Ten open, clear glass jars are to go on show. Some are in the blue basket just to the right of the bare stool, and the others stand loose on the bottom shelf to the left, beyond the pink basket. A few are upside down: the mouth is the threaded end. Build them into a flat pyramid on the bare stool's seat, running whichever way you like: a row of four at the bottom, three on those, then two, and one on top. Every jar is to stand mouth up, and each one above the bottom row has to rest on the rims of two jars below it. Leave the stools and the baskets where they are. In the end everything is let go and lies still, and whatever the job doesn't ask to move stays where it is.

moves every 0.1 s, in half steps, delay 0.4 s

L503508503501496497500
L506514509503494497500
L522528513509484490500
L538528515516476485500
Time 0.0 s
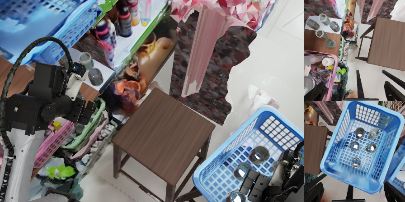C566 R572689275520588543589502455093 L446688332520588544591500459093

L546534523523466482500
L541534538531456479500
L522542556532446479500
L507542568534442478500
L494534578535440480500
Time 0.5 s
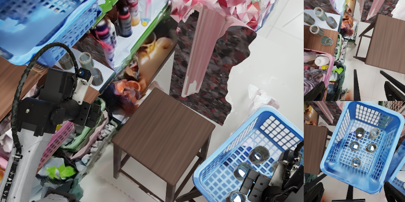C566 R572689275520588543589502455093 L450696332519588543593497464093

L486528579536440482500
L479522577535440484500
L472524576534438487500
L468528573529438491500
L465532570523438493500
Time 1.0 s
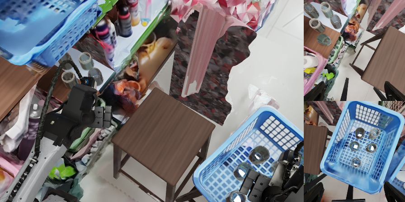C566 R572689275520588543589502455093 L453711336512584554599494487093

L462532567519438495500
L459532561517438495500
L455536556512438497500
L454536552510438498500
L450532554506438498500
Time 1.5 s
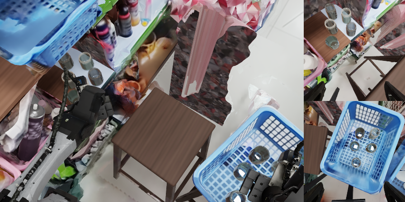C566 R572689275520588543589502455093 L448722347492576565596490524093

L450522558507438497500
L451518556505438496495
L449526546499440496500
L448534537492440497500
L446538532488442496500
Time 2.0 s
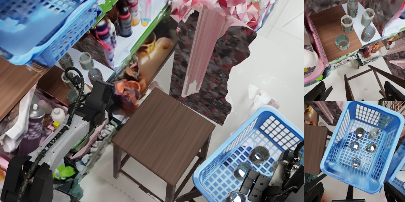C566 R572689275520588543589502455093 L442734356471576557583490555093

L446542527485442495500
L447544523482444492500
L448548520479446491500
L452552519478448487500
L458554512476452483500
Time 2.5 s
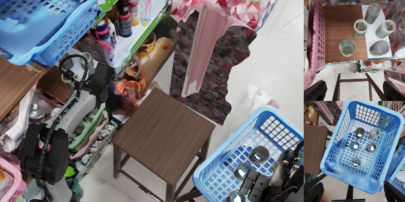C566 R572689275520588543589502455093 L435742367457580542558489581089

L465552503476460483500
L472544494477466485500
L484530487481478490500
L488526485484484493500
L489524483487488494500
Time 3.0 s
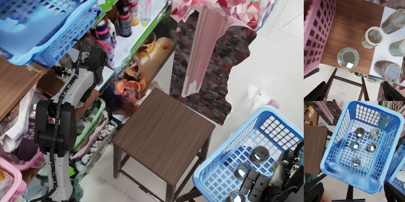C566 R572689275520588543589502455093 L426752377453586521529492596089

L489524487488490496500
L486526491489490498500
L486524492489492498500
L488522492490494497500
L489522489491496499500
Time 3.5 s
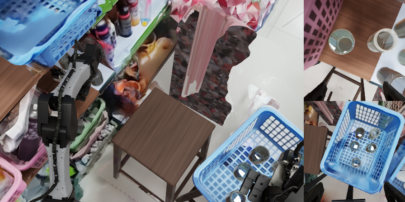C566 R572689275520588543589502455093 L423757378457590511516496599089

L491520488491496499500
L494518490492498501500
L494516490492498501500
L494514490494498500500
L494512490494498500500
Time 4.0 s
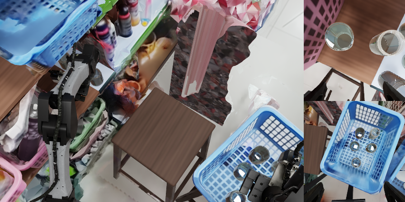C566 R572689275520588543589502455093 L422760379458590508513498599089

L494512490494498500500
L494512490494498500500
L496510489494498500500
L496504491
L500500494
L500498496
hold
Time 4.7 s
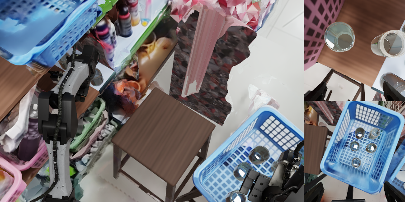C566 R572689275520588543589502455093 L421762378458590507513499599089

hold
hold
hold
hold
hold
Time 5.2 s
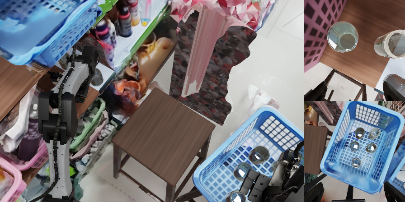C566 R572689275520588543589502455093 L421762377458590504512501599089

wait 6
L496500500500500504500
L491500499500500511500
L482498498501498523500
L473498496499496537500
L464496495497494548500
L463494493498494556500
L460492492498494561494
L457488489500492565494
L456488491500492565495
L458486491499494563500
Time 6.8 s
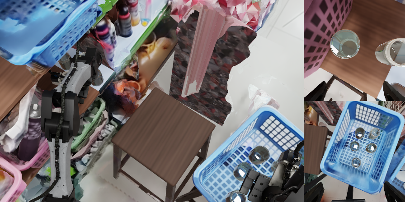C566 R572689275520588543589502455093 L418764377446584502509503600089

L466484490498496550500
L470482490498498544500
L476480492498500539500
L481482495499500535500
L483490494498502527500
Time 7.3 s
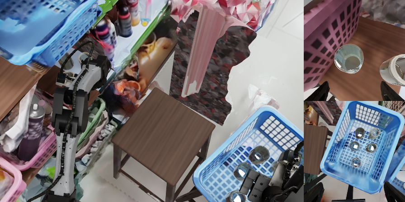C566 R572689275520588543589502455093 L413766376422563498503507600082

L484494493497502520500
L487490494498504516500
L490490495496504512500
L493492494494504511500
L493494494494504511500
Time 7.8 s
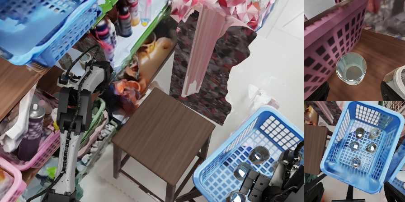C566 R572689275520588543589502455093 L409767376413549496499506600082

L495494493494504511500
L495494493493504509500
L495494493494504507500
L496496495496502506500
L498498494
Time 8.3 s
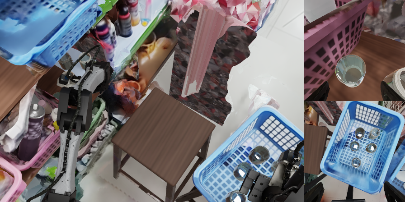C566 R572689275520588543589502455093 L409766376412547497499505600082

hold
hold
hold
L502504499
L502504499
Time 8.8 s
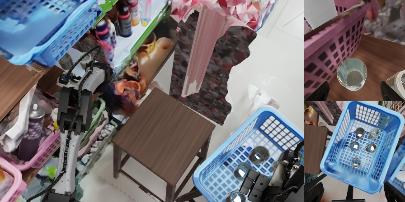C566 R572689275520588543589502455093 L408765375410543497500508600082

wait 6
R497500503 L495508498
R496502506 L492516497
R490502513501500504500 L481532497
R485504517 L473542502
R478506526501500508500 L465548505
R472510532500500511500 L456550509
R470512538501502513500 L461540511506500500500
R467508541503502514500 L470532516506502500500
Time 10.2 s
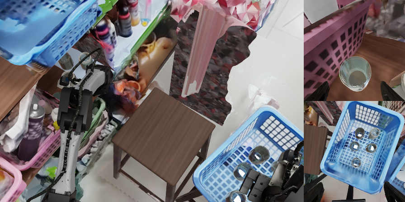C566 R572689276520588543589503454093 L407768373410542496501510600082

R465504542504502516500 L481516518506502500500
R463504542505502517500 L489508517506502500500
R462504545507502519500 L490502513
R459500548507502519500 L489500511
R459498548508502520500 L491500510
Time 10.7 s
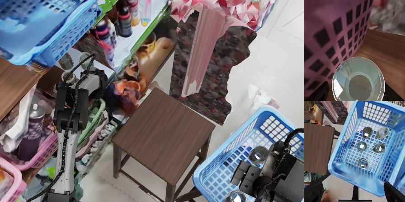C566 R567691281514589542589507455093 L402776372410543495499511599082

R457500549508502520500 L490500508
R456500547509502522500 L490500506503500501465
R454500548509500522500 L493500505503500501465
R454500548509500522500 L497500503501502502481
R455502550507500523500 L501500502501502502487
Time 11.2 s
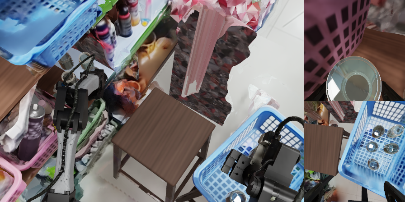C566 R561694288506590543588515455093 L401777373410544496501509600082

R455500550509500522500 L507492502502500499487
R453498551509500524500 L514484503502500499487
R453498551509500524500 L528466506
R452498549508500525500 L542446507
R453498551508498525500 L557428510501502491490
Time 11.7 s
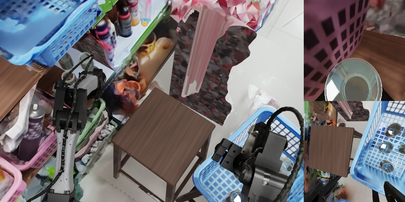C566 R554696296495590544585527454093 L400777374410543497501508600061

R451498551508498525500 L569420505499504486490
R451494551509498524500 L575420494497506475490
R451494549509498524500 L577404494503506469490
R451492551509498524500 L581392494508506460490
R451492551508498525500 L584392489507508457490
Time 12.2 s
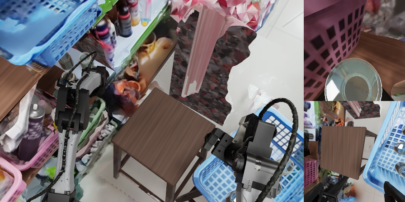C566 R547698303486588546581537454093 L403773376410543498501507600061

R451492551507498523500 L587408481503510454490
R451492551507498523500 L587422475498510451490
R451490549509498522500 L589430469497508448490
R451490551509498522500 L591428469498508445490
R451490551509498522500 L591426464498506441490
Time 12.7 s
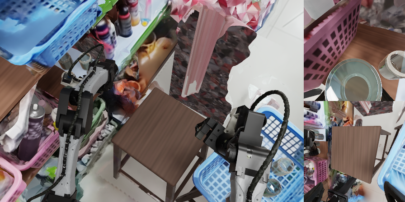C566 R540700312474584548575549455093 L418762375419558503508506599061

R451490551507498523500 L594424461498506439490
R451492551507498523500 L594424461497506437490
R451492551507498523500 L595428458497506437490
R449494550508498520500 L595428457496504435490
R449494550508498520500 L594428455495502433490
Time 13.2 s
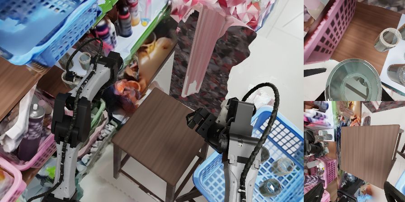C566 R533702319466580549570556456093 L431754372437577506514503599061

R451496545507498519500 L595428452493502434490
R455500543507498517500 L595428452493502434490
R459504538505498513500 L595426452493502434490
R461508532506498509500 L593424453493500432490
R466510524505496507500 L593424453493500432490
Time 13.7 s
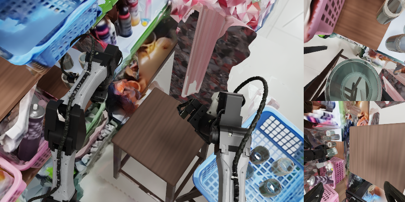C566 R526704328458575551562565456093 L446745366469595504515501599061

R471514520502496506500 L594424450492500430490
R477518513 L594428450490502431490
R480518510 L592428451490500431490
R483516507 L594426455489500429490
R485512506 L595424457489502429490
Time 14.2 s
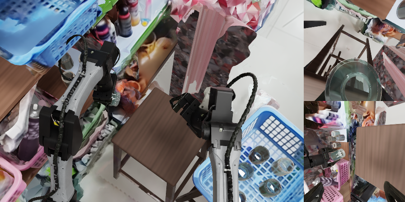C566 R520705334455572553559569458093 L459739360503600498515501599061

R487512505 L599422461491502426490
R486512503 L600420465491502426490
R486512503 L602420464491502426490
R487510501 L605416466492504424490
R492506501 L609414466492504424490
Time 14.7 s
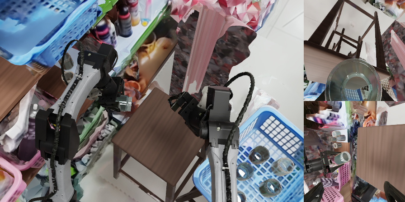C566 R519705335454571554559569458093 L471735353534593488516507598061

R496502500 L611410465491506422490
L610408468492506426490
L600408470492506430490
L587412475493504438490
L564418482496502450490
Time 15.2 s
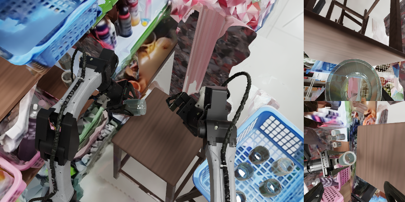C566 R518707335453571552559569458093 L483734348559578480518512598061

L554420485495502455490
L548422486497502458490
L547424484497504458490
L546428480495504461490
L544426481496504463490
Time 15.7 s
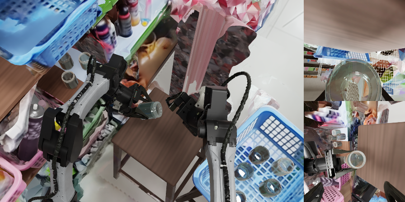C566 R518707335453571552558570458093 L497731344577558474524512596061

L540426482497504465490
L540424482497506465490
L537424484497506465490
L530428484497504469490
L524432484495504472490
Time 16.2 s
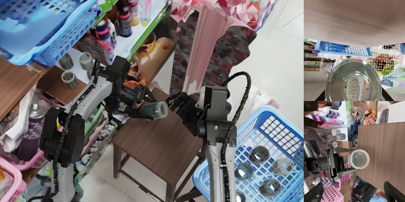C566 R518707335453571552558570458093 L501730343582550473525511596061

L519434484497504475490
L519432484497504475490
L519432484497504475490
L516436485499504477490
L512444487501504480490
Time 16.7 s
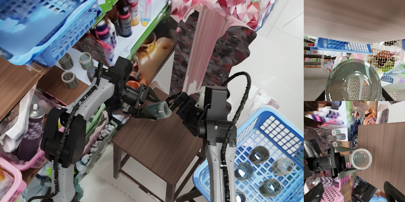C566 R518707335453571552558570458093 L504729343584546472526510596061

L507460491499504486490
L504482494496502491490
L504496499496502495490
hold
L501504502
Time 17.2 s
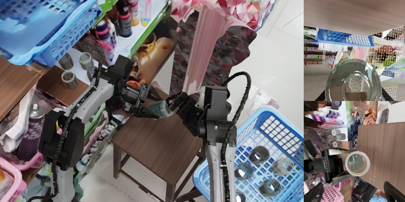C566 R518707335453571552558570458093 L506722342587539471527508596061

L501506502
L501506504
L500506504
L500506504
L501508502
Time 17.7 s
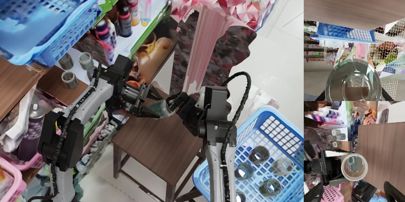C566 R518707335453571552558570458093 L507720341589536470529508595061

L499510503
L499510503
L499508503
L500504500
hold
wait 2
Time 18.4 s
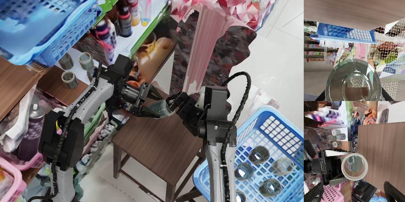C566 R518707335453571552558570458093 L507721341588536470529509595061

R497506503498498501500
R493514509495494504500
R486524514493492505500
R479534519493490505500
R471536520494492502500
R465530520501494502500
R471516520
R478516521
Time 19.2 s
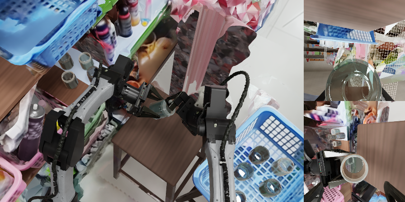C566 R517710336451572550558569457093 L507721341588536470529509595061

R485522521
R485528521
R486530518
R491526516
R493522516
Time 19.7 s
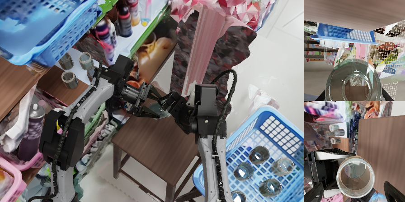C566 R512714338449572547559569459093 L507721341588536470529509595061

R495522515
R491522516
R495522515
R498518511
R502514510
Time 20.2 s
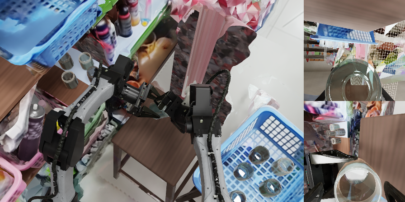C566 R508718340448571547558570460093 L507721341588536470529509595061

R504512509
R503512507
R503512507497502497460
R503512507497502499460
R502506506499502498471
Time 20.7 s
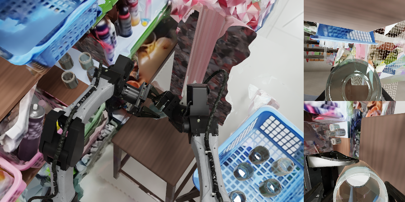C566 R507719341448571548558570460093 L507721341588536470529509595061

R498494505502500499486 L502496499
R500494504502500499487 L501496497
R500494504502500499487 L502496499
R500494504 L502496499
R500494504 L502496499
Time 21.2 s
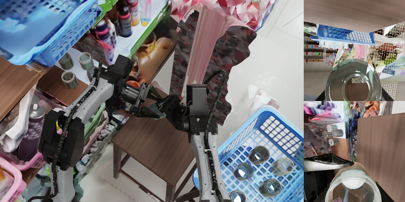C566 R507721341449572547559569458060 L506722341588537470528509595061

R500494504 L502496499
R500494504 L502496499
R500494504 L502496499
R500494504 L502496499
R499494503 L502496499
R499494503 L502496499
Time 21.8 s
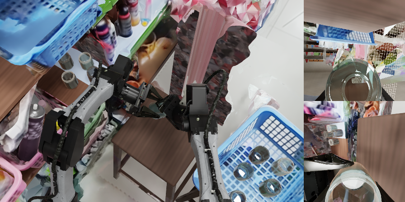C566 R507721341449573546559569457060 L506721341588537470528509596061

R499494503 L502496499
R499496503 L502496499
R499496503 L502496499
R499496503
R499496503 L502496499
R499496503
R501496502 L502496499501500497522
R501494502 L501498497499500498522
R502494499 L499498498500500500516
R503498492 L494510507
R507496491 L482514514500496506500
R509494490 L474514515500496506500
R515488490 L453516518500496506500
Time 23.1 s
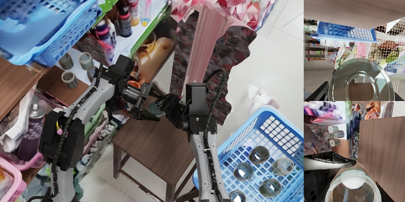C566 R507720343449572548559569459060 L507720340589534469530508595081

R523486489 L436522523498496507500
R531490490495500498490 L437542525500500511500
R534500489493498492490 L445564524500504517500
R535518491489498483490 L460594524506512528500
R531534492486498475490 L466612528515516537500
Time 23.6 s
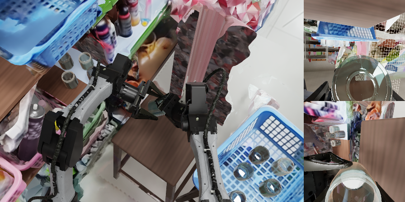C566 R507719343449571549559570460060 L505718342589534470530505595081

R530542488484498470490 L459612533524520544500
R529544486482498466490 L450608537529520547500
R528538485484498463490 L439602537530520549500
R526532485484496463490 L431602538530518550500
R530530484483496462490 L429602538530518550500
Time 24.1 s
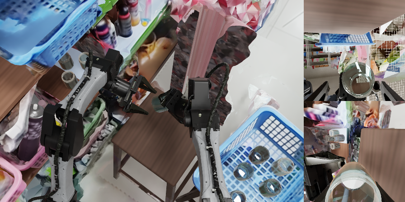C566 R511718346454573551563567461060 L498723348586542471534496594081

R535532484483498462490 L429602538530520550500
R536534482481498462490 L428600541532520550500
R534536478480498460490 L426598542532520550500
R534534478480498460490 L422596543533520547500
R534534478480498460490 L423592551537520546500
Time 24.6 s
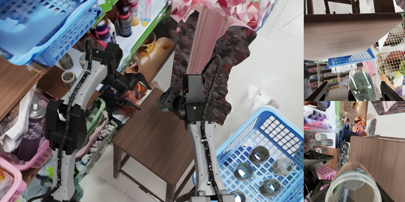C566 R514721349470582549575552459059 L491731356573564476546480586081

R535532480480498460490 L423590556539522545500
R538532481480500460490 L422592554539522545500
R540534480480500459490 L422592552539522545506
R539536478480500459490 L419590551539522545506
R539536478480500459490 L417580556543524543505
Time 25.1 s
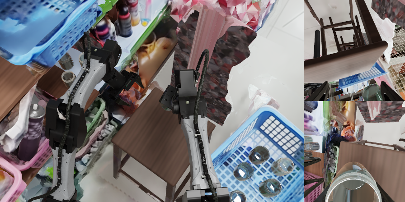C566 R517724351487588546584535458059 L483739362556581485561471573081

R538536477480500460490 L416568561546524540500
R534536478481500467490 L416558565548526539500
R532538477482500471490 L417548567549526539500
R527536476483500479490 L416540571551528538500
R523534476485500484490 L414536572549528539500
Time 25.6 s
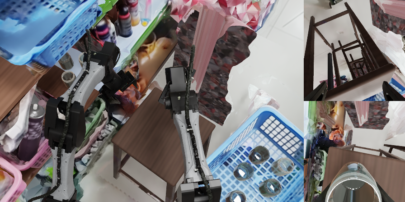C566 R519728354503590544589518457059 L475749368541591496575468558088

R520532475487500488490 L411534575550528540500
R518532476485500489490 L410534576548530541500
R518526474486498491490 L406530578548530541500
R517518476487498490490 L403524581546530542500
R518518476487498490490 L399514582544530541500
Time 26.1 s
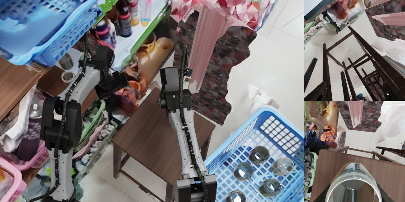C566 R521732354513590542590507457059 L465757376529595512588468535088

R518518474486500491490 L400508580542528542500
R517520472486500491490 L422510558530520533500
R516518474486500492490 L430508547523516532500
R513516478487500494490 L439506537518512529500
R509508484492500497490 L439502537515510528500
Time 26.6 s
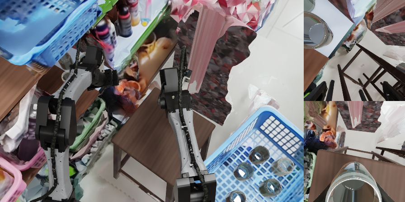C566 R521734355514590542590505457059 L451760389519592533597478506088

R507504491 L441502536515506526500
R505502496 L446506538513502523500
R504498500 L453514540512500521500
R501494502 L457520538511498517500
R501494502 L458528536509496518500
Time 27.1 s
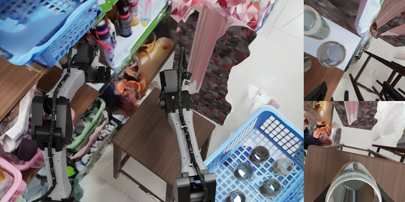C566 R522736352517591537590500457059 L444759394515590542599487491088

R499494503 L460536529506494515500
R499494503 L463544525503492514500
R499494503 L464548523503492514500
R499494503 L466548524503492512500
R499494503 L466542522503492512500
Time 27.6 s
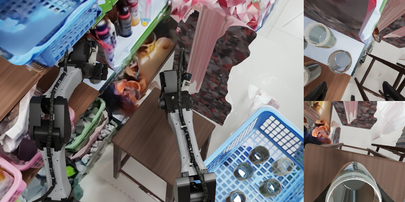C566 R522737351518592535591499458059 L441756398513588547599493485088

R499494503 L467540519503490512500
R499494503 L466534518503490512500
R499494503 L469532519503490512500
R499494503 L468534517503490512500
R499494503 L468534517503490512500
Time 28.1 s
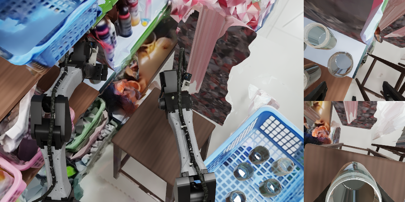C566 R522737351518592535591499458059 L441758399513588546599494484088

R499494503 L470530512502492510500
R501494502 L478520509501494508500
R501494502 L487506505502496506500
R499494503 L497500503
R499494503
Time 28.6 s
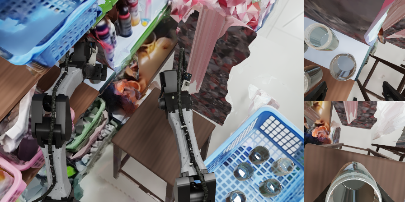C566 R522737351518592535591499458059 L439760400511587547599495485088

R498496501 L503502497
L505502496
L505502496
L505502496
L502502495
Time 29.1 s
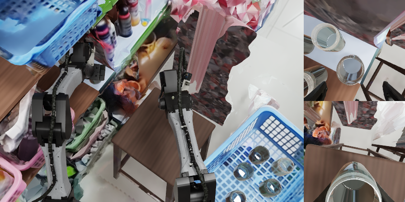C566 R522736351518592536591499458059 L436762402506587549599500488088

L502502495
L502502495
L502502495
L500502496
L500502496
L500502496
L500502496
L500502496
R500496500
R500496500
R500496500
R500496500
R496502501504500499490 L496506506
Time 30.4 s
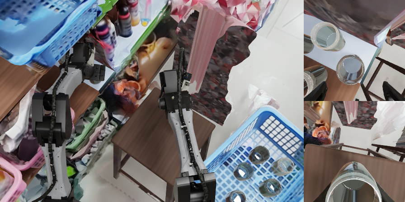C566 R522737351518592536591499458059 L436763402506587548599500488088

R493510503506500498490 L492514512
R493520503507500497490 L490532519
R492524507509500496490 L489552528
R491522510509500496490 L490562534
R492514514507502497490 L494558539
R495502515507502497490 L496538540508502499500
R498498511506502498490 L499522541510502498500
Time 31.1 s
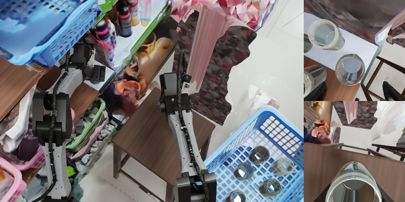C566 R522740350518592536591499458059 L436765401506588547599500488088

R498500507 L500504539510502498500
R500502504 L498496533510502498500
R500502504 L498492529510500498500
L499494524508500499500
R499504503 L498496522508500499500
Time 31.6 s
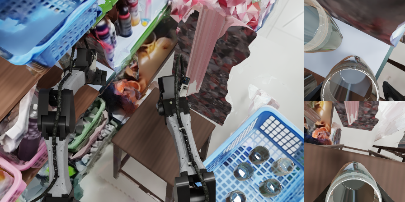C566 R522742351518591538591500458059 L435777403505590544599500489088

R499508503 L497496520506500498500
R499510503 L498496518506500498460
R501514502 L498500511504500499460
R502516499500500500522 L500500504502502499476
R501518497498500501522 L501500502500502500488
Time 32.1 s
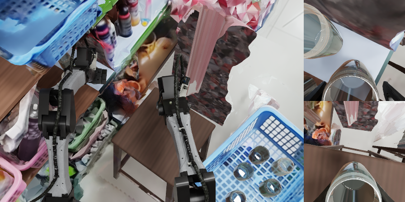C566 R522742351519590539590500457059 L435777405505589546599500489088

R500516496497500499516 L500492500500502500488
R500510496 L499482498500500500488
R498502490 L501460491
R496496484 L501438487
R493478477 L511416472
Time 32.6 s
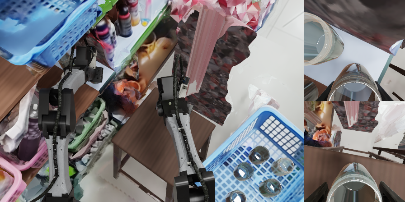C566 R521743352519589541590500457079 L435776407506588548599499488060

R490460469 L521396462500502500490
R488442459494500500500 L538382453
R489432455494500500500 L547382449506504500490
R486430448494500500500 L559396443506506500490
R487434440492500501500 L560412438503506501490
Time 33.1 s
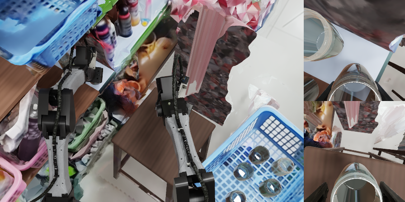C566 R521741353520589542590500457080 L435776405506589546599499488060

R499466427489500500500 L554422436500506500490
R513494418487498501500 L550422435502504499490
R537520414487498499500 L549420434503504501490
R551526428489498500500 L549418434503504501490
R560520444493496503500 L552418435504504500490
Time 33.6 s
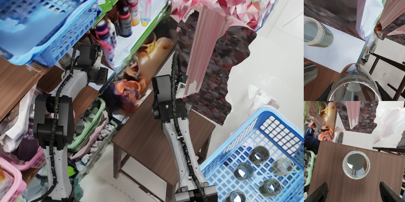C566 R518728347519588544590502457080 L443761397509588546599499483060

R569514456495496504500 L549420434504504500490
R569512456495494504500 L546424431503502503490
R562512456493492505500 L544426431503502503490
R560514455493490505500 L542426432503502503490
R560516455491488506500 L539428429501502502490
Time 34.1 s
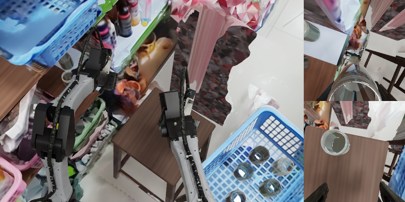C566 R525725330520589540590499457080 L456751386514588545597497476060

R561518453491488506506 L535426430501502502490
R560518455491488506506 L534424429
R559522453491488506505 L530422428501500504490
R557522454492488507500 L528418429501500504490
R557526454492488507500 L532426429503500503490
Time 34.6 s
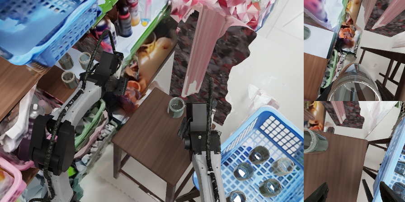C566 R538725323520589540590499456080 L466742377516588544595497470060

R555526455494488507500 L538432433505500502490
R553530455494488507500 L547444434507500502490
R553534455494486507500 L552454437507500502490
R552538458494486507500 L551464437507498502490
R550542459496486506500 L549472438507498502490
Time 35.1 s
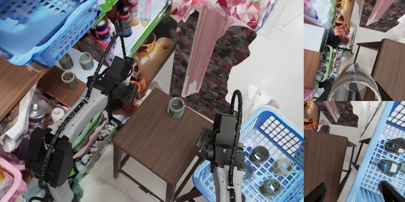C566 R555725313520590539590499456086 L477733364518589541594498465060

R547548460497486508500 L547476439508496499490
R543552462497488508500 L545480439508496499490
R542558464498488507500 L544484442509494501490
R537560468498488507500 L546484448509494501490
R520546479501488508500 L526484466508492499490
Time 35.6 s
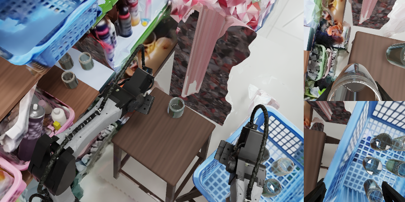C566 R569730303520591537590498456086 L491731353520589541591498459060

R515542488503488507500 L520490473508492499490
R510544494503488507500 L519494477509492501490
R511550489501490508500 L522498479509492501490
R505542491499490509500 L518500480507494502490
R500544496497490510500 L513506489505494502490
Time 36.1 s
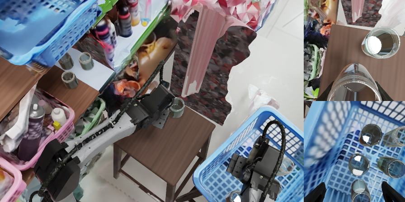C566 R578738296520591536590497457086 L503731342522589540590498456060

R496546500497492510500 L505508496507492502490
R493552498496492512500 L504508499507492502490
R492556497494494513500 L504506499507492502490
R494554496494494513500 L502506495508494503490
R492552497494494513500 L500510496506494504490
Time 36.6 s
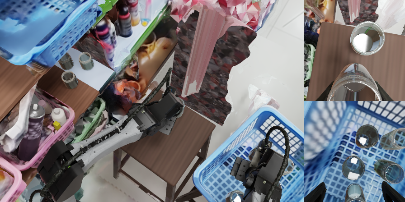C566 R582741295521590538591497459086 L508732338522589541590498456060

R490552497494494513500 L497512499506494504490
R490550495494494513500 L494512502505494502490
R487546494492494514500 L492508501506494504490
R486542492492494514500 L491502499506496504490
R486538492494494513500 L489500500506496504490
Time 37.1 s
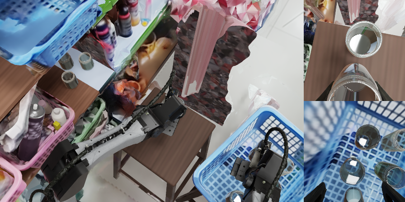C566 R583744295521589539591496459086 L511735337522588542590498457060

R486536492494494513500 L490498497505496502490
R486536492494496513500 L489498498506496504490
R486536492492496514500 L490498497505496502490
R488534492494496513500 L493492498
R491522493495496509500 L496490501
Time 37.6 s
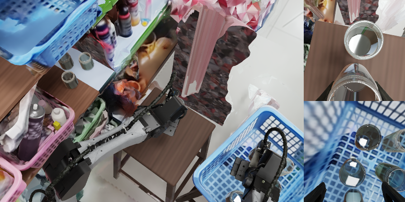C566 R583745296521589539591496459086 L511736338522588542590498457060

R493510494498498505500 L499486503
R495502498 L501484502
R497502497 L500486500
L500486500
L500490500
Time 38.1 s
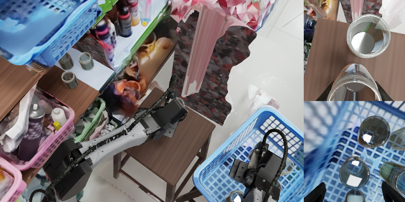C566 R582750295516591538592500461086 L510738337518588543591501459060

hold
hold
hold
hold
hold
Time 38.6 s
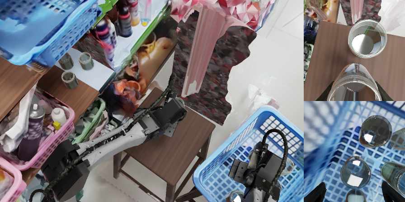C566 R582750295515591538592501461086 L510736338520587545591501459060

hold
R503508501 L513508499
R505518502 L525514499
R507536506 L532520500
R511550513 L536528503
R514554520 L529530508
R518552525507500495500 L519526510
R520538529509500494500 L514516509
R519526527509500494500 L512512508
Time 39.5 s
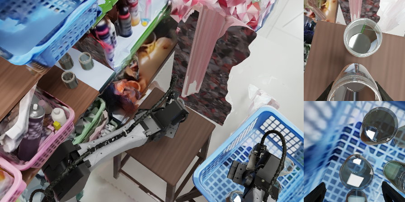C566 R581754294513593536592501461086 L512736336520587544591500458060

R516510524509500494500 L509514507
R514500518509500494500 L509514505
R510496515507500495500 L507516506
R509496512505500496500 L506512504
R508498510 L506508504
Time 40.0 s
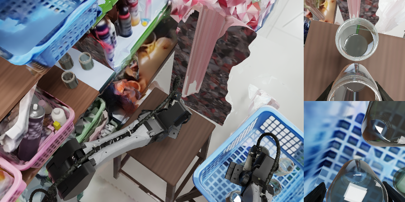C566 R582765295513593534592502461086 L514738337521587545591499459060

R507498508 L506502504
R505500507503500497460 L506500504
R504500505502500499460 L503504503
R503500503500500500477 L503504501500500500523
R501500502500500500487 L500506500500500500523
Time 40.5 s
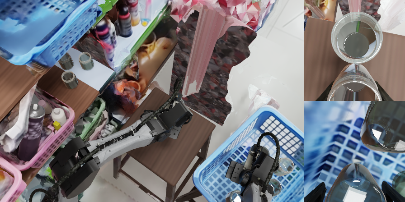C566 R583764297514592536592501461086 L514741337519588544591501459060

R500492500500500500487 L500506500500500500517
R499484498500500500487 L497508497
R499464496 L494500490
R497442493 L490494485
R494418490501502502490 L484474476
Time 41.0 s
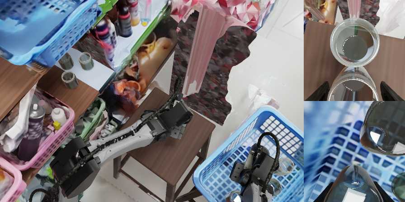C566 R583764297515592537592501461059 L515741338520587546591500459081

R492394490503502503490 L479452468
R489380494510506513490 L473428459
R480380493510510526490 L471404453
R469390486509514539490 L468410452497502488500
R457396483508516548490 L463430450496504478500
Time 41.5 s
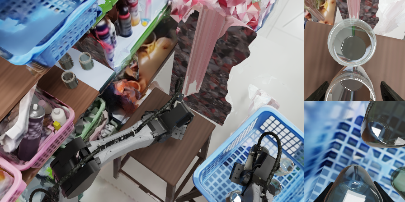C566 R582763295513593534592502461059 L516741338521586546591500459081

R450400481508518553490 L461462451493506466500
R445398481507518555490 L469490448490508459500
R442398484507518555490 L481500458489510451500
R440400485507518555490 L494496464491510443500
R437406486505518556490 L504490466493512438500
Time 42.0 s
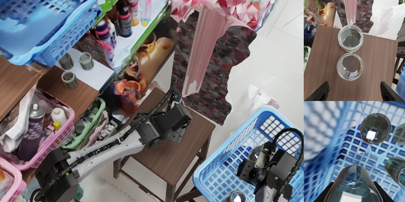C566 R581744294501593537588517455059 L513725330527584547590494458081

R434410485501518558490 L508486465494512436500
R432412490499518558490 L510482466496514435506
R429418494498518561490 L510480466495514433506
R424428498497518563490 L510478466495514433506
R420434499495518564490 L510474464495514433500
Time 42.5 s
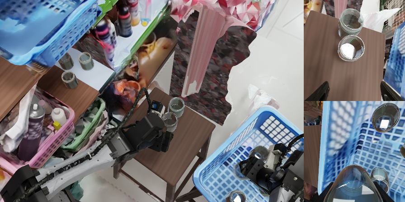C566 R575730292479589541573542447059 L506728323549576542585469457081

R417438507493518565490 L509470462495514433505
R414442516494518562490 L508466460495514431500
R412448522492516563490 L513456463495514431500
R408452528493514565490 L518444463495516431500
R407458530493514565490 L521428472495516431500
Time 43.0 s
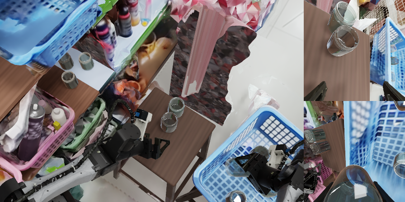C566 R567720293458580543552560439059 L504730317573557538568441458090

R408460529493514565490 L522422479495518431500
R404464529493512565490 L513424478492518435500
R405466533494510567490 L504428471490520437500
R412466532496510562490 L498426462492520441500
R424464530498508555490 L497428460494520446500
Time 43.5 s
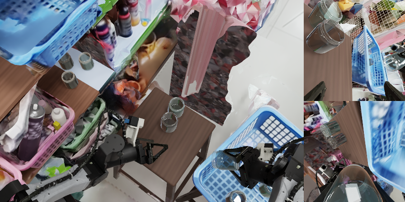C566 R555716298439566544526569432059 L505727313589529534542418461093

R435464525499508548490 L495436461497520454500
R455460517501506536490 L495450465500516468500
R460460513503504531490 L504466471502514478500
R463456510506502526490 L511476474503512486500
R462460506505500524490 L515490479501510491500
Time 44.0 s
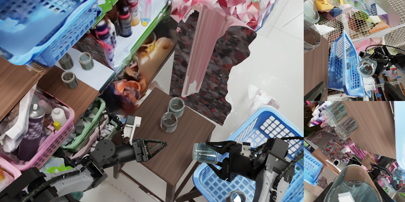C566 R540716303424548544501569427059 L507718311596501528511406467093

R461458505505500524490 L517490483502508493500
R467456502506500521490 L515484490505506491500
R466454500507500519490 L514482492506504493500
R466450500509500518490 L515484494507504495500
R467450498509498518490 L512486493505504496500
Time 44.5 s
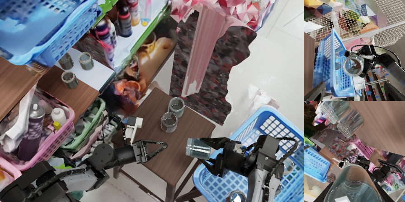C566 R536716306421540546491567426059 L509714309597491524499405469093

R473450496510498515490 L509490494506504498500
R479452495509496512490 L502494495
R480454493508496510490 L500494494
R479454491508496510490 L500496494
R480454493510496509490 L500496494
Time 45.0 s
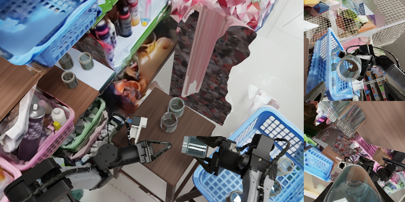C566 R533717308419536547485565425059 L513713308597489523496405469093

R484458493509496507490 L500496494
R489470494507498506490 L498496494
R495486498 L499496496
R498496501 L498498494
L500498494
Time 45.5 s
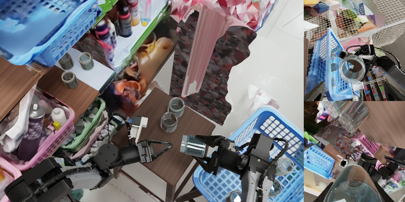C566 R531715308418533547484565426059 L513713308597489523496405469093

L500500496
hold
hold
hold
hold
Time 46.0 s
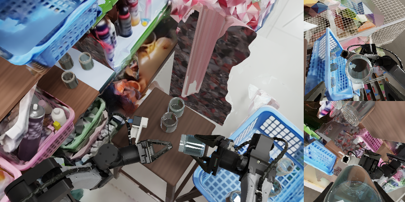C566 R530711307417529547483567428059 L513712308597488522495406467093

L506496498
L513492495
L526488496
L538486498
L546490508
L548502513495492504500
L536514516494492507500
L532518515494492507500
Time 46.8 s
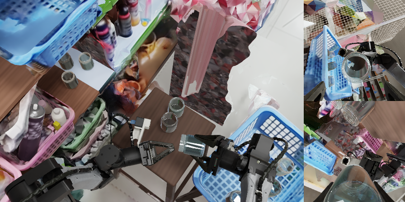C566 R530711307417529547483567428059 L514711306597487519494406466093

L528514517494492507500
L530514516495492504500
L527512513495494504500
L520514514496494506500
L520508512497494503500
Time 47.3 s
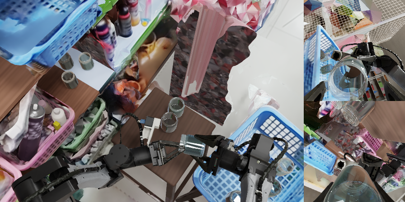C566 R530711307417529547483567428059 L522708305597485518492407465093

L521506511497494503500
L523510510495494504500
L517512511496494506500
L511512511496494506500
L506514510496496506500
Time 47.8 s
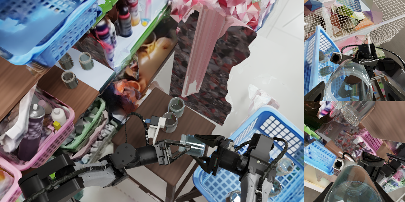C566 R530711307417529547483567428059 L526708306597485519493407465093

L506512510496496506500
L506512509496496506460
L506512510496496506460
L505510507497496503472
L503500503500498500487
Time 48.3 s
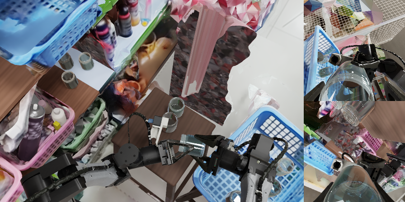C566 R530711307417529547483567428059 L528708306597485519493407465093

L503500503500500500488
L503500503500500500488
hold
hold
hold
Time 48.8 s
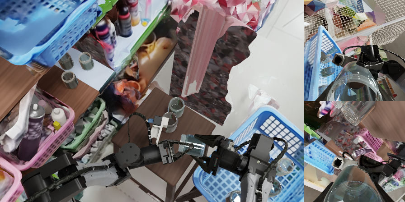C566 R530710307417529547482567428059 L529709307597488521495406467060

hold
R499502498499498498522 L498500501
R499502498499498498522
R499500498500500500516 L496498500
L493490498
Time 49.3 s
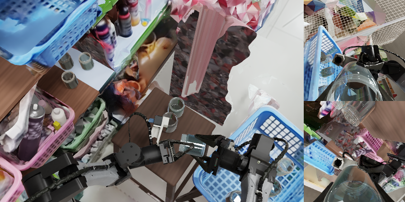C566 R530710307417529548482567428059 L529709307597488521495406467060

R509500496 L485486500
R519498493 L478486500
R537494485 L464490501504500499490
R557492480 L449494507505498502490
R572498476497500499500 L445508502508498514490
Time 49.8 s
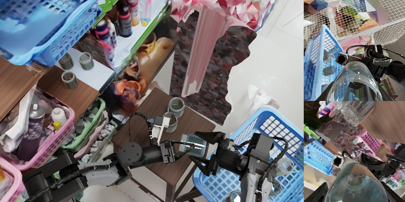C566 R530711307417530547484568428080 L529711307597490521498405468060

R574504469496498495500 L451518491510498526490
R570518470493494481500 L461530483512500536490
R565530475492492469500 L464544480511500545490
R561540480490492459500 L464556484511498549490
R560546487489492455500 L465560488510498552490
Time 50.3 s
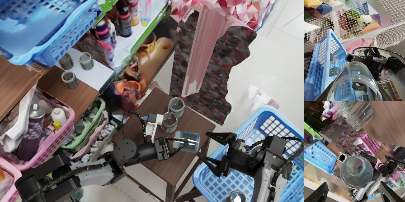C566 R538709307418531548484569430080 L525712311597493525502405468060

R563550490487494451500 L467554492510496552490
R565554496487496451500 L470542495511496549490
R568556497489498449500 L471530498510496548490
R571556500490498448500 L471528496510498548490
R572554504492498445500 L469528497511498549490
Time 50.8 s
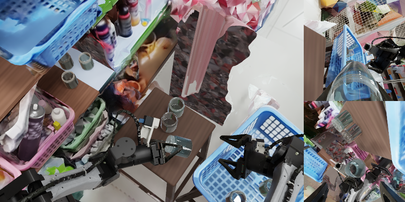C566 R552713305426550545504570429080 L518719308595519526529412461060

R575550505493496445500 L465530499511498549490
R574548508493496445505 L464528501509498550490
R574544508495496444505 L462524506508496548490
R574542508495496442500 L464520512508496548490
R573540506495496442500 L465524514507496551490
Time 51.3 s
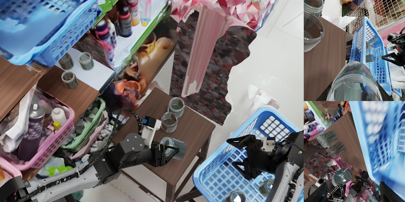C566 R562722304444573539528561426080 L515725308584546529555428458060

R571540506495496442500 L464528518503496552490
R572540504495496442500 L462526519504496554490
R573536506496496441500 L461520522503496552490
R576532509498494439500 L460516524503496552490
R578530512499494438500 L460514524502494555490
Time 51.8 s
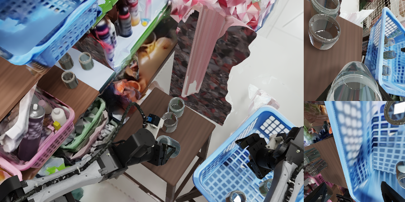C566 R574729305470589535548546425084 L511727311566567533574449456060

R581526515501496437500 L461514526502494555490
R579524516501496442500 L462516523501494551490
R576518518503498447500 L460516518501494547490
R567514519503498454500 L462516513501494540490
R551510515504500466500 L466512507501496530490
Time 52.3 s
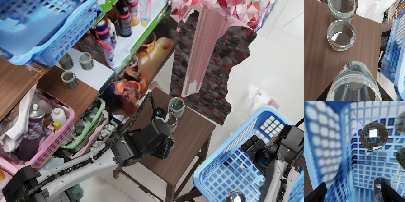C566 R583738305494596528562526426084 L508728316546581536585471456060

R537514511503500475500 L474514504500496522490
R530518510503502481500 L479516502500498515490
R524524508502502484500 L484518502501496513490
R522524506502502489500 L488516503502496510490
R518524508500502489500 L491514504501496508490
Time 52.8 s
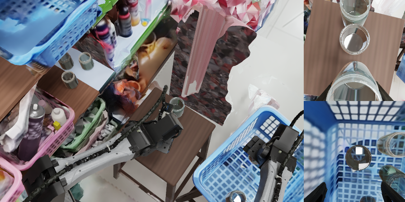C566 R594743308520594528570506429084 L506730321523590537591494458060

R516528509500504494500 L493514503500498506490
R515534505500504494500 L494514502502498506490
R511532502 L494512502
R509526501 L494508502
R510518503 L494506502
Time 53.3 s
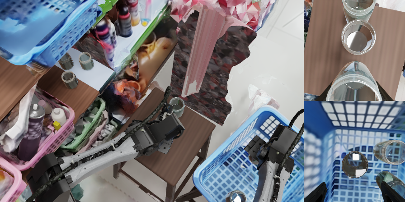C566 R596745309526592529571502430084 L506733321519591537591498458060

R509516501 L492506501
R506518500 L492506501
R506518500 L492506501
R506516500 L492506501
R504510500 L493508498
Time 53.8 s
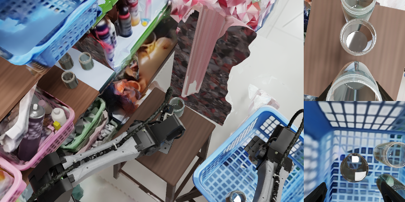C566 R597747309527592529571501430084 L506733321518591537591499458060

L493508498
L494508496
L495504498
hold
hold
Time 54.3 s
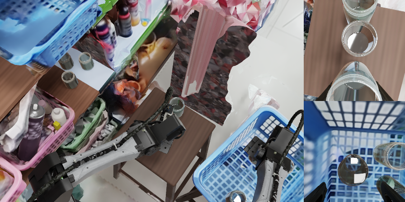C566 R598750309529592528571500429084 L506733322517591538591500458060

hold
R501508502 L507506502
R501518504 L516514502
R506538509 L519526503
R509554512 L521532505497498499490
R512564515 L517528504
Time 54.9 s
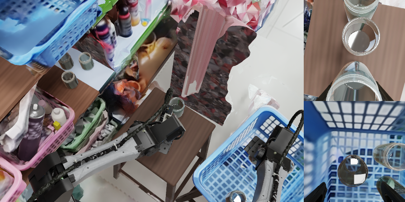C566 R598749309529591529570500429084 L505734322516591538591501458060

R513562516 L510524503
R513546516 L506516500
R513532516 L504510500
R512514515 L506506500
R511504511 L504506500
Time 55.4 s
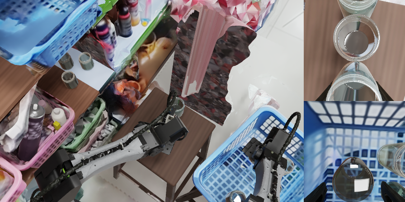C566 R599757310528592527570500429084 L507738322516591538591501459060

R507500506 L504506499
R506500504 L504506499
R503500503 L501510497
L501510497
R503502501501500502461 L501510497
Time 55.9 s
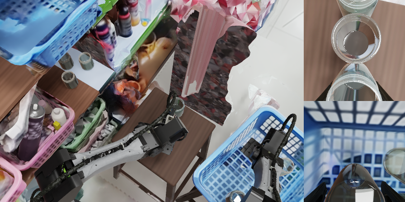C566 R600764312528592528570500429084 L508740322516591538591500460060

R503502501501500502461 L502508499
R503500501501500502479 L504506499500502500523
R499500503501498502488 L504506499500502500523
R497490503501498502488 L502504499500502500516
R496482501501498502488 L497506499
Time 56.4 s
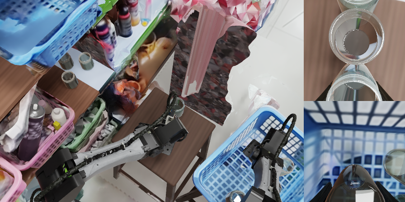C566 R600764312529592528570500429063 L507741322516591538591501460060

R495460498 L493498494
R493438494 L492490490
R487412490501500504490 L488468481
R483388489507502506490 L483448474
R476368488513504516490 L482420471
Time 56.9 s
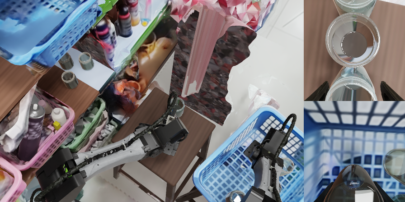C566 R600764312529592528570500429059 L509741323517591539591500459081

R471362488518508525490 L483394472
R465370482518512536490 L482390475500498485500
R459382471516516545490 L476402473498500477500
R448392467513516551490 L475424473494502468500
R442394467514516552490 L481442473490504459500
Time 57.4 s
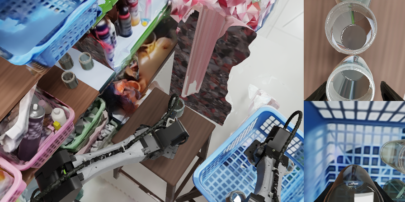C566 R597755310522594526570503429059 L508738319515592537591501458081

R436394469515516554490 L483458479486504452500
R435390472515516554490 L494458485486506448500
R432390475515516554490 L508452488486506441500
R429392476513516555490 L519446488487508439500
R425396478511516556490 L528446489486508437506
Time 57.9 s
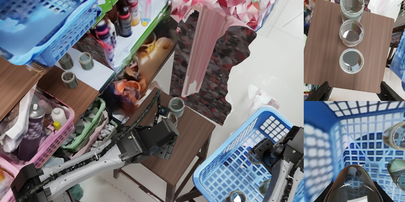C566 R592740307500595531558525423059 L504723315530588537590487458081

R421398479511516556490 L536448492486508437506
R414406484510516558490 L543452494486508437507
R412412489508516559490 L546454497485508435500
R409418497508516559490 L548452496485508435500
R407420504508516559490 L549448498486508432500
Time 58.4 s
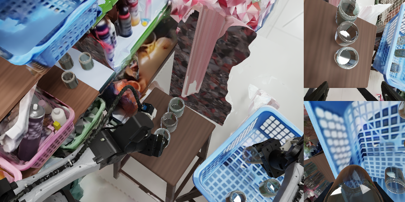C566 R585729304478591536541542419059 L501719315552579531583460462084

R404430512509516561490 L549442500486510432500
R400434518507514562490 L546438501488510432500
R392440521506512564490 L542430503488510432500
R392442521506510564490 L537430503486512432500
R394440520506512564490 L529426504485512433500
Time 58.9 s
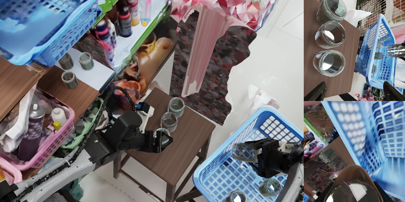C566 R574720304455579541517553417059 L506720315574563524567432470090

R399436522509512561490 L520426501485514435500
R424434515511508545490 L514432497491512450500
R430428514513508540490 L514434492495514455500
R438428511515506537490 L516436492497514458500
R436434508513506538490 L512448493495512461500
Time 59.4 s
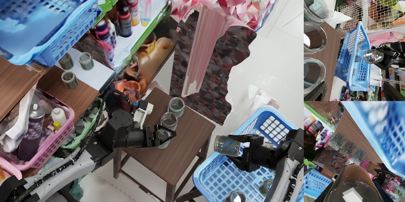C566 R557718309433560544490552415059 L511716317592534518537409481090

R446436506512502530490 L508458493497510469500
R454438503513502527490 L513460490501510476500
R460438501513502523490 L518462491505508481500
R458442497513502523490 L520468490507508484500
R461440498512500521490 L520472490506508489500
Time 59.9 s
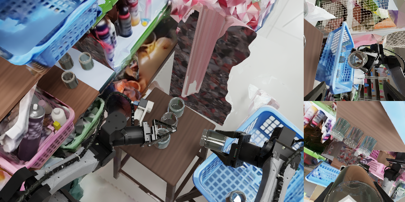C566 R547716313425545548476548416059 L514711318598514514516402489090

R465442499512500519490 L519472493506506489500
R467442498514500518490 L520472496507504491500
R466446494512498519490 L521470498507504491500
R467444492513498516490 L520468501509502490500
R473446491513496512490 L514464503509502490500
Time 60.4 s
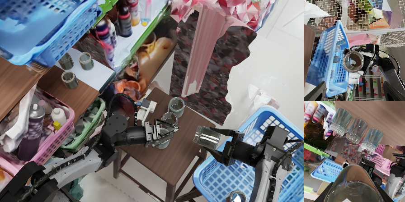C566 R542714315422538550469546417059 L517710317599508512509401491090

R479448489513498510490 L510462503511502489500
R480448488513496510490 L508462503512502491500
R480450488512496508490 L508462503512502491500
R480450486512496508490 L507464502510504492500
R482456488511496506490 L504468500510504492500
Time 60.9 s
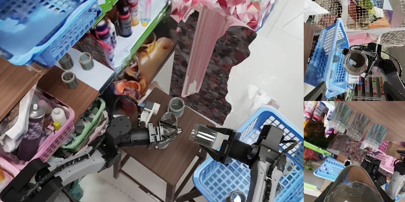C566 R540713316421535551466544417059 L519711316599508512509401492090

R487470490507498506490 L502480499507502495500
R493490494502498506490 L501492497
R497504499 L501496497
R500508500 L501496497
R501508502 L501496497
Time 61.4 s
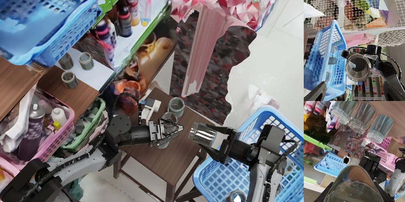C566 R538708315420531552466548419059 L520708317599505512506401489090

R503508501 L499498496
R503508501
R503508501
R503508501
R503508501
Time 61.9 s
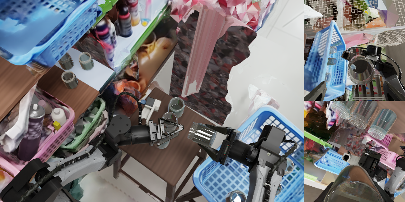C566 R537706314419528552466549420059 L520707318599504512505401488090

R503508503
R503506503
R501504502
hold
hold
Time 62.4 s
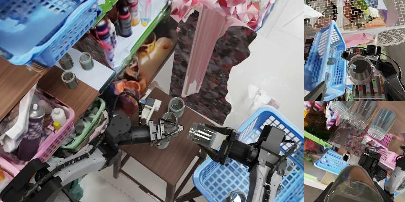C566 R537706314419528551466549420059 L520707317599504512505401488090

hold
hold
hold
L500504500
L509498494
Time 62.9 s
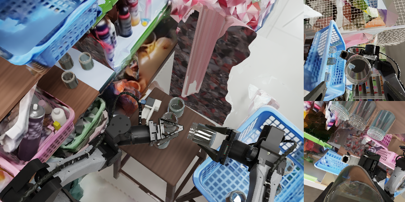C566 R537707314419528551466548419059 L520706317599504511505401487090

L516492492
L529488491
L535484497
L545484506
L550496513498494501500
L540510519495492504500
L534520521493492505500
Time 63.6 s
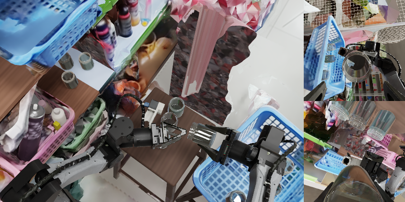C566 R537707314419528551465547419059 L523705314600504508505401487090

L531514520495492504500
L533510517497492503500
L533510517496492501500
L524512518497492503500
L523512519497492503500
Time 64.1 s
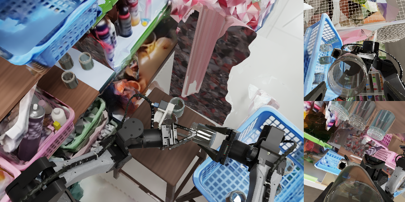C566 R537707314419528551465547419059 L529703312600503507504401486090

L523510519496494501500
L526510516496494501500
L522514517496494501500
L515512518496494501500
L509506518498494501500
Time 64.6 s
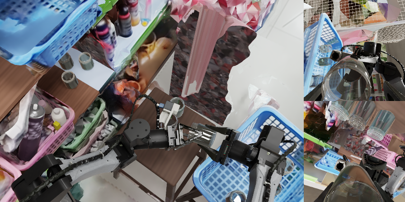C566 R537707314419528551465547419059 L533704312600503508504401486090

L509504518498494501500
L509502518498494501460
L509502518498494501460
L508504514498494501475
L504496511499496498488
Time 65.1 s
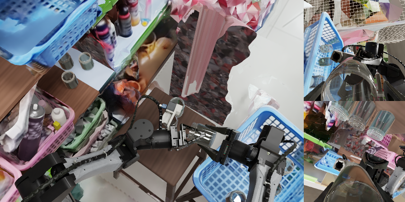C566 R537707314419528551465547419059 L535705312600504508505401487090

L504496509499496498488
L504496509499496498488
L501496508
R497500497 L501496508
R497500497 L501496508
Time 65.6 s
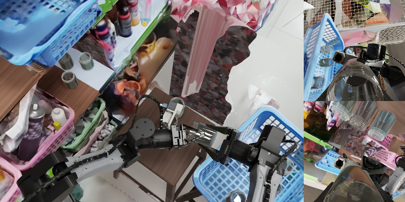C566 R538707315419528552465548420059 L536706313599505509506401487059

R497500497 L501496508
R497500497 L501496508
R497500497 L501496508
R495500498500498500523 L498496507
R495500498500498500523 L498496507
R497500497498498501517 L496496506
L495492498
R514500497 L490490495
R524498495 L485490495
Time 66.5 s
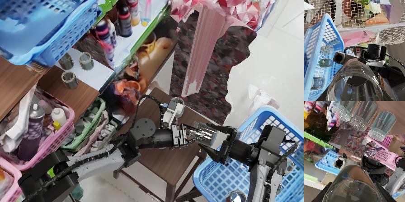C566 R537707315419528552466548420071 L536706314599505510506401488059

R544496487 L471494496
R562500478 L456496498504506500490
R576516470492504497500 L451512485509506512490
R576528459486502492500 L449524468513506523490
R567542457479504480500 L455532455517508532490
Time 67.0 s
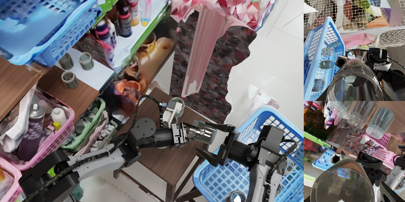C566 R537705313419529550468549419080 L536707316599505513507401489059

R563554458472504468500 L455542455518508540490
R556566463467506459500 L456552459517506545490
R558564467467506453500 L455558462516506547490
R559560470469508448500 L457554461517506549490
R564554471470512445500 L456544464518506547490
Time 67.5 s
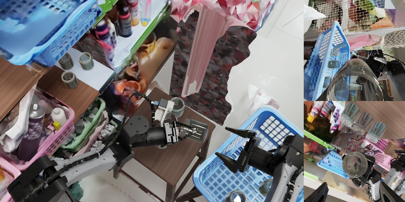C566 R551705308423535553468551420080 L529708316598514515516403484059

R567554474472514444500 L457530467520506546490
R567558474470516445500 L456522470521506543490
R569564473466516447500 L455520473519506544490
R569564473466516447500 L452522471517506545490
R570558475467518444500 L450524472517506545490
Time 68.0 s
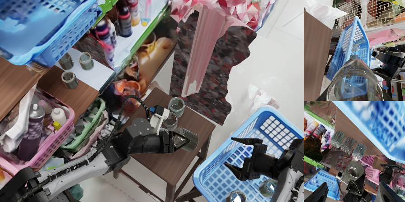C566 R558714303435560547479545414080 L523716312591537517541411478059

R567554474469516443505 L450524472516506545490
R570548475471516443506 L449522473516504545490
R573544473471518443500 L447520475516504545490
R578542474473518442500 L444520477516504545490
R578540474472518440500 L442522478514504546490
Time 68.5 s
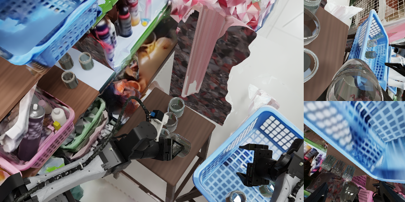C566 R568723298463585538487536407081 L517721308577560522564430468059

R580540473472518440500 L441522480512502547490
R580538473473518437500 L439524481513502549490
R583536472475520437500 L437528486511502549490
R585532471475520437500 L433536488510502552490
R590530471477520436500 L428538496508500555490
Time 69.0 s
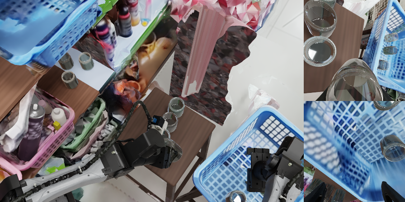C566 R576730293492597524492523403085 L511723305560575528579451462059

R592530472476520434500 L426534503508500555490
R590532473478518438500 L435532510507500551490
R584528478481518441500 L445530513507502545490
R576528481484516448500 L454528509505502539490
R565530485486514458500 L463526504503502531490
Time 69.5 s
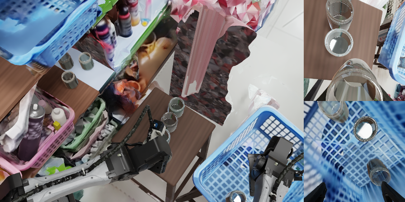C566 R586738287522597507493509401085 L504726304539586534588476460059

R554530490489512468500 L471522498502502521490
R546530493492510475500 L475522497500502517490
R539528491492510480500 L478520494499504513490
R537528490493508481500 L480522493499504513490
R532528489492508484500 L482524492498504511490
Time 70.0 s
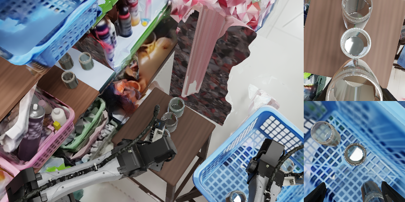C566 R595743284546589498490502400085 L500730307522590538592495460059

R530530488492508486500 L484524493498502511490
R529528491493508488500 L484526493497502510490
R525524488494508490500 L484522491497502510490
R523520487492508490500 L482518492499502509490
R523516487492508490500 L479518491499502509490
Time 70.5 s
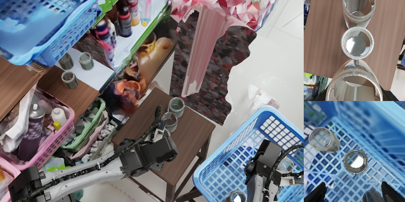C566 R598746284551586497490502401085 L500731308520590539592497460059

R522516485492508490500 L479518491499502509490
R522516485492508490500 L477518492497502510490
R522516485492508490500 L479516491497502510490
R518514486493508492500 L482510492498502507490
R513508490495506493500 L486506492498502505490
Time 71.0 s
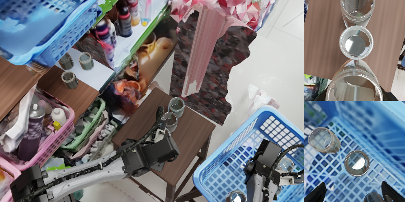C566 R598748284552585497491502400085 L501732308520590539592497460059

R507500495500504496500 L489504494
R504498499 L492498497
L497496497
L497496499
L499496498
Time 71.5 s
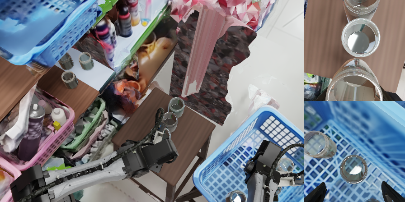C566 R601750283555583492488498401085 L499735307517591538592500460059

L500494500
L500496500
hold
hold
hold
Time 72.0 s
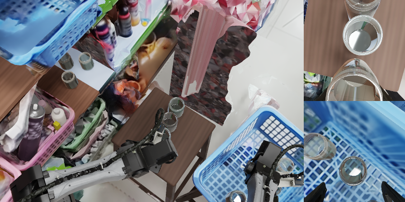C566 R601750283556583492487499401085 L498735307516591538591501459059

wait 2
R502506499 L509508496
R508516499 L515514494
R516534498 L517524495
R521552498 L519534495
R522568502 L516538498
R520576503497496503500 L515538500
R516564509499494503500 L514526503
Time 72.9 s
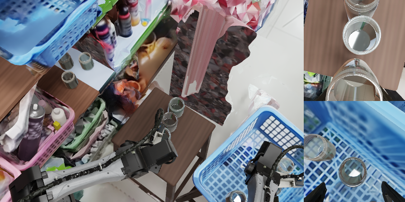C566 R602750282556582492486500401085 L498734307517591538591501459059

R515550511 L514518503
R510532513501494502500 L512514504
R504522511 L510514503
R499518509 L508514503
R498516507 L507512502
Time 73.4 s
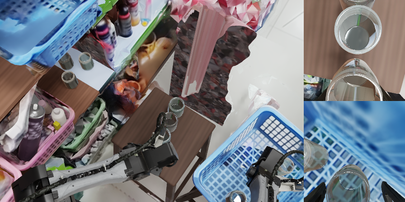C566 R606760280556582490484499401085 L499738306516591537591501458059

R498516505499496503500 L504510500
R498514505 L503508501
R497508503499498503460 L501508502
R499504503499498503460 L499508503
R498502501500498500478 L498508501501500502523
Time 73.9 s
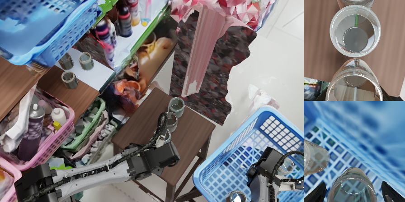C566 R607763281556582492485500401085 L500740306517591537591500459059

R498500501500498500487 L498506501501500502523
R498494501500500500487 L499504503501500502517
R496488501500500500487 L496504501
R492472501 L492496497
R490458502 L489488494
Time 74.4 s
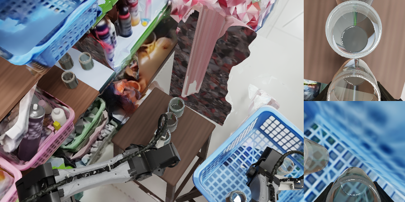C566 R607764282556583492486499401059 L501741306517591537591500459065

R484436504 L486466486
R481416507 L483444479
R475400518505498496490 L482418475
R473394525508494493490 L479398474
R467400526508492493490 L475394480509494496500
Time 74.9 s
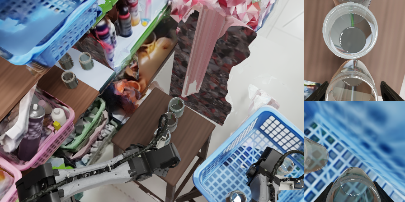C566 R607764281554583491487497401059 L501741305517591537591500459081

R461410522504490494490 L471398486514490499500
R459414522504488494490 L458422512521486498500
R460412524504486494490 L444438539525482499500
R461410526505484491490 L432464561529480497500
R461408526505484491490 L425482572533478496500
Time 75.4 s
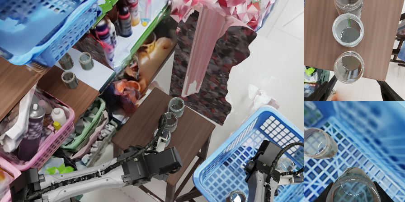C566 R602753284554584493492497400059 L501730301519591538591499458081

R459410527505482491490 L426500574533480498500
R458412525505480491490 L437500574536482494500
R458412525505480491490 L444496578538482494500
R460410524506478493490 L446494577538482492500
R459410527506478493490 L449492578536482494500
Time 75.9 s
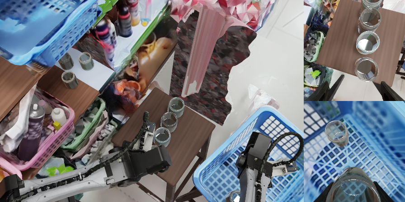C566 R593743289554584498503496400059 L493721306517584551594501467081

R458410525506478493490 L449494578536482494500
R456412524506476493490 L449494578535482495500
R453414523506476493490 L448494576535482495500
R455414522507476495490 L450492575533482496500
R454412525507474495490 L452490575531482497500
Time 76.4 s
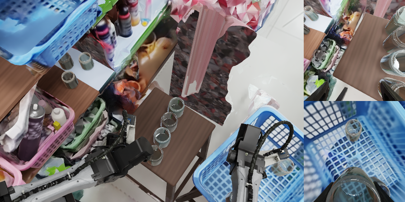C566 R584733296555583507518496402059 L479727320509572569598505482081

R454414525507474495490 L453490577529482497500
R452414525507474495490 L450494575527482498500
R450420526507474497490 L450502575522482500505
R450424526507474497490 L451506573518480502505
R447436529507474497490 L451504573515480500500
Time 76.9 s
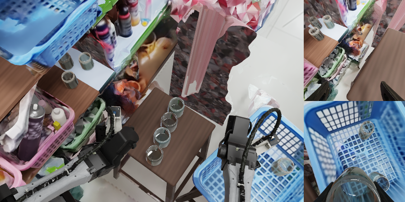C566 R576724302553583515533496406059 L468731331500562578600507495081

R444446533506474498490 L450506571515480500500
R444456537506474498490 L448508570511480500500
R443466542504474499490 L447510568508482499500
R444478543504474499490 L448508570506482498500
R442482544504474499490 L454502574504482494500
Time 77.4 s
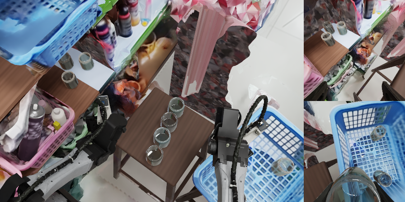C566 R567714308550583525548497413059 L457735344487555583599507511086

R443480546506474498490 L460496580503484492500
R442476550508476499490 L460498580501484491500
R444474554508476499490 L459504576498484490500
R442474555511476500490 L456510573496484489500
R442476555509476501490 L456514569490484487500
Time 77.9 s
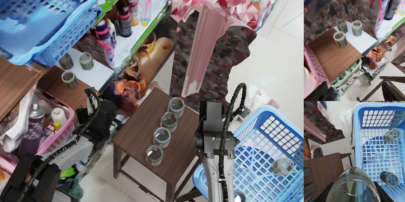C566 R554712316544584533564497424059 L443742357471555578595509529086

R441478553509476501490 L453520566486484486500
R440476556511476500490 L452522564483484485500
R439478552509476501490 L452528559481484484500
R439478554511478500490 L451534556478486483500
R438478556511478502490 L452536553476486482500
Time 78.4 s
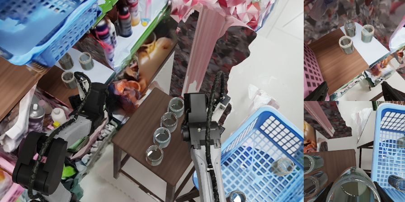C566 R544713324538584538575496434059 L434745369463558573591506541086

R439482554510480503490 L451538551475486480500
R439482554510480503490 L452540549474486478500
R455478539510486503490 L470532529478492483500
R462482530509488501490 L474532521479494485500
R467482526509490501490 L479530517480494486500
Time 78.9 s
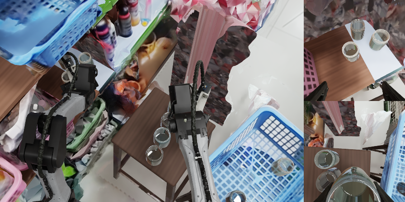C566 R532714334531585543585497447059 L422750384459568561585503553086

R468482528509490501490 L477528524483494485500
R472482526509492501490 L478522515487494488500
R476484520509494501490 L481524507487496490500
R481484518511496502490 L488522507490498491500
R483484517511498502490 L490520513493500492500
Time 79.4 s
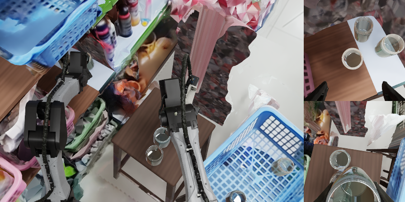C566 R525716340526585546589497454059 L415755393461577550581502559086

R484486519511498502490 L489518511493500492500
R485490517509498501490 L489516511493500494500
R484494515509500501490 L489514511496500495500
R486496514509500501490 L490516508
R486494514509500501490 L491516506
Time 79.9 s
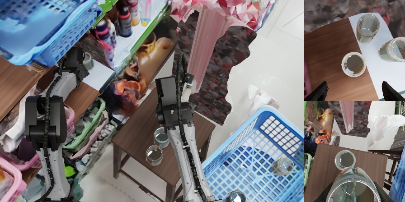C566 R523717342525585546590498457059 L412759395463581545579502561086

R489492511509500501490 L494512507
R491490510509500501490 L495506509
R491488510509500501490 L495502510
R491486510509500501490 L495500510
R491484510509500501490 L495500510
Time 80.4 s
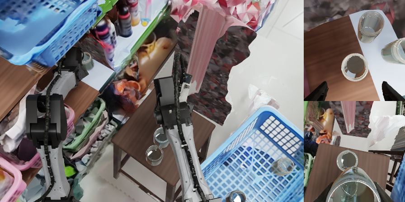C566 R522719343524585547590498457059 L411762396463582543579502562086

R492484507507500502490 L495500510
R498486505506502500490 L497500508
R501488502
R503488501
R504490500
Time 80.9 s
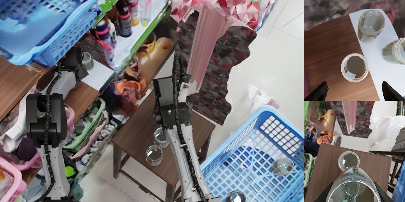C566 R521719344524584548591499458059 L411763396464582543579502562086

R504490499
R504492499
R504492499
R502492499
R502494499
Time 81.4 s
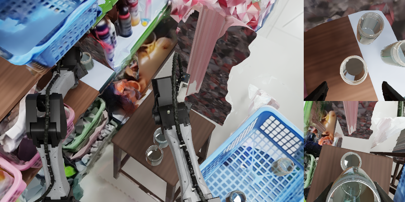C566 R520718344523584549591499458059 L410763397465583544579500562086

R501492497
R499494498
R499494498
R499494498
R499494498
R499494498
R499494498
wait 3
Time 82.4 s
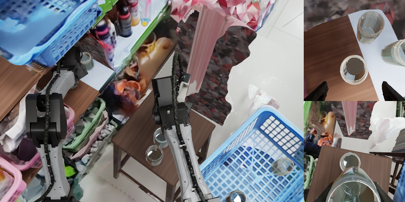C566 R520718344524583550590499457059 L410763397465583544579501562086

hold
R497508508 L494508502
R491514514 L491518504
R489522517 L485536510
R489532521 L481550516
R493538520 L479554523
R495544519 L480554527
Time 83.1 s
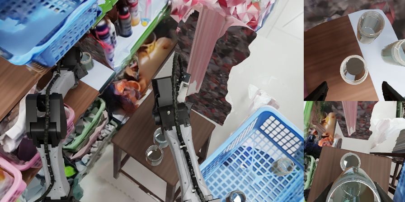C566 R520717344524583550590500457059 L410763397465583543579501561086

R498546516 L488538529508500499500
R498548511493500498490 L492526529508502499500
R497548510491500499490 L497508525510502498500
R499546509491500499490 L500496522508502499500
R499546509491500499490 L500492515508500499500
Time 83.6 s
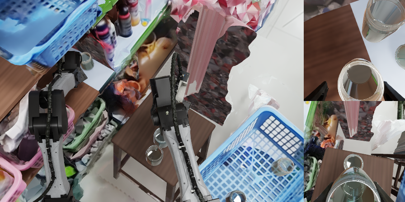C566 R519716345523582553590502457059 L407775397464584540578504562086

R499546509491500499490 L499492513506500500500
R498544507493500498490 L499496509
R500534504 L499496509
R501516502 L498498507504500499461
R499506503 L498500505504500499461
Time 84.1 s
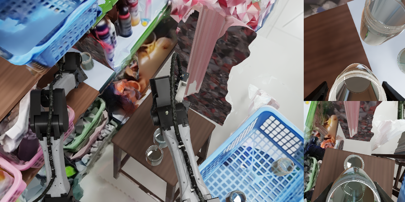C566 R519717346524582553590502457059 L407778400464584542579503562086

R499502503503500501522 L499500503502500499479
R500504500500500500522 L499500503502500499488
R500500500500500500517 L500490500500500500488
R501502497 L501480497500500500488
R501496491 L505458491
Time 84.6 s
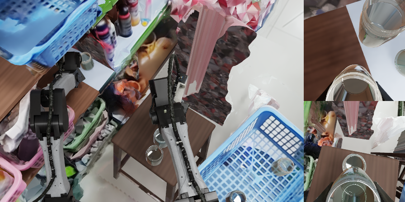C566 R519724347524583550590499457061 L407777401465583543579501562060

R499490487 L512436487
R494476479 L527416475
R490460469 L541396467502504499490
R487440460 L555390459505508502490
R484418455 L569398456507510502490
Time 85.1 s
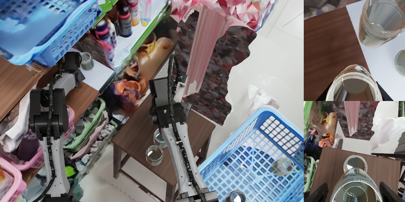C566 R518723347524583551590500457080 L407777401465583543579501562060

R487404445 L573414450507512502490
R488402436 L569428447506512504490
R491428422499504503500 L565432447506514504490
R492458415495506504500 L563426452508514503490
R501494409491506504500 L562420454510514505490
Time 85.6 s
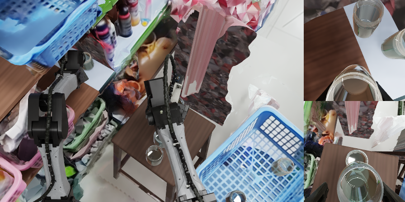C566 R515720344524584549591499458080 L415766394467584544582502557060

R508518411489508504500 L562418454510514505490
R519526417489508504500 L560422451510516505490
R526522430494508507500 L559426447509516505490
R534512437497508510500 L555430442507518506490
R540508443498508511500 L555432442507518506490
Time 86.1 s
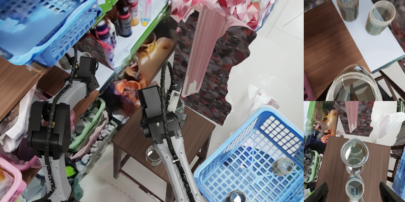C566 R513713332523585548590500456080 L429759385473584547588502547060

R546504448499508513500 L554432440505520507490
R553508449496510512500 L552432441505520507490
R552508447494508513500 L551432439505520507490
R551510448494506513500 L548432436504520505490
R552510447494504513500 L545432435502522506490
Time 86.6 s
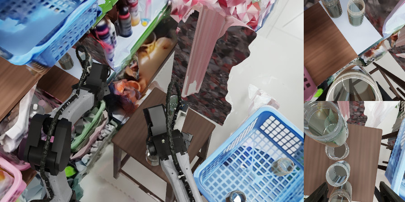C566 R517720319525588541588497453080 L441751377479583552593501536060

R552508447494504511500 L545434435502522506490
R551508450494502511506 L545436433502522506490
R549510451494502511506 L546438431501524504490
R551512448491502510500 L543438429500524504490
R550512446491502510500 L541438430500524504490
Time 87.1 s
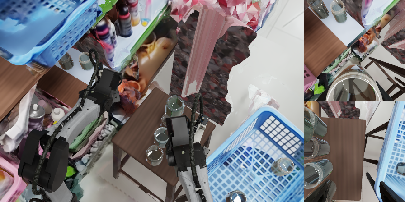C566 R529724310524590536583499445080 L454742368487581557598501522060

R547512445491500510500 L544436431499524503490
R546514443494500511500 L545432435501524502490
R545514444494500511500 L549422438502524499490
R543516445494500511500 L550416442503524497490
R541516445493500509500 L552416441503524497490
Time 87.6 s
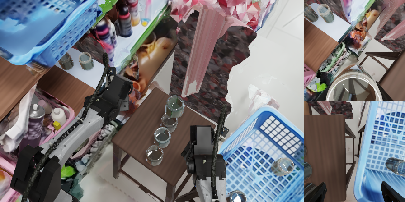C566 R543728301523593529579500438085 L466732357496581558600502504060

R541518445493498509500 L549422440503524497490
R538518444495498509500 L551428437501524497490
R538520444495498509500 L551430437501522497490
R536520445497498508500 L553432438501522497490
R535522446497498508500 L557438441501520497490
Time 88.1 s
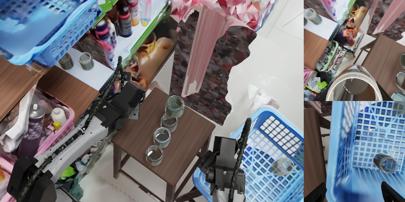C566 R554732291522595523575499433085 L478722347505582557599502487060

R533524446497498508500 L560454444499518498490
R532526449498498507500 L564470449497518499490
R517516466500496506500 L542486464498510501490
R512516471500494506500 L537498473498508501490
R509514479502494506500 L532498479498506501490
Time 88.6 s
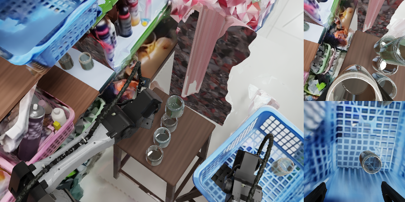C566 R565737280521596518571498429085 L492712337516582555596501471060

R509518475501496508500 L538494481499506498490
R505512479500496506500 L530490484
R497510488502494506500 L522494485500504496490
R493512494502492506500 L516494492
R493516492503494507500 L517496493
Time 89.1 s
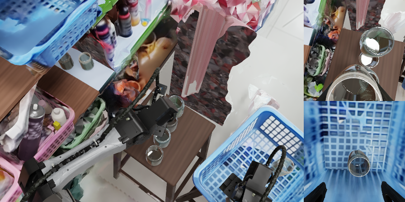C566 R571742274520597515569497428085 L502713332519583552593502462060

R495514493503496507500 L519500493502502495490
R493514494502496506500 L519498493502502495490
R491514495500496506500 L517500495504500494490
R490518495500496506500 L513504495
R490516495499496509500 L511506496
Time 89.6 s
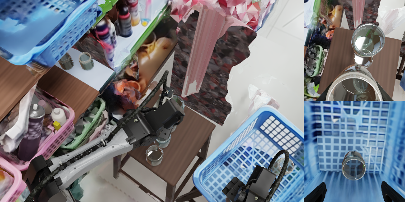C566 R573745272520597516569497428085 L506715331520584550591502459060

R489514494499496509500 L505506496
R489510494499496509500 L500502496
R489508494499496509500 L498500494
R488508492499496509500 L498498494
R488508492497496510500 L498498494
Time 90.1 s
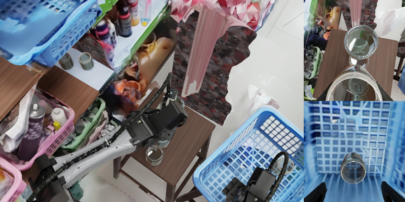C566 R574747272521596517569498428085 L509716331522583551591501458060

R488508492497496508500 L498498494
R489506494498498505500 L498496494
R491504493 L497494497
R493502494 L496490500
R497500497 L496490501
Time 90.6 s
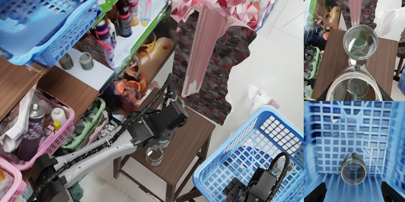C566 R574747272519597518570499428085 L509717330522583551591501459060

L496488501
L496488501
L498488501
L497490499
L500494500
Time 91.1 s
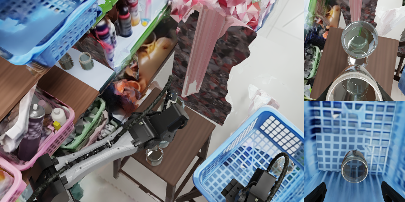C566 R572748271517597517570500429085 L509718330522584550591501459060

hold
hold
hold
R503508501 L510508503
R503518503 L517516504
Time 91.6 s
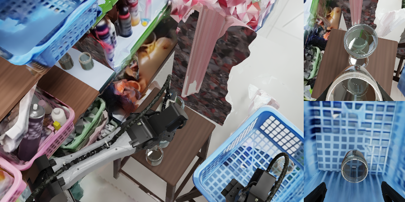C566 R572748271517597516570500429085 L509716330522583552591501459060

R507540506 L522524506
R509556512 L523534508
R513568516 L519542510
R516570519 L512546508
R520556522505500496500 L509540505496500506490
R520542522507500495500 L506532504496500506490
R517522521507500495500 L506528504
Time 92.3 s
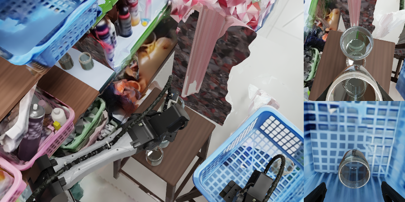C566 R572754270516598515570499429085 L511717330524582552591499459060

R515510516507500495500 L506524504
R511506511 L506524504
R507506506 L506524504
R506506504 L505524502
R506506504 L503518503
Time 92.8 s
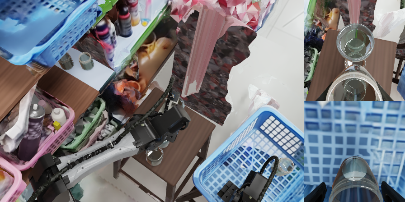C566 R573764272516598515570500429085 L511719330524582552591500459060

R505506502500500500460 L501510502
R503506501500500500460 L500510500
R502502499500500500478 L497512499500500500523
R500502500500498500487 L497510499498500501523
R500496500500498500487 L497508499498500501517
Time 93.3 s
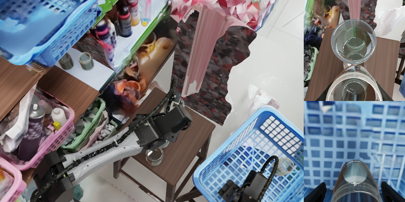C566 R574764273517597517570500429076 L512722331522583551591501459060

R500492500500498500487 L494508496
R498480501 L490500491
R497468499 L488492485
R497450499 L482472475
R496432501 L477452464
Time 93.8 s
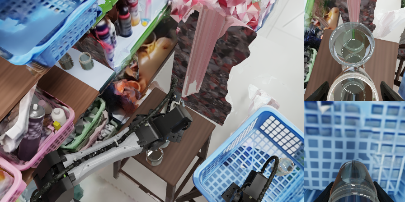C566 R574764273517597516570499429059 L513722331523582552591500459081

R497418510 L474424454
R494414511 L471400453
R485418512504496499490 L466392462504496499500
R477422511500494500490 L461396472504492500500
R472422515500492500490 L450422504505488502500
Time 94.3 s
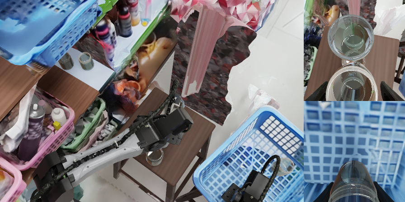C566 R573760272516598515571499429059 L512722329522583551591501458081

R470422516501492497490 L443442531508486503500
R470422516501492497490 L434474550508484503500
R470422516501492497490 L429488564509484501500
R472422515501492497490 L430498564513486499500
R471422514501492497490 L436508562513490499500
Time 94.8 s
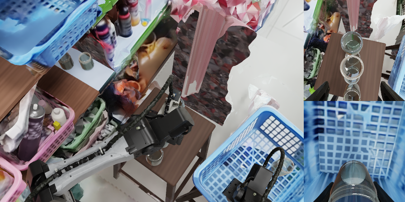C566 R571749275516597516574499432059 L511704326524580555592499461081

R470422512501492497490 L444514560514492497500
R468422512503492497490 L448514563516492496500
R468424511502494495490 L448514563517492493500
R468424511500494496490 L451512562519492493500
R467424509500494496490 L451510562519492493500
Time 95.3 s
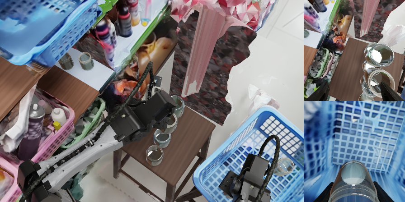C566 R566738279514598517579499438059 L498706338516578561596502472081

R469426510500494496490 L454510563519492493500
R468434506499494496490 L454510563516494492500
R465438505497494497490 L454512563516494492500
R464442506497494497490 L455514561516496492500
R462442506499494496490 L459518559514498492500
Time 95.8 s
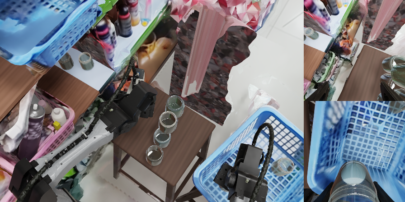C566 R560727284513597519583500445059 L486714350510573567598503482081

R460446507499494496490 L461522558512498493500
R458450508499496496490 L462526562510500494500
R454458509499496496490 L462536562509500496500
R452462510499498496490 L459544561506500498500
R451468513499498496490 L461544558506502498500
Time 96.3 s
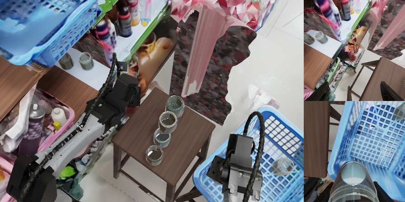C566 R554718287512597520587500450059 L475719361505568573600502491081

R451470517500498496490 L459540561505502496500
R452474519 L459540561505504496500
R452478519500500496490 L459542561505504496500
R452478521501500497490 L461542558503504497500
R455480522 L462542558503506497500
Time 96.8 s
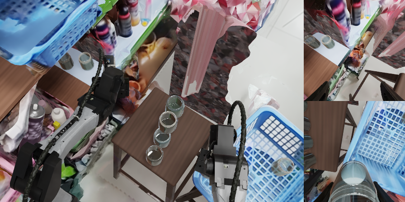C566 R542712292510597520590499457059 L462726374500564577600501499081

R453480523503500497490 L461538560503506497500
R453482523 L461534565503506497500
R453484523505500496490 L462526568506508498500
R453484523 L464518572507508497500
R454484525505502496490 L463520570506508498500
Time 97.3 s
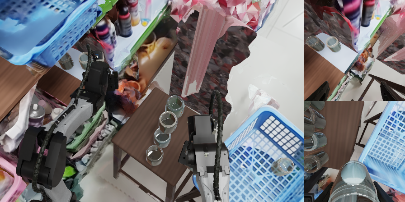C566 R533711297509598520592499461059 L452735384497564577600501503081

R453484529505502496490 L463522570505508496500
R454486526 L462526568503510497500
R454490526503502497490 L462530567501510497500
R456492524 L462532567501510497500
R457492523 L461534565499510498500
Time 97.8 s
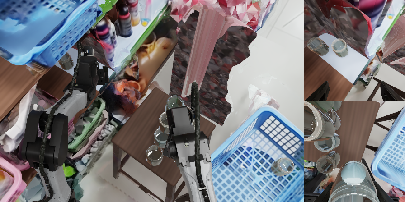C566 R521712303508598520594500465059 L440745396495565576600501506081

R474490515505504496490 L479522545501512497500
R481490512505504496490 L482522541499512498500
R487490510505504496490 L487522537499512498500
R485492512505504496490 L486522542499510498500
R487492510505502496490 L489524526497510497500
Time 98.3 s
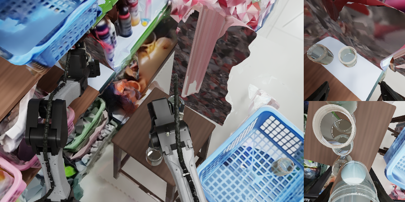C566 R511714310507598520594500467059 L429753407495565576600501506081

R490492508507502495490 L492526518495508498500
R495488509507504497490 L498524516497508497500
R495490509507504497490 L498524518497508497500
R495492509507504495490 L500526515497508497500
R494494507505502496490 L498522516497508497500
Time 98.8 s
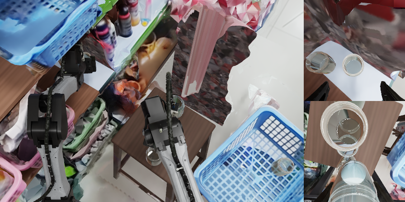C566 R508716311507598519594500466059 L425756414495565576600501505081

R496498506505502496490 L500520515497508497500
R496498506505502496490 L501520514497508497500
R496498506505502496490 L503522512497508497500
R496496501505502496490 L504520505497508497500
R498496501502502495490 L503516503497508497500
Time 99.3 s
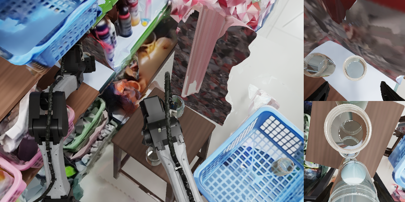C566 R507717312507598520594500466059 L424760416496565576600501504081

R499496498502502495490 L503510503497506497500
R499494498502502495490 L503510503499506496500
R499492498502502495490 L503510503499506496500
R499492498 L503510503499506496500
R502492499 L501508504497506497500
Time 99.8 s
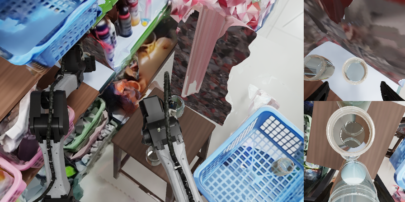C566 R507718313507598521594501466059 L424761418496566575600501504081

R504492499 L501504502
R502494499
R500494500 L503502497
R500494500 L503502497
hold
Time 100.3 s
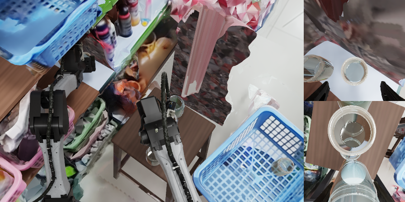C566 R506718313509597521594499465059 L424763418498566575600500502081

hold
hold
hold
R495506510 L500506504
R492514518 L500516511
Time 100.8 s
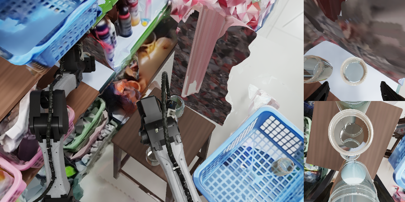C566 R507717313509597522594499465059 L424763418500567575600500501081

R491526521 L497534520
R490534519 L498552529
R491532516 L497560531
R495530509 L498560533
R497526503 L497542531
R497520503 L497524531509500501500
R497512503 L498504522509500501500
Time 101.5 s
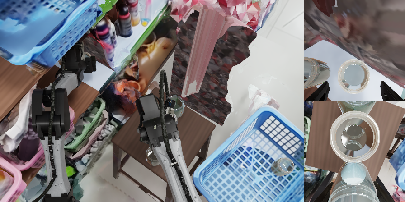C566 R506719315509597521594498465059 L424767420500567574600500501081

R497512503 L498492518509500501500
R499512503 L497488514509498501500
R498512501 L499488513509498501500
R500514500 L498490511506498500500
R500514500 L498492511506498500500
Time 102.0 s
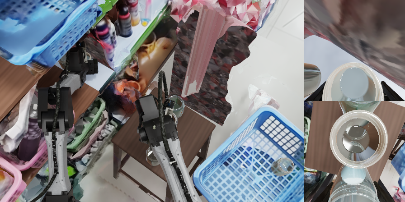C566 R505721316509597522594499465059 L424778424500569572600500501081

R498510501 L497494510504498500465
R498508501 L498498507504500500465
R498506501503500501522 L499502503502500499481
R500504500503500501522 L500502500500500500488
R500500500503500501516 L500494496500500500488
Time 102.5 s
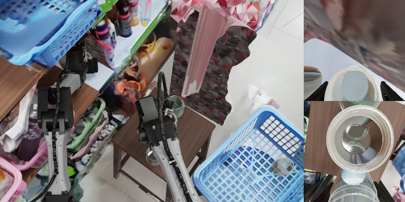C566 R505723316509597521594498465059 L424777425500567574600500501074

R501496497 L499484492498500501488
R500484496 L500462485
R501476491 L503440475
R499452486 L514418460
R498430484 L524398452
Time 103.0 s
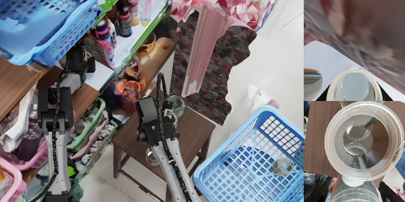C566 R505725316509597522594499465080 L424776426500566575600500501059

R498410477 L537384451504502500490
R501408470 L549376455511502500490
R513414461497502499500 L556384452511504500490
R523424454497504499500 L558394450510504498490
R549450451500506500500 L553400449510502498490
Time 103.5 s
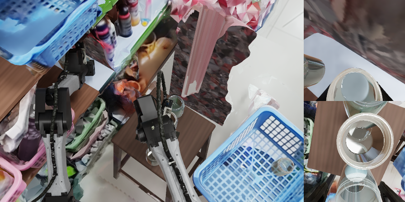C566 R504719317508597524594501466080 L424774419500570572600500501059

R569460452508508503500 L549402449510502498490
R586472456515508505500 L549400449511502500490
R593478474523508508500 L551400448511502500490
R583494493525504509500 L552404445509502501490
R575506505527502509500 L550408442506502500490
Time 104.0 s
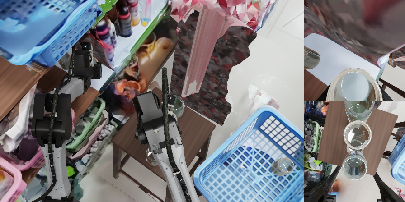C566 R506706312508596526594502465080 L436762409503570572600500496059

R569512512527500509500 L547414439506502500490
R568512514529498508500 L545416435504502500490
R569508516531498507500 L545418433504502500490
R569508516531500507500 L545418435504502500490
R567508517530500505500 L543420434504502499490
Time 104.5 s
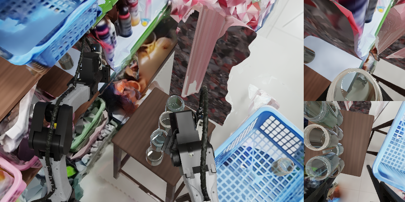C566 R525707304509594533590507456080 L447750399507568573600500491059

R567508519529500504500 L541422435502502499490
R567508519527500502500 L540424433502502499490
R569508518526500501500 L540426431503504501490
R569508518523500499500 L539426429503504501490
R570510515523500498500 L536428428501504502490
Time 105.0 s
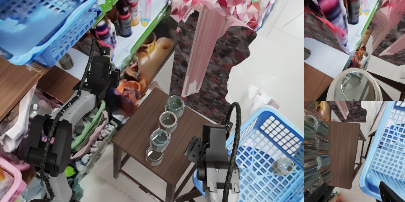C566 R540713303509590542587514452080 L458740390510567574599500486059

R570508515523502498505 L535426430500502500490
R572510515520502496505 L535426430500502500490
R572508515517504495500 L534420433502502499490
R574510514515504494500 L535410437506504500490
R576518513510504494500 L535400441508504499490
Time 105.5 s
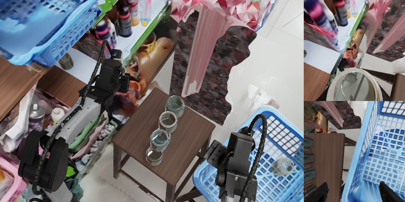C566 R557721303513587548582517446080 L470728379515567573598500479059

R577530511507504495500 L535398441509504496490
R576532509504506494500 L533400442507502497490
R578530506502506495500 L532406438506502498490
R579528505500508496500 L531408436506502498490
R583526504500508494500 L528410435506502498490
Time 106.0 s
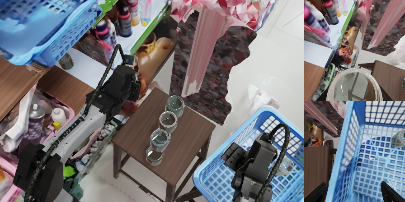C566 R572725302521583551578518440084 L481720368519569570596501473059

R586522505497508493500 L526410434506502498490
R589512508498510490500 L526410436506502498490
R594508509498510490500 L526412434506502498490
R596510503496512489500 L523416433506502498490
R595516501494512490500 L522424429506500500490
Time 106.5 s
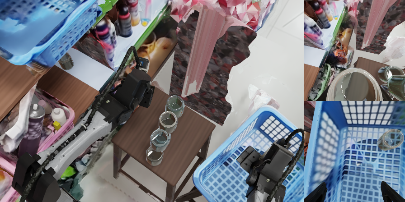C566 R587734300525586545572514433084 L492709358525568569594500466059

R594518498492512490500 L522434429504500500490
R567510502495508493500 L506448448
R563510501495506493500 L502464456
R556508502495506493500 L500482461503494501490
R558512501495506493500 L502488461503496501490
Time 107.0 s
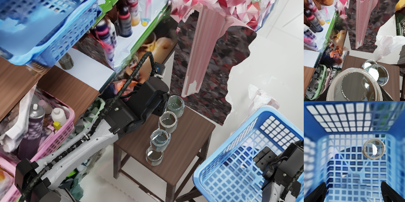C566 R602740299532587537566508425084 L504698346530567568591500460059

R547510499496504495500 L501486470
R537512501 L497494482504496500490
R532510505 L493500492504494500490
R533510507501500497500 L494504496504494500490
R533510507 L496510495504494500490
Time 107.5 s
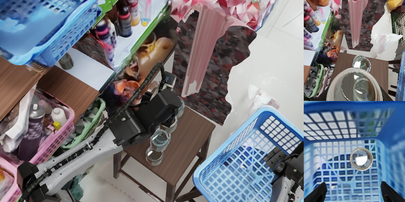C566 R612744299536588531562502421084 L509695337532567567590500457059

R531506507 L500512496504496500490
R527506509 L499512498504496500490
R525506509 L499510503504496500490
R525508509 L497506503504494500490
R523504508 L494502502504494500490
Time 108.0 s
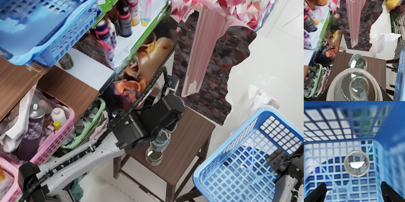C566 R615748298536589528561501421084 L511696336532567567590500457059

R522500506 L492498501504494500490
R519496505 L489494500506496500490
R519496505 L489492500506496500490
R517498504 L489492500506496500490
R517498504 L489492498504496500490
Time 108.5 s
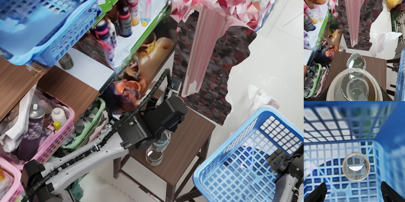C566 R616750299536589528561501421084 L513699336532568567590500457059

R515498505 L489490498
R509496505 L490488497
R504496505 L490488497
R500498504 L492488497
L497488497
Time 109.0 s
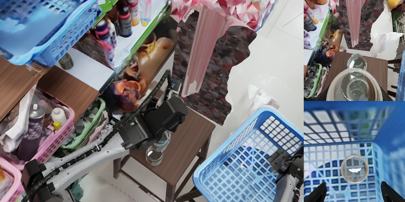C566 R617750299537588529561501420084 L513700336531567568591501458059

L497490499
L499496498
hold
hold
R500510500 L514506508
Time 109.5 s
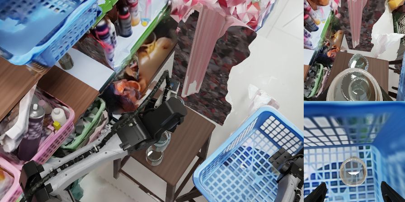C566 R619749299538588529561500421084 L511699336530566569591502459059

R503520501 L525512514
R506540504 L529522519
R509556507 L535532523
R511568506 L531532520
R511572506 L523530515
R508560503 L515524511
R505548502 L512524508
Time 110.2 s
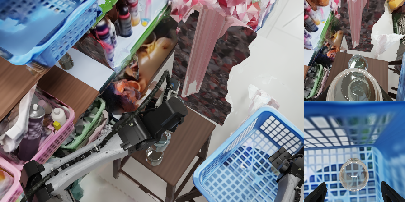C566 R620752300538588530561501421084 L512699337530566569591501459059

R500530500 L509524507
R497518497 L509524507
R493512494 L509524507
R493512492 L509524505
R490514491 L507526506
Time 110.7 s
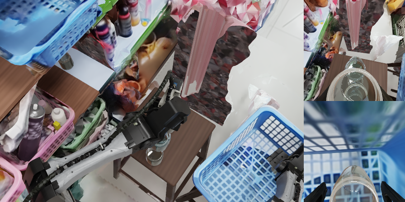C566 R622763302538588530561501421084 L515701338531565569591500459059

R490512491 L505524502
R493508494496502501461 L503518501
R497504497498502501461 L502512499
R499500498499502498479 L503508501500500500523
R497500499500500500487 L503506501500500500523
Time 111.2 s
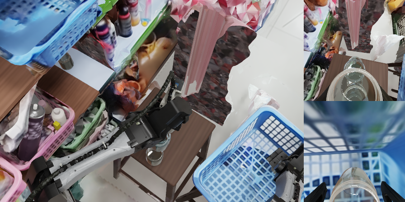C566 R622764302538588530561501421084 L516703339531566569591501459059

R497494499500500500487 L503504501500500500517
R495488498500500500487 L497508499
R494472496 L493504492
R491456495 L487498484
R484436493 L481482469
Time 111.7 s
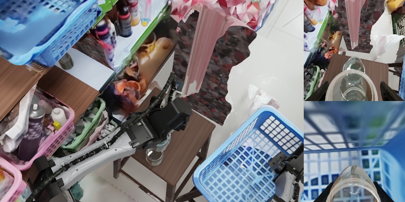C566 R622765302538588530561501421059 L516704339531565569591500459081

R477416492 L473464453
R473400498 L463444439
R468392502504498494490 L455424434
R458396508506496493490 L440430435
R450404509504494494490 L428450438499492503500
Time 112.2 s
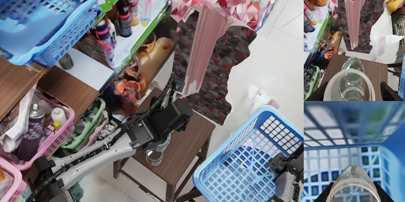C566 R621764301536589528561500421059 L517704339531565570591500459081

R446414506503494497490 L413494454498488505500
R444420500501494497490 L405532471495486510500
R444424498501494497490 L403560493492484514500
R443424497502494495490 L410554512494484511500
R442422499502494495490 L415546531497484508500
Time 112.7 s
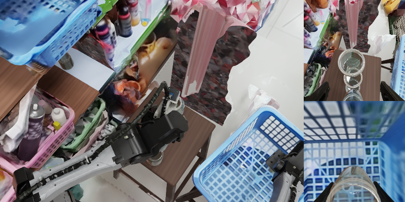C566 R614752301535589529563501423059 L512693327533564570591499458081

R444422498502494495490 L425536538500486504500
R444422500502494495490 L435530543501488502500
R444424498502494495490 L441528547501490502500
R444422498504494494490 L446530549500490500500
R444420500504494494490 L449530550500490500500
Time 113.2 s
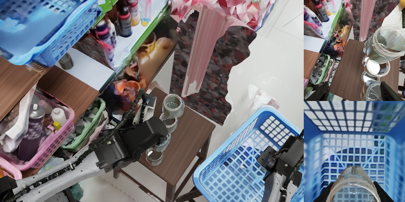C566 R602742302532590531569501427059 L493703327521567571595504469081

R446418500504494494490 L451528551500490500500
R447418501504494494490 L454526552500490500500
R448414503506494493490 L455528556500490500500
R448410505508496493490 L456536558499488503500
R448408503510496492490 L457542560497488503500
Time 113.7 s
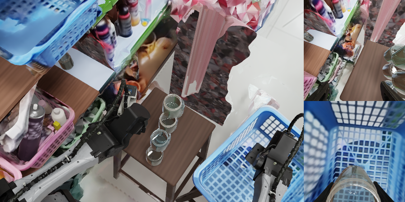C566 R590734302528590532574500433059 L480711338509567573598506482081

R447410501510496492490 L459544559497488503500
R447412501508494493490 L457540560498486501500
R447412501508494493490 L457540560498484501500
R447414501509494494490 L457538560498484501500
R447416497509496494490 L456538562501482502500
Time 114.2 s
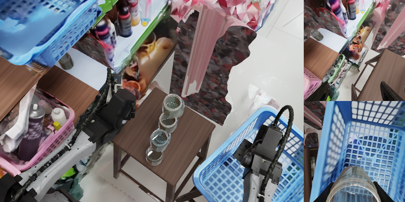C566 R578726304526591533578500438059 L469716351499566575600507496081

R447416497509496494490 L455534565503480501500
R447416497509496494490 L453528568504480500500
R445416498509496494490 L452522570507476502500
R445418496509496494490 L452514575509474501500
R445420496509496494490 L451510577511474500500
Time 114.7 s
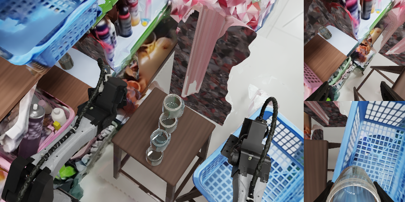C566 R568719305523591534583500444059 L460724361488566574599508508081

R446424493509496494490 L448510576513472499500
R448426494509498494490 L445514573511470500500
R448430494507498495490 L447516572511470500500
R447434497507498495490 L444518571511470500500
R447442501505498496490 L443520569511468500500
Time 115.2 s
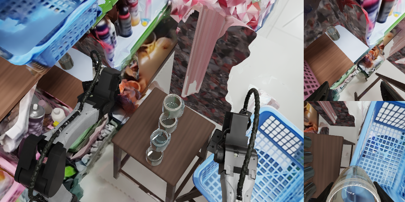C566 R554709308521591537587500450059 L449733375475565572596510525081

R448452503502498495490 L441522568511468502500
R448456503502498495490 L440524566511468502500
R448456503502498495490 L439526565511468502500
R448456503504500494490 L439528563510468503500
R447460508505500496490 L438530561510468503500
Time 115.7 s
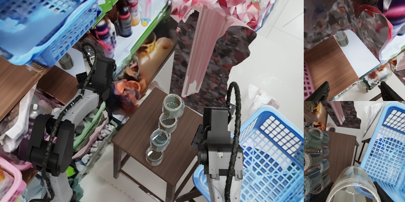C566 R542699309519589541590501456059 L439739389461561569590509543081

R447464508505500496490 L437532559510468503500
R449472511 L436534555508468503500
R448476516505502496490 L433538554508468503500
R449484518505500496490 L434540550506468504500
R452490521505500496490 L433546543502470506500
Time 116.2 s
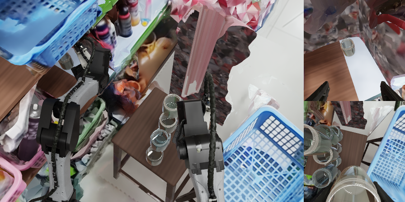C566 R528695312516589542593501462059 L428745402448556564580506560081

R473488513504502494490 L450538522498478505500
R481490512507504495490 L455540516495480504500
R487492510507504495490 L458536512495482504500
R485492512509504494490 L459534520497482503500
R488492513509504494490 L465534505493486505500
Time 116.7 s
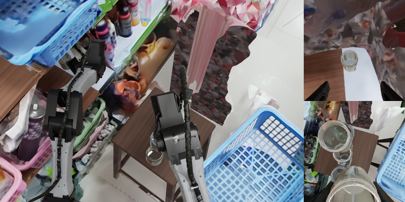C566 R517695317514589542594501466059 L418751414437550559569501573081

R492494514509504496490 L470538499491490504500
R497492514509504496490 L475536497491492504500
R501492513509504496490 L477532502493494503500
R500494511509504496490 L477530501493494503500
R500498511507504497490 L476530499491494504500
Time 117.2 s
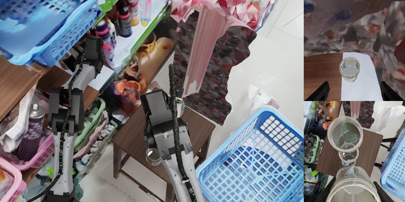C566 R512697318515590541594500467059 L412756420430547554561498579081

R499496509507504497490 L478528498492494501500
R498492511509504496490 L478530500492496501500
R497494510509502496490 L480532497490496502500
R499492509507502497490 L485528495490498502500
R502488506507502497490 L489524494490498502500
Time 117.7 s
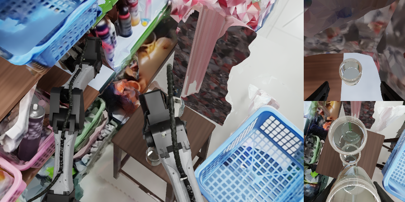C566 R511700320515590542594500466059 L409759421428546552558499581081

R502482506509504496490 L490520491490498502500
R502482506509504496490 L490518491490498502500
R504482505507504497490 L490518491490498502500
R503484503507502497490 L493518492490498502500
R503484503506502498490 L493514494493500503500
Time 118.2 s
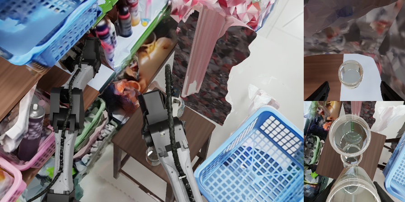C566 R510701320515590542594500466059 L407761422428546552558499582081

R501486502 L496508495
R500486500
R500490500
R502492499
R501494497
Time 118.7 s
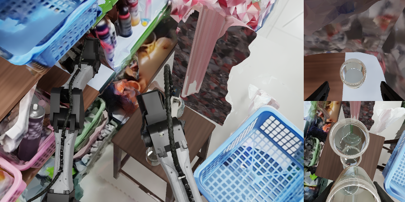C566 R510700321517589543594499465059 L406763421427548549557502582081

R501494497
R501494497
R501496497
L501494502
L501492504
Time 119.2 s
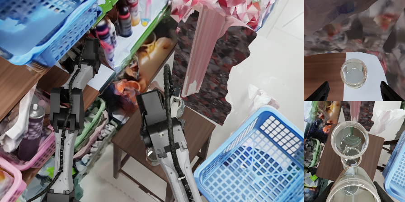C566 R510700321517588544594499465059 L406764421427548549557503582081

L501492504
L501492504
L501492502
L501492502
L501492502
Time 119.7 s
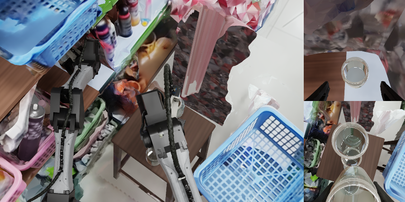C566 R510699321517588545594500465059 L406765420427548549557504582081

L501494502
L501494502
L501494502
R495506509 L495502504
R491512516 L488512507
R489522521 L477530513
R487534527 L467550519501500497500
R488542524 L463570525
R489550521 L465588526
R491546514 L476584522495504498500
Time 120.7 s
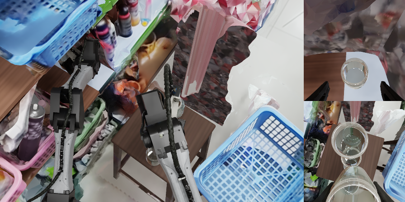C566 R510699321517588545594500465059 L405764421427547549557503582081

R492534514 L487570522497506497500
R492526514 L500546517499506496500
R494526511 L506530515499506496500
R493528509 L506524510499506496500
R495528509 L507526508499506496500
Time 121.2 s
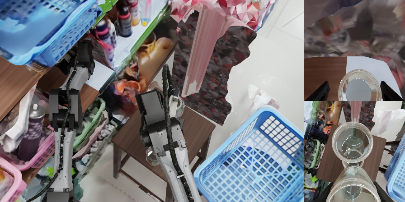C566 R510702323517588545594500465059 L397773424425546547555503584081

R494526507 L508534503496506495500
R494524507 L507534502496506495500
R496522506 L505532502496504495465
R495520504 L503522501497502497465
R497516503498500501522 L501510502499502498481
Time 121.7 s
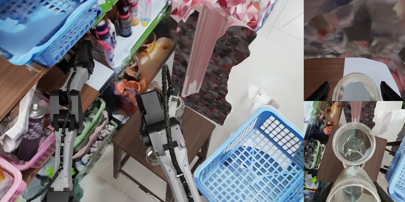C566 R510703324517587546594500465059 L397773426425545548555502584081

R496514501498500501522 L501506497497500499489
R498512501498500501517 L504498494497500499489
R499510496 L507488491497500499489
R498502490 L514466486
R497492486 L524444478
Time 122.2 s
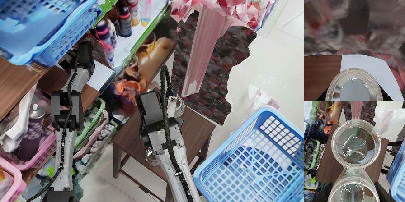C566 R509705324517587546594500465063 L397776427427547550557501582059

R493472477 L537424468
R491452467 L544402464500502500490
R490436457 L556388463504506500490
R492438447492500497500 L562372465511510500490
R495460431487502494500 L560362468517510500490
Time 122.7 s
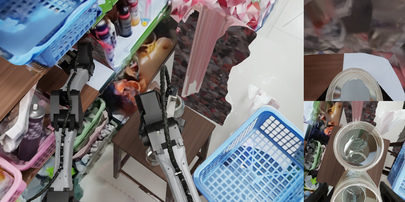C566 R509705325516587547594501465080 L397776425427548549557502582059

R497482420484502491500 L557358471522510500490
R509518408481504490500 L556362474523510499490
R520526404486504492500 L557370471523512499490
R549526410494504496500 L558376467522514500490
R562514433 L559378464520514501490
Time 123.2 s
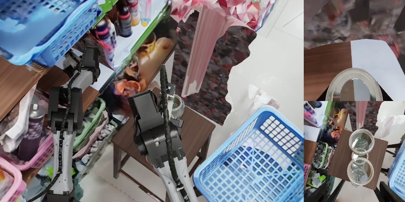C566 R504690319513585551594505467080 L408769413431554548562511578059

R573506456507504502500 L560378466519514499490
R582504474 L560378466519516499490
R584504484 L558380462519516499490
R580506484 L557384458517518500490
R577504483498492501500 L556386457517518500490
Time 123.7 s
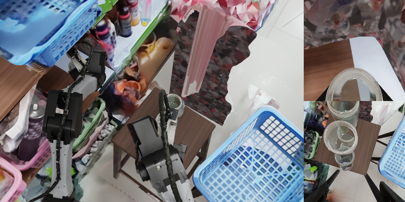C566 R509697302517588544594499466080 L419758403436554555569509571059

R576504481498490501500 L556388457516518498490
R576504481498488501500 L556390457516518498490
R574506482496488501500 L555392455514520499490
R571506483497488503500 L553398449513520499490
R568508482499486503500 L554402445511520500490
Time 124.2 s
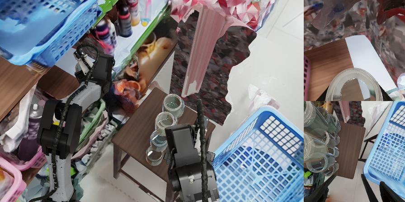C566 R528698299519587545592500461080 L430746394444554563578508562059

R556512478499486503500 L551404444509522501490
R543512479499486503500 L551406444508522499490
R526510483500486504500 L550406442508522499490
R515510488500488504500 L550408442508522499490
R503506492501488504500 L549412440506524500490
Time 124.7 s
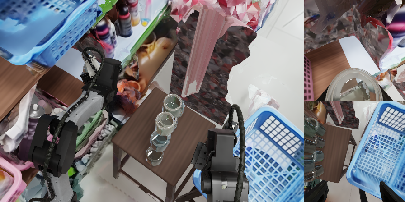C566 R546699296520587544592499460080 L441733386454552572586505551059

R495502493501490504500 L547414439506524500490
R493498494501492504500 L545414439506524500490
R493498494501494504500 L545416439506524500490
R495500493 L545416439506524500490
R495500493 L544416438506524500490
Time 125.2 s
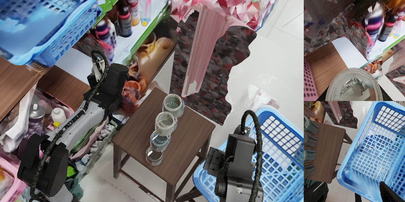C566 R552701294519588544593499463080 L453721377467552579593504536059

R495500493 L545412439508524499490
R496500495 L546406441509524496490
R497502497 L546398443511524496490
R499504498 L546392443512524493490
R501504497 L546390441512526493490
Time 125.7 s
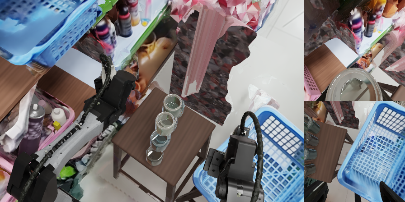C566 R552701294517587546594500465080 L463711367480553582598505520059

R501502497 L544394442512526493490
L543396440512524493490
L543398440510524494490
L542400438510524492490
L538400438510524492490
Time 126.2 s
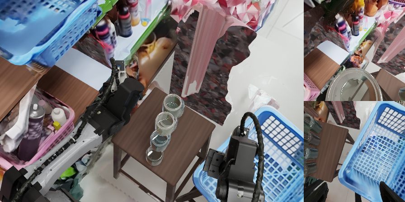C566 R552701293516587546594501466080 L474701357495554584600505502059

L537402434512522491490
L536404432512522491490
L536406432512522491490
L533408431509520490490
L532416429509520490490
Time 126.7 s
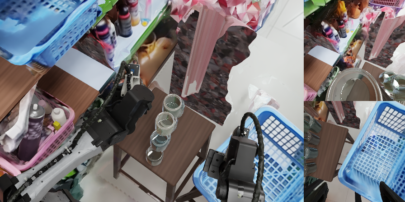C566 R551701293516588546594501466080 L485691348509554584599505487059

L534424429509518490490
L517446450508510493490
L514462458508508493490
L511474463507504491490
L513476463507504491490
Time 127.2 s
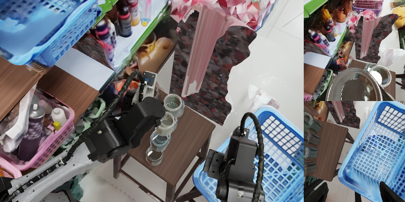C566 R551701293516588545594501466080 L498679335525552581595504468059

L506476472507502491490
L500486489507498491490
L498492501507494491490
L499494503509494490490
L504488505510494487490
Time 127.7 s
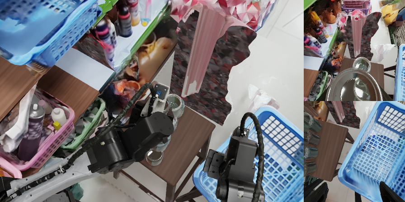C566 R551701293516588545594501466080 L504677326534552578591504459059

L505482507510494487490
L504478509510494487490
L504480511510494487490
L504484511510494487490
L501482508510496487490
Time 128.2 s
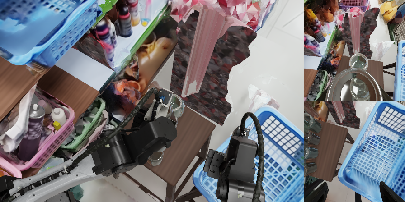C566 R551701293516588546594501466080 L506681324534554577590505456059

L500478504508496488490
L497472503508496488490
L497470503508496488490
L497470503508496488490
L497468503508496488490
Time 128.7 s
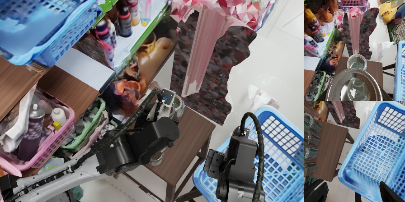C566 R551701293516588546594501466080 L508683325535553577590504456059

L495472504509496490490
L493476503508496493490
L492480501506496493490
L490486497
L491490499
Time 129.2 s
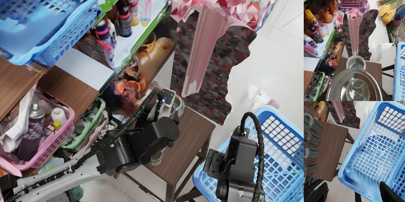C566 R551701293516588546594501466080 L508682325536552578590503457059

L495498498
hold
L502506499
L502504499
hold
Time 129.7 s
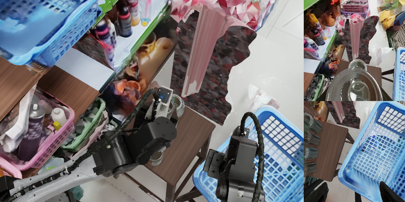C566 R551701293516588546594501466080 L507679326536548580591501459059

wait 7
L509502507
L515502516
L522502524
L530498527
L529496530
L528498528
L526504522
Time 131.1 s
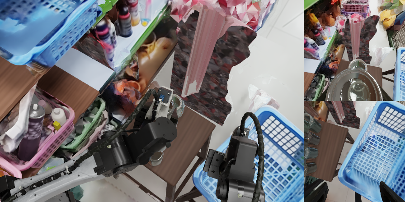C566 R551701293516588546594501466080 L508680327535548580591502459059

L525510520503504497490
L519514516
L515520511
L512520508
L509514507
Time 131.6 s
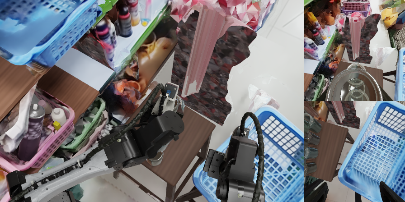C566 R551701293516588546594501466080 L511682331534549580592502460059

L509508507
L509508507
L507508506
L507508506
L507512506
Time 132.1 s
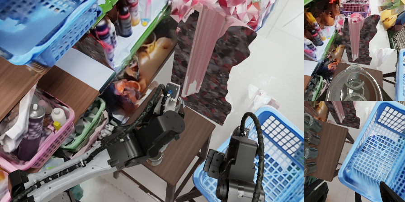C566 R551701293516588546594501466080 L512684331535548581591502460059

L506512504
L504512500
L503510501
L503506501499500498524
L502504499499500498524
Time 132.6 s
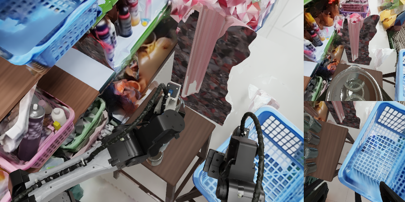C566 R551701293516588546594501466080 L513685332536548580591502459059

L500502500500500500517
L497506499
L493504492
L490500485
L481488469
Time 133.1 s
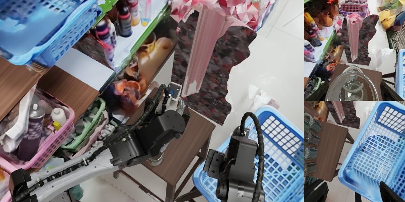C566 R551701293516588546594501466080 L514686332536547580591501458081

L474476454
L463458437
L453440430
L441434431
L433442432500494500500
L414472456499492503500
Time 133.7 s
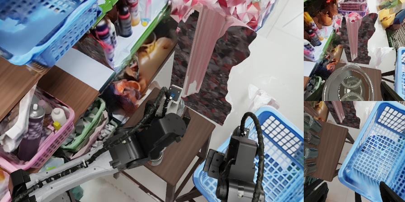C566 R551701293516588546594501466080 L514686330537548580590502457081

L403496478499492503500
L420508493498492505500
L428514507498494507500
L442510512498496507500
L445516513497498508500
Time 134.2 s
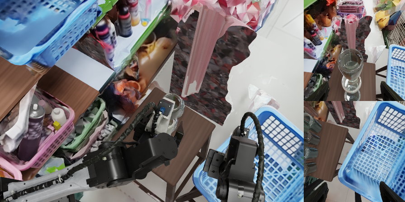C566 R551701293516588546594501466080 L507676317540547579589500455081

L458506503
L468502500
L473506498498504505500
L474510499498504505500
L474508499500504504500
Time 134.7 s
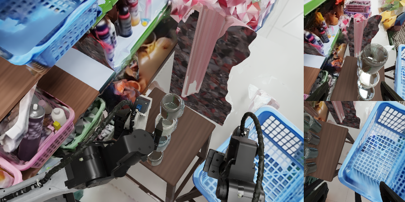C566 R551701293516588546594501466080 L494677319535547581592500460081

L476506499
L478502498
L480502499
L484502498
L490502495
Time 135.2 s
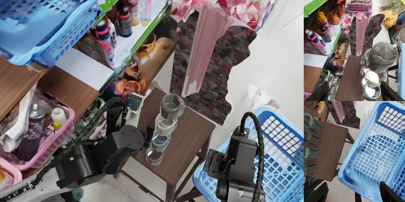C566 R551701293516588546594501466080 L490677321535548581592501460081

L493502494
L495504493
L493504494
L493502494
L496500495
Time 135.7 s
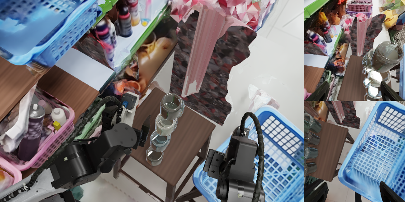C566 R551701293516588546594501466080 L487677322535547581591501459081

L497502497
L497504499
L497504499
L497504499
hold
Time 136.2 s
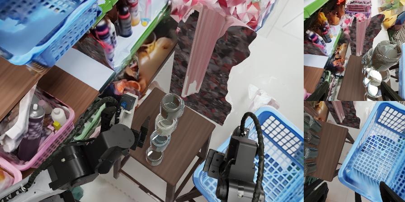C566 R551701293516588546594501466080 L487677321536547580591501458081

hold
hold
hold
hold
hold
hold
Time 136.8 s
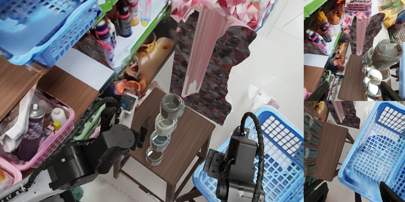C566 R551701293516588546594501466080 L486678321536548580591502458081

hold
hold
hold
hold
hold
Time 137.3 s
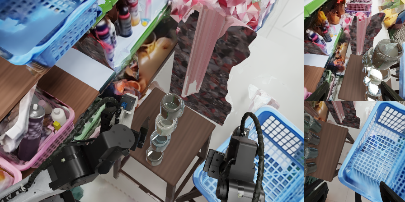C566 R551701293516588546594501466080 L486678321536548580591502458081

hold
hold
hold
hold
hold
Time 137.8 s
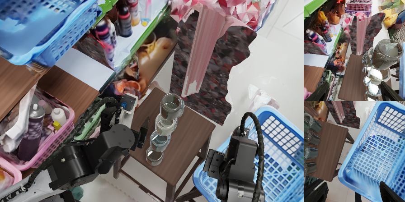C566 R551701293516588546594501466080 L486678321536548580591502458081

done
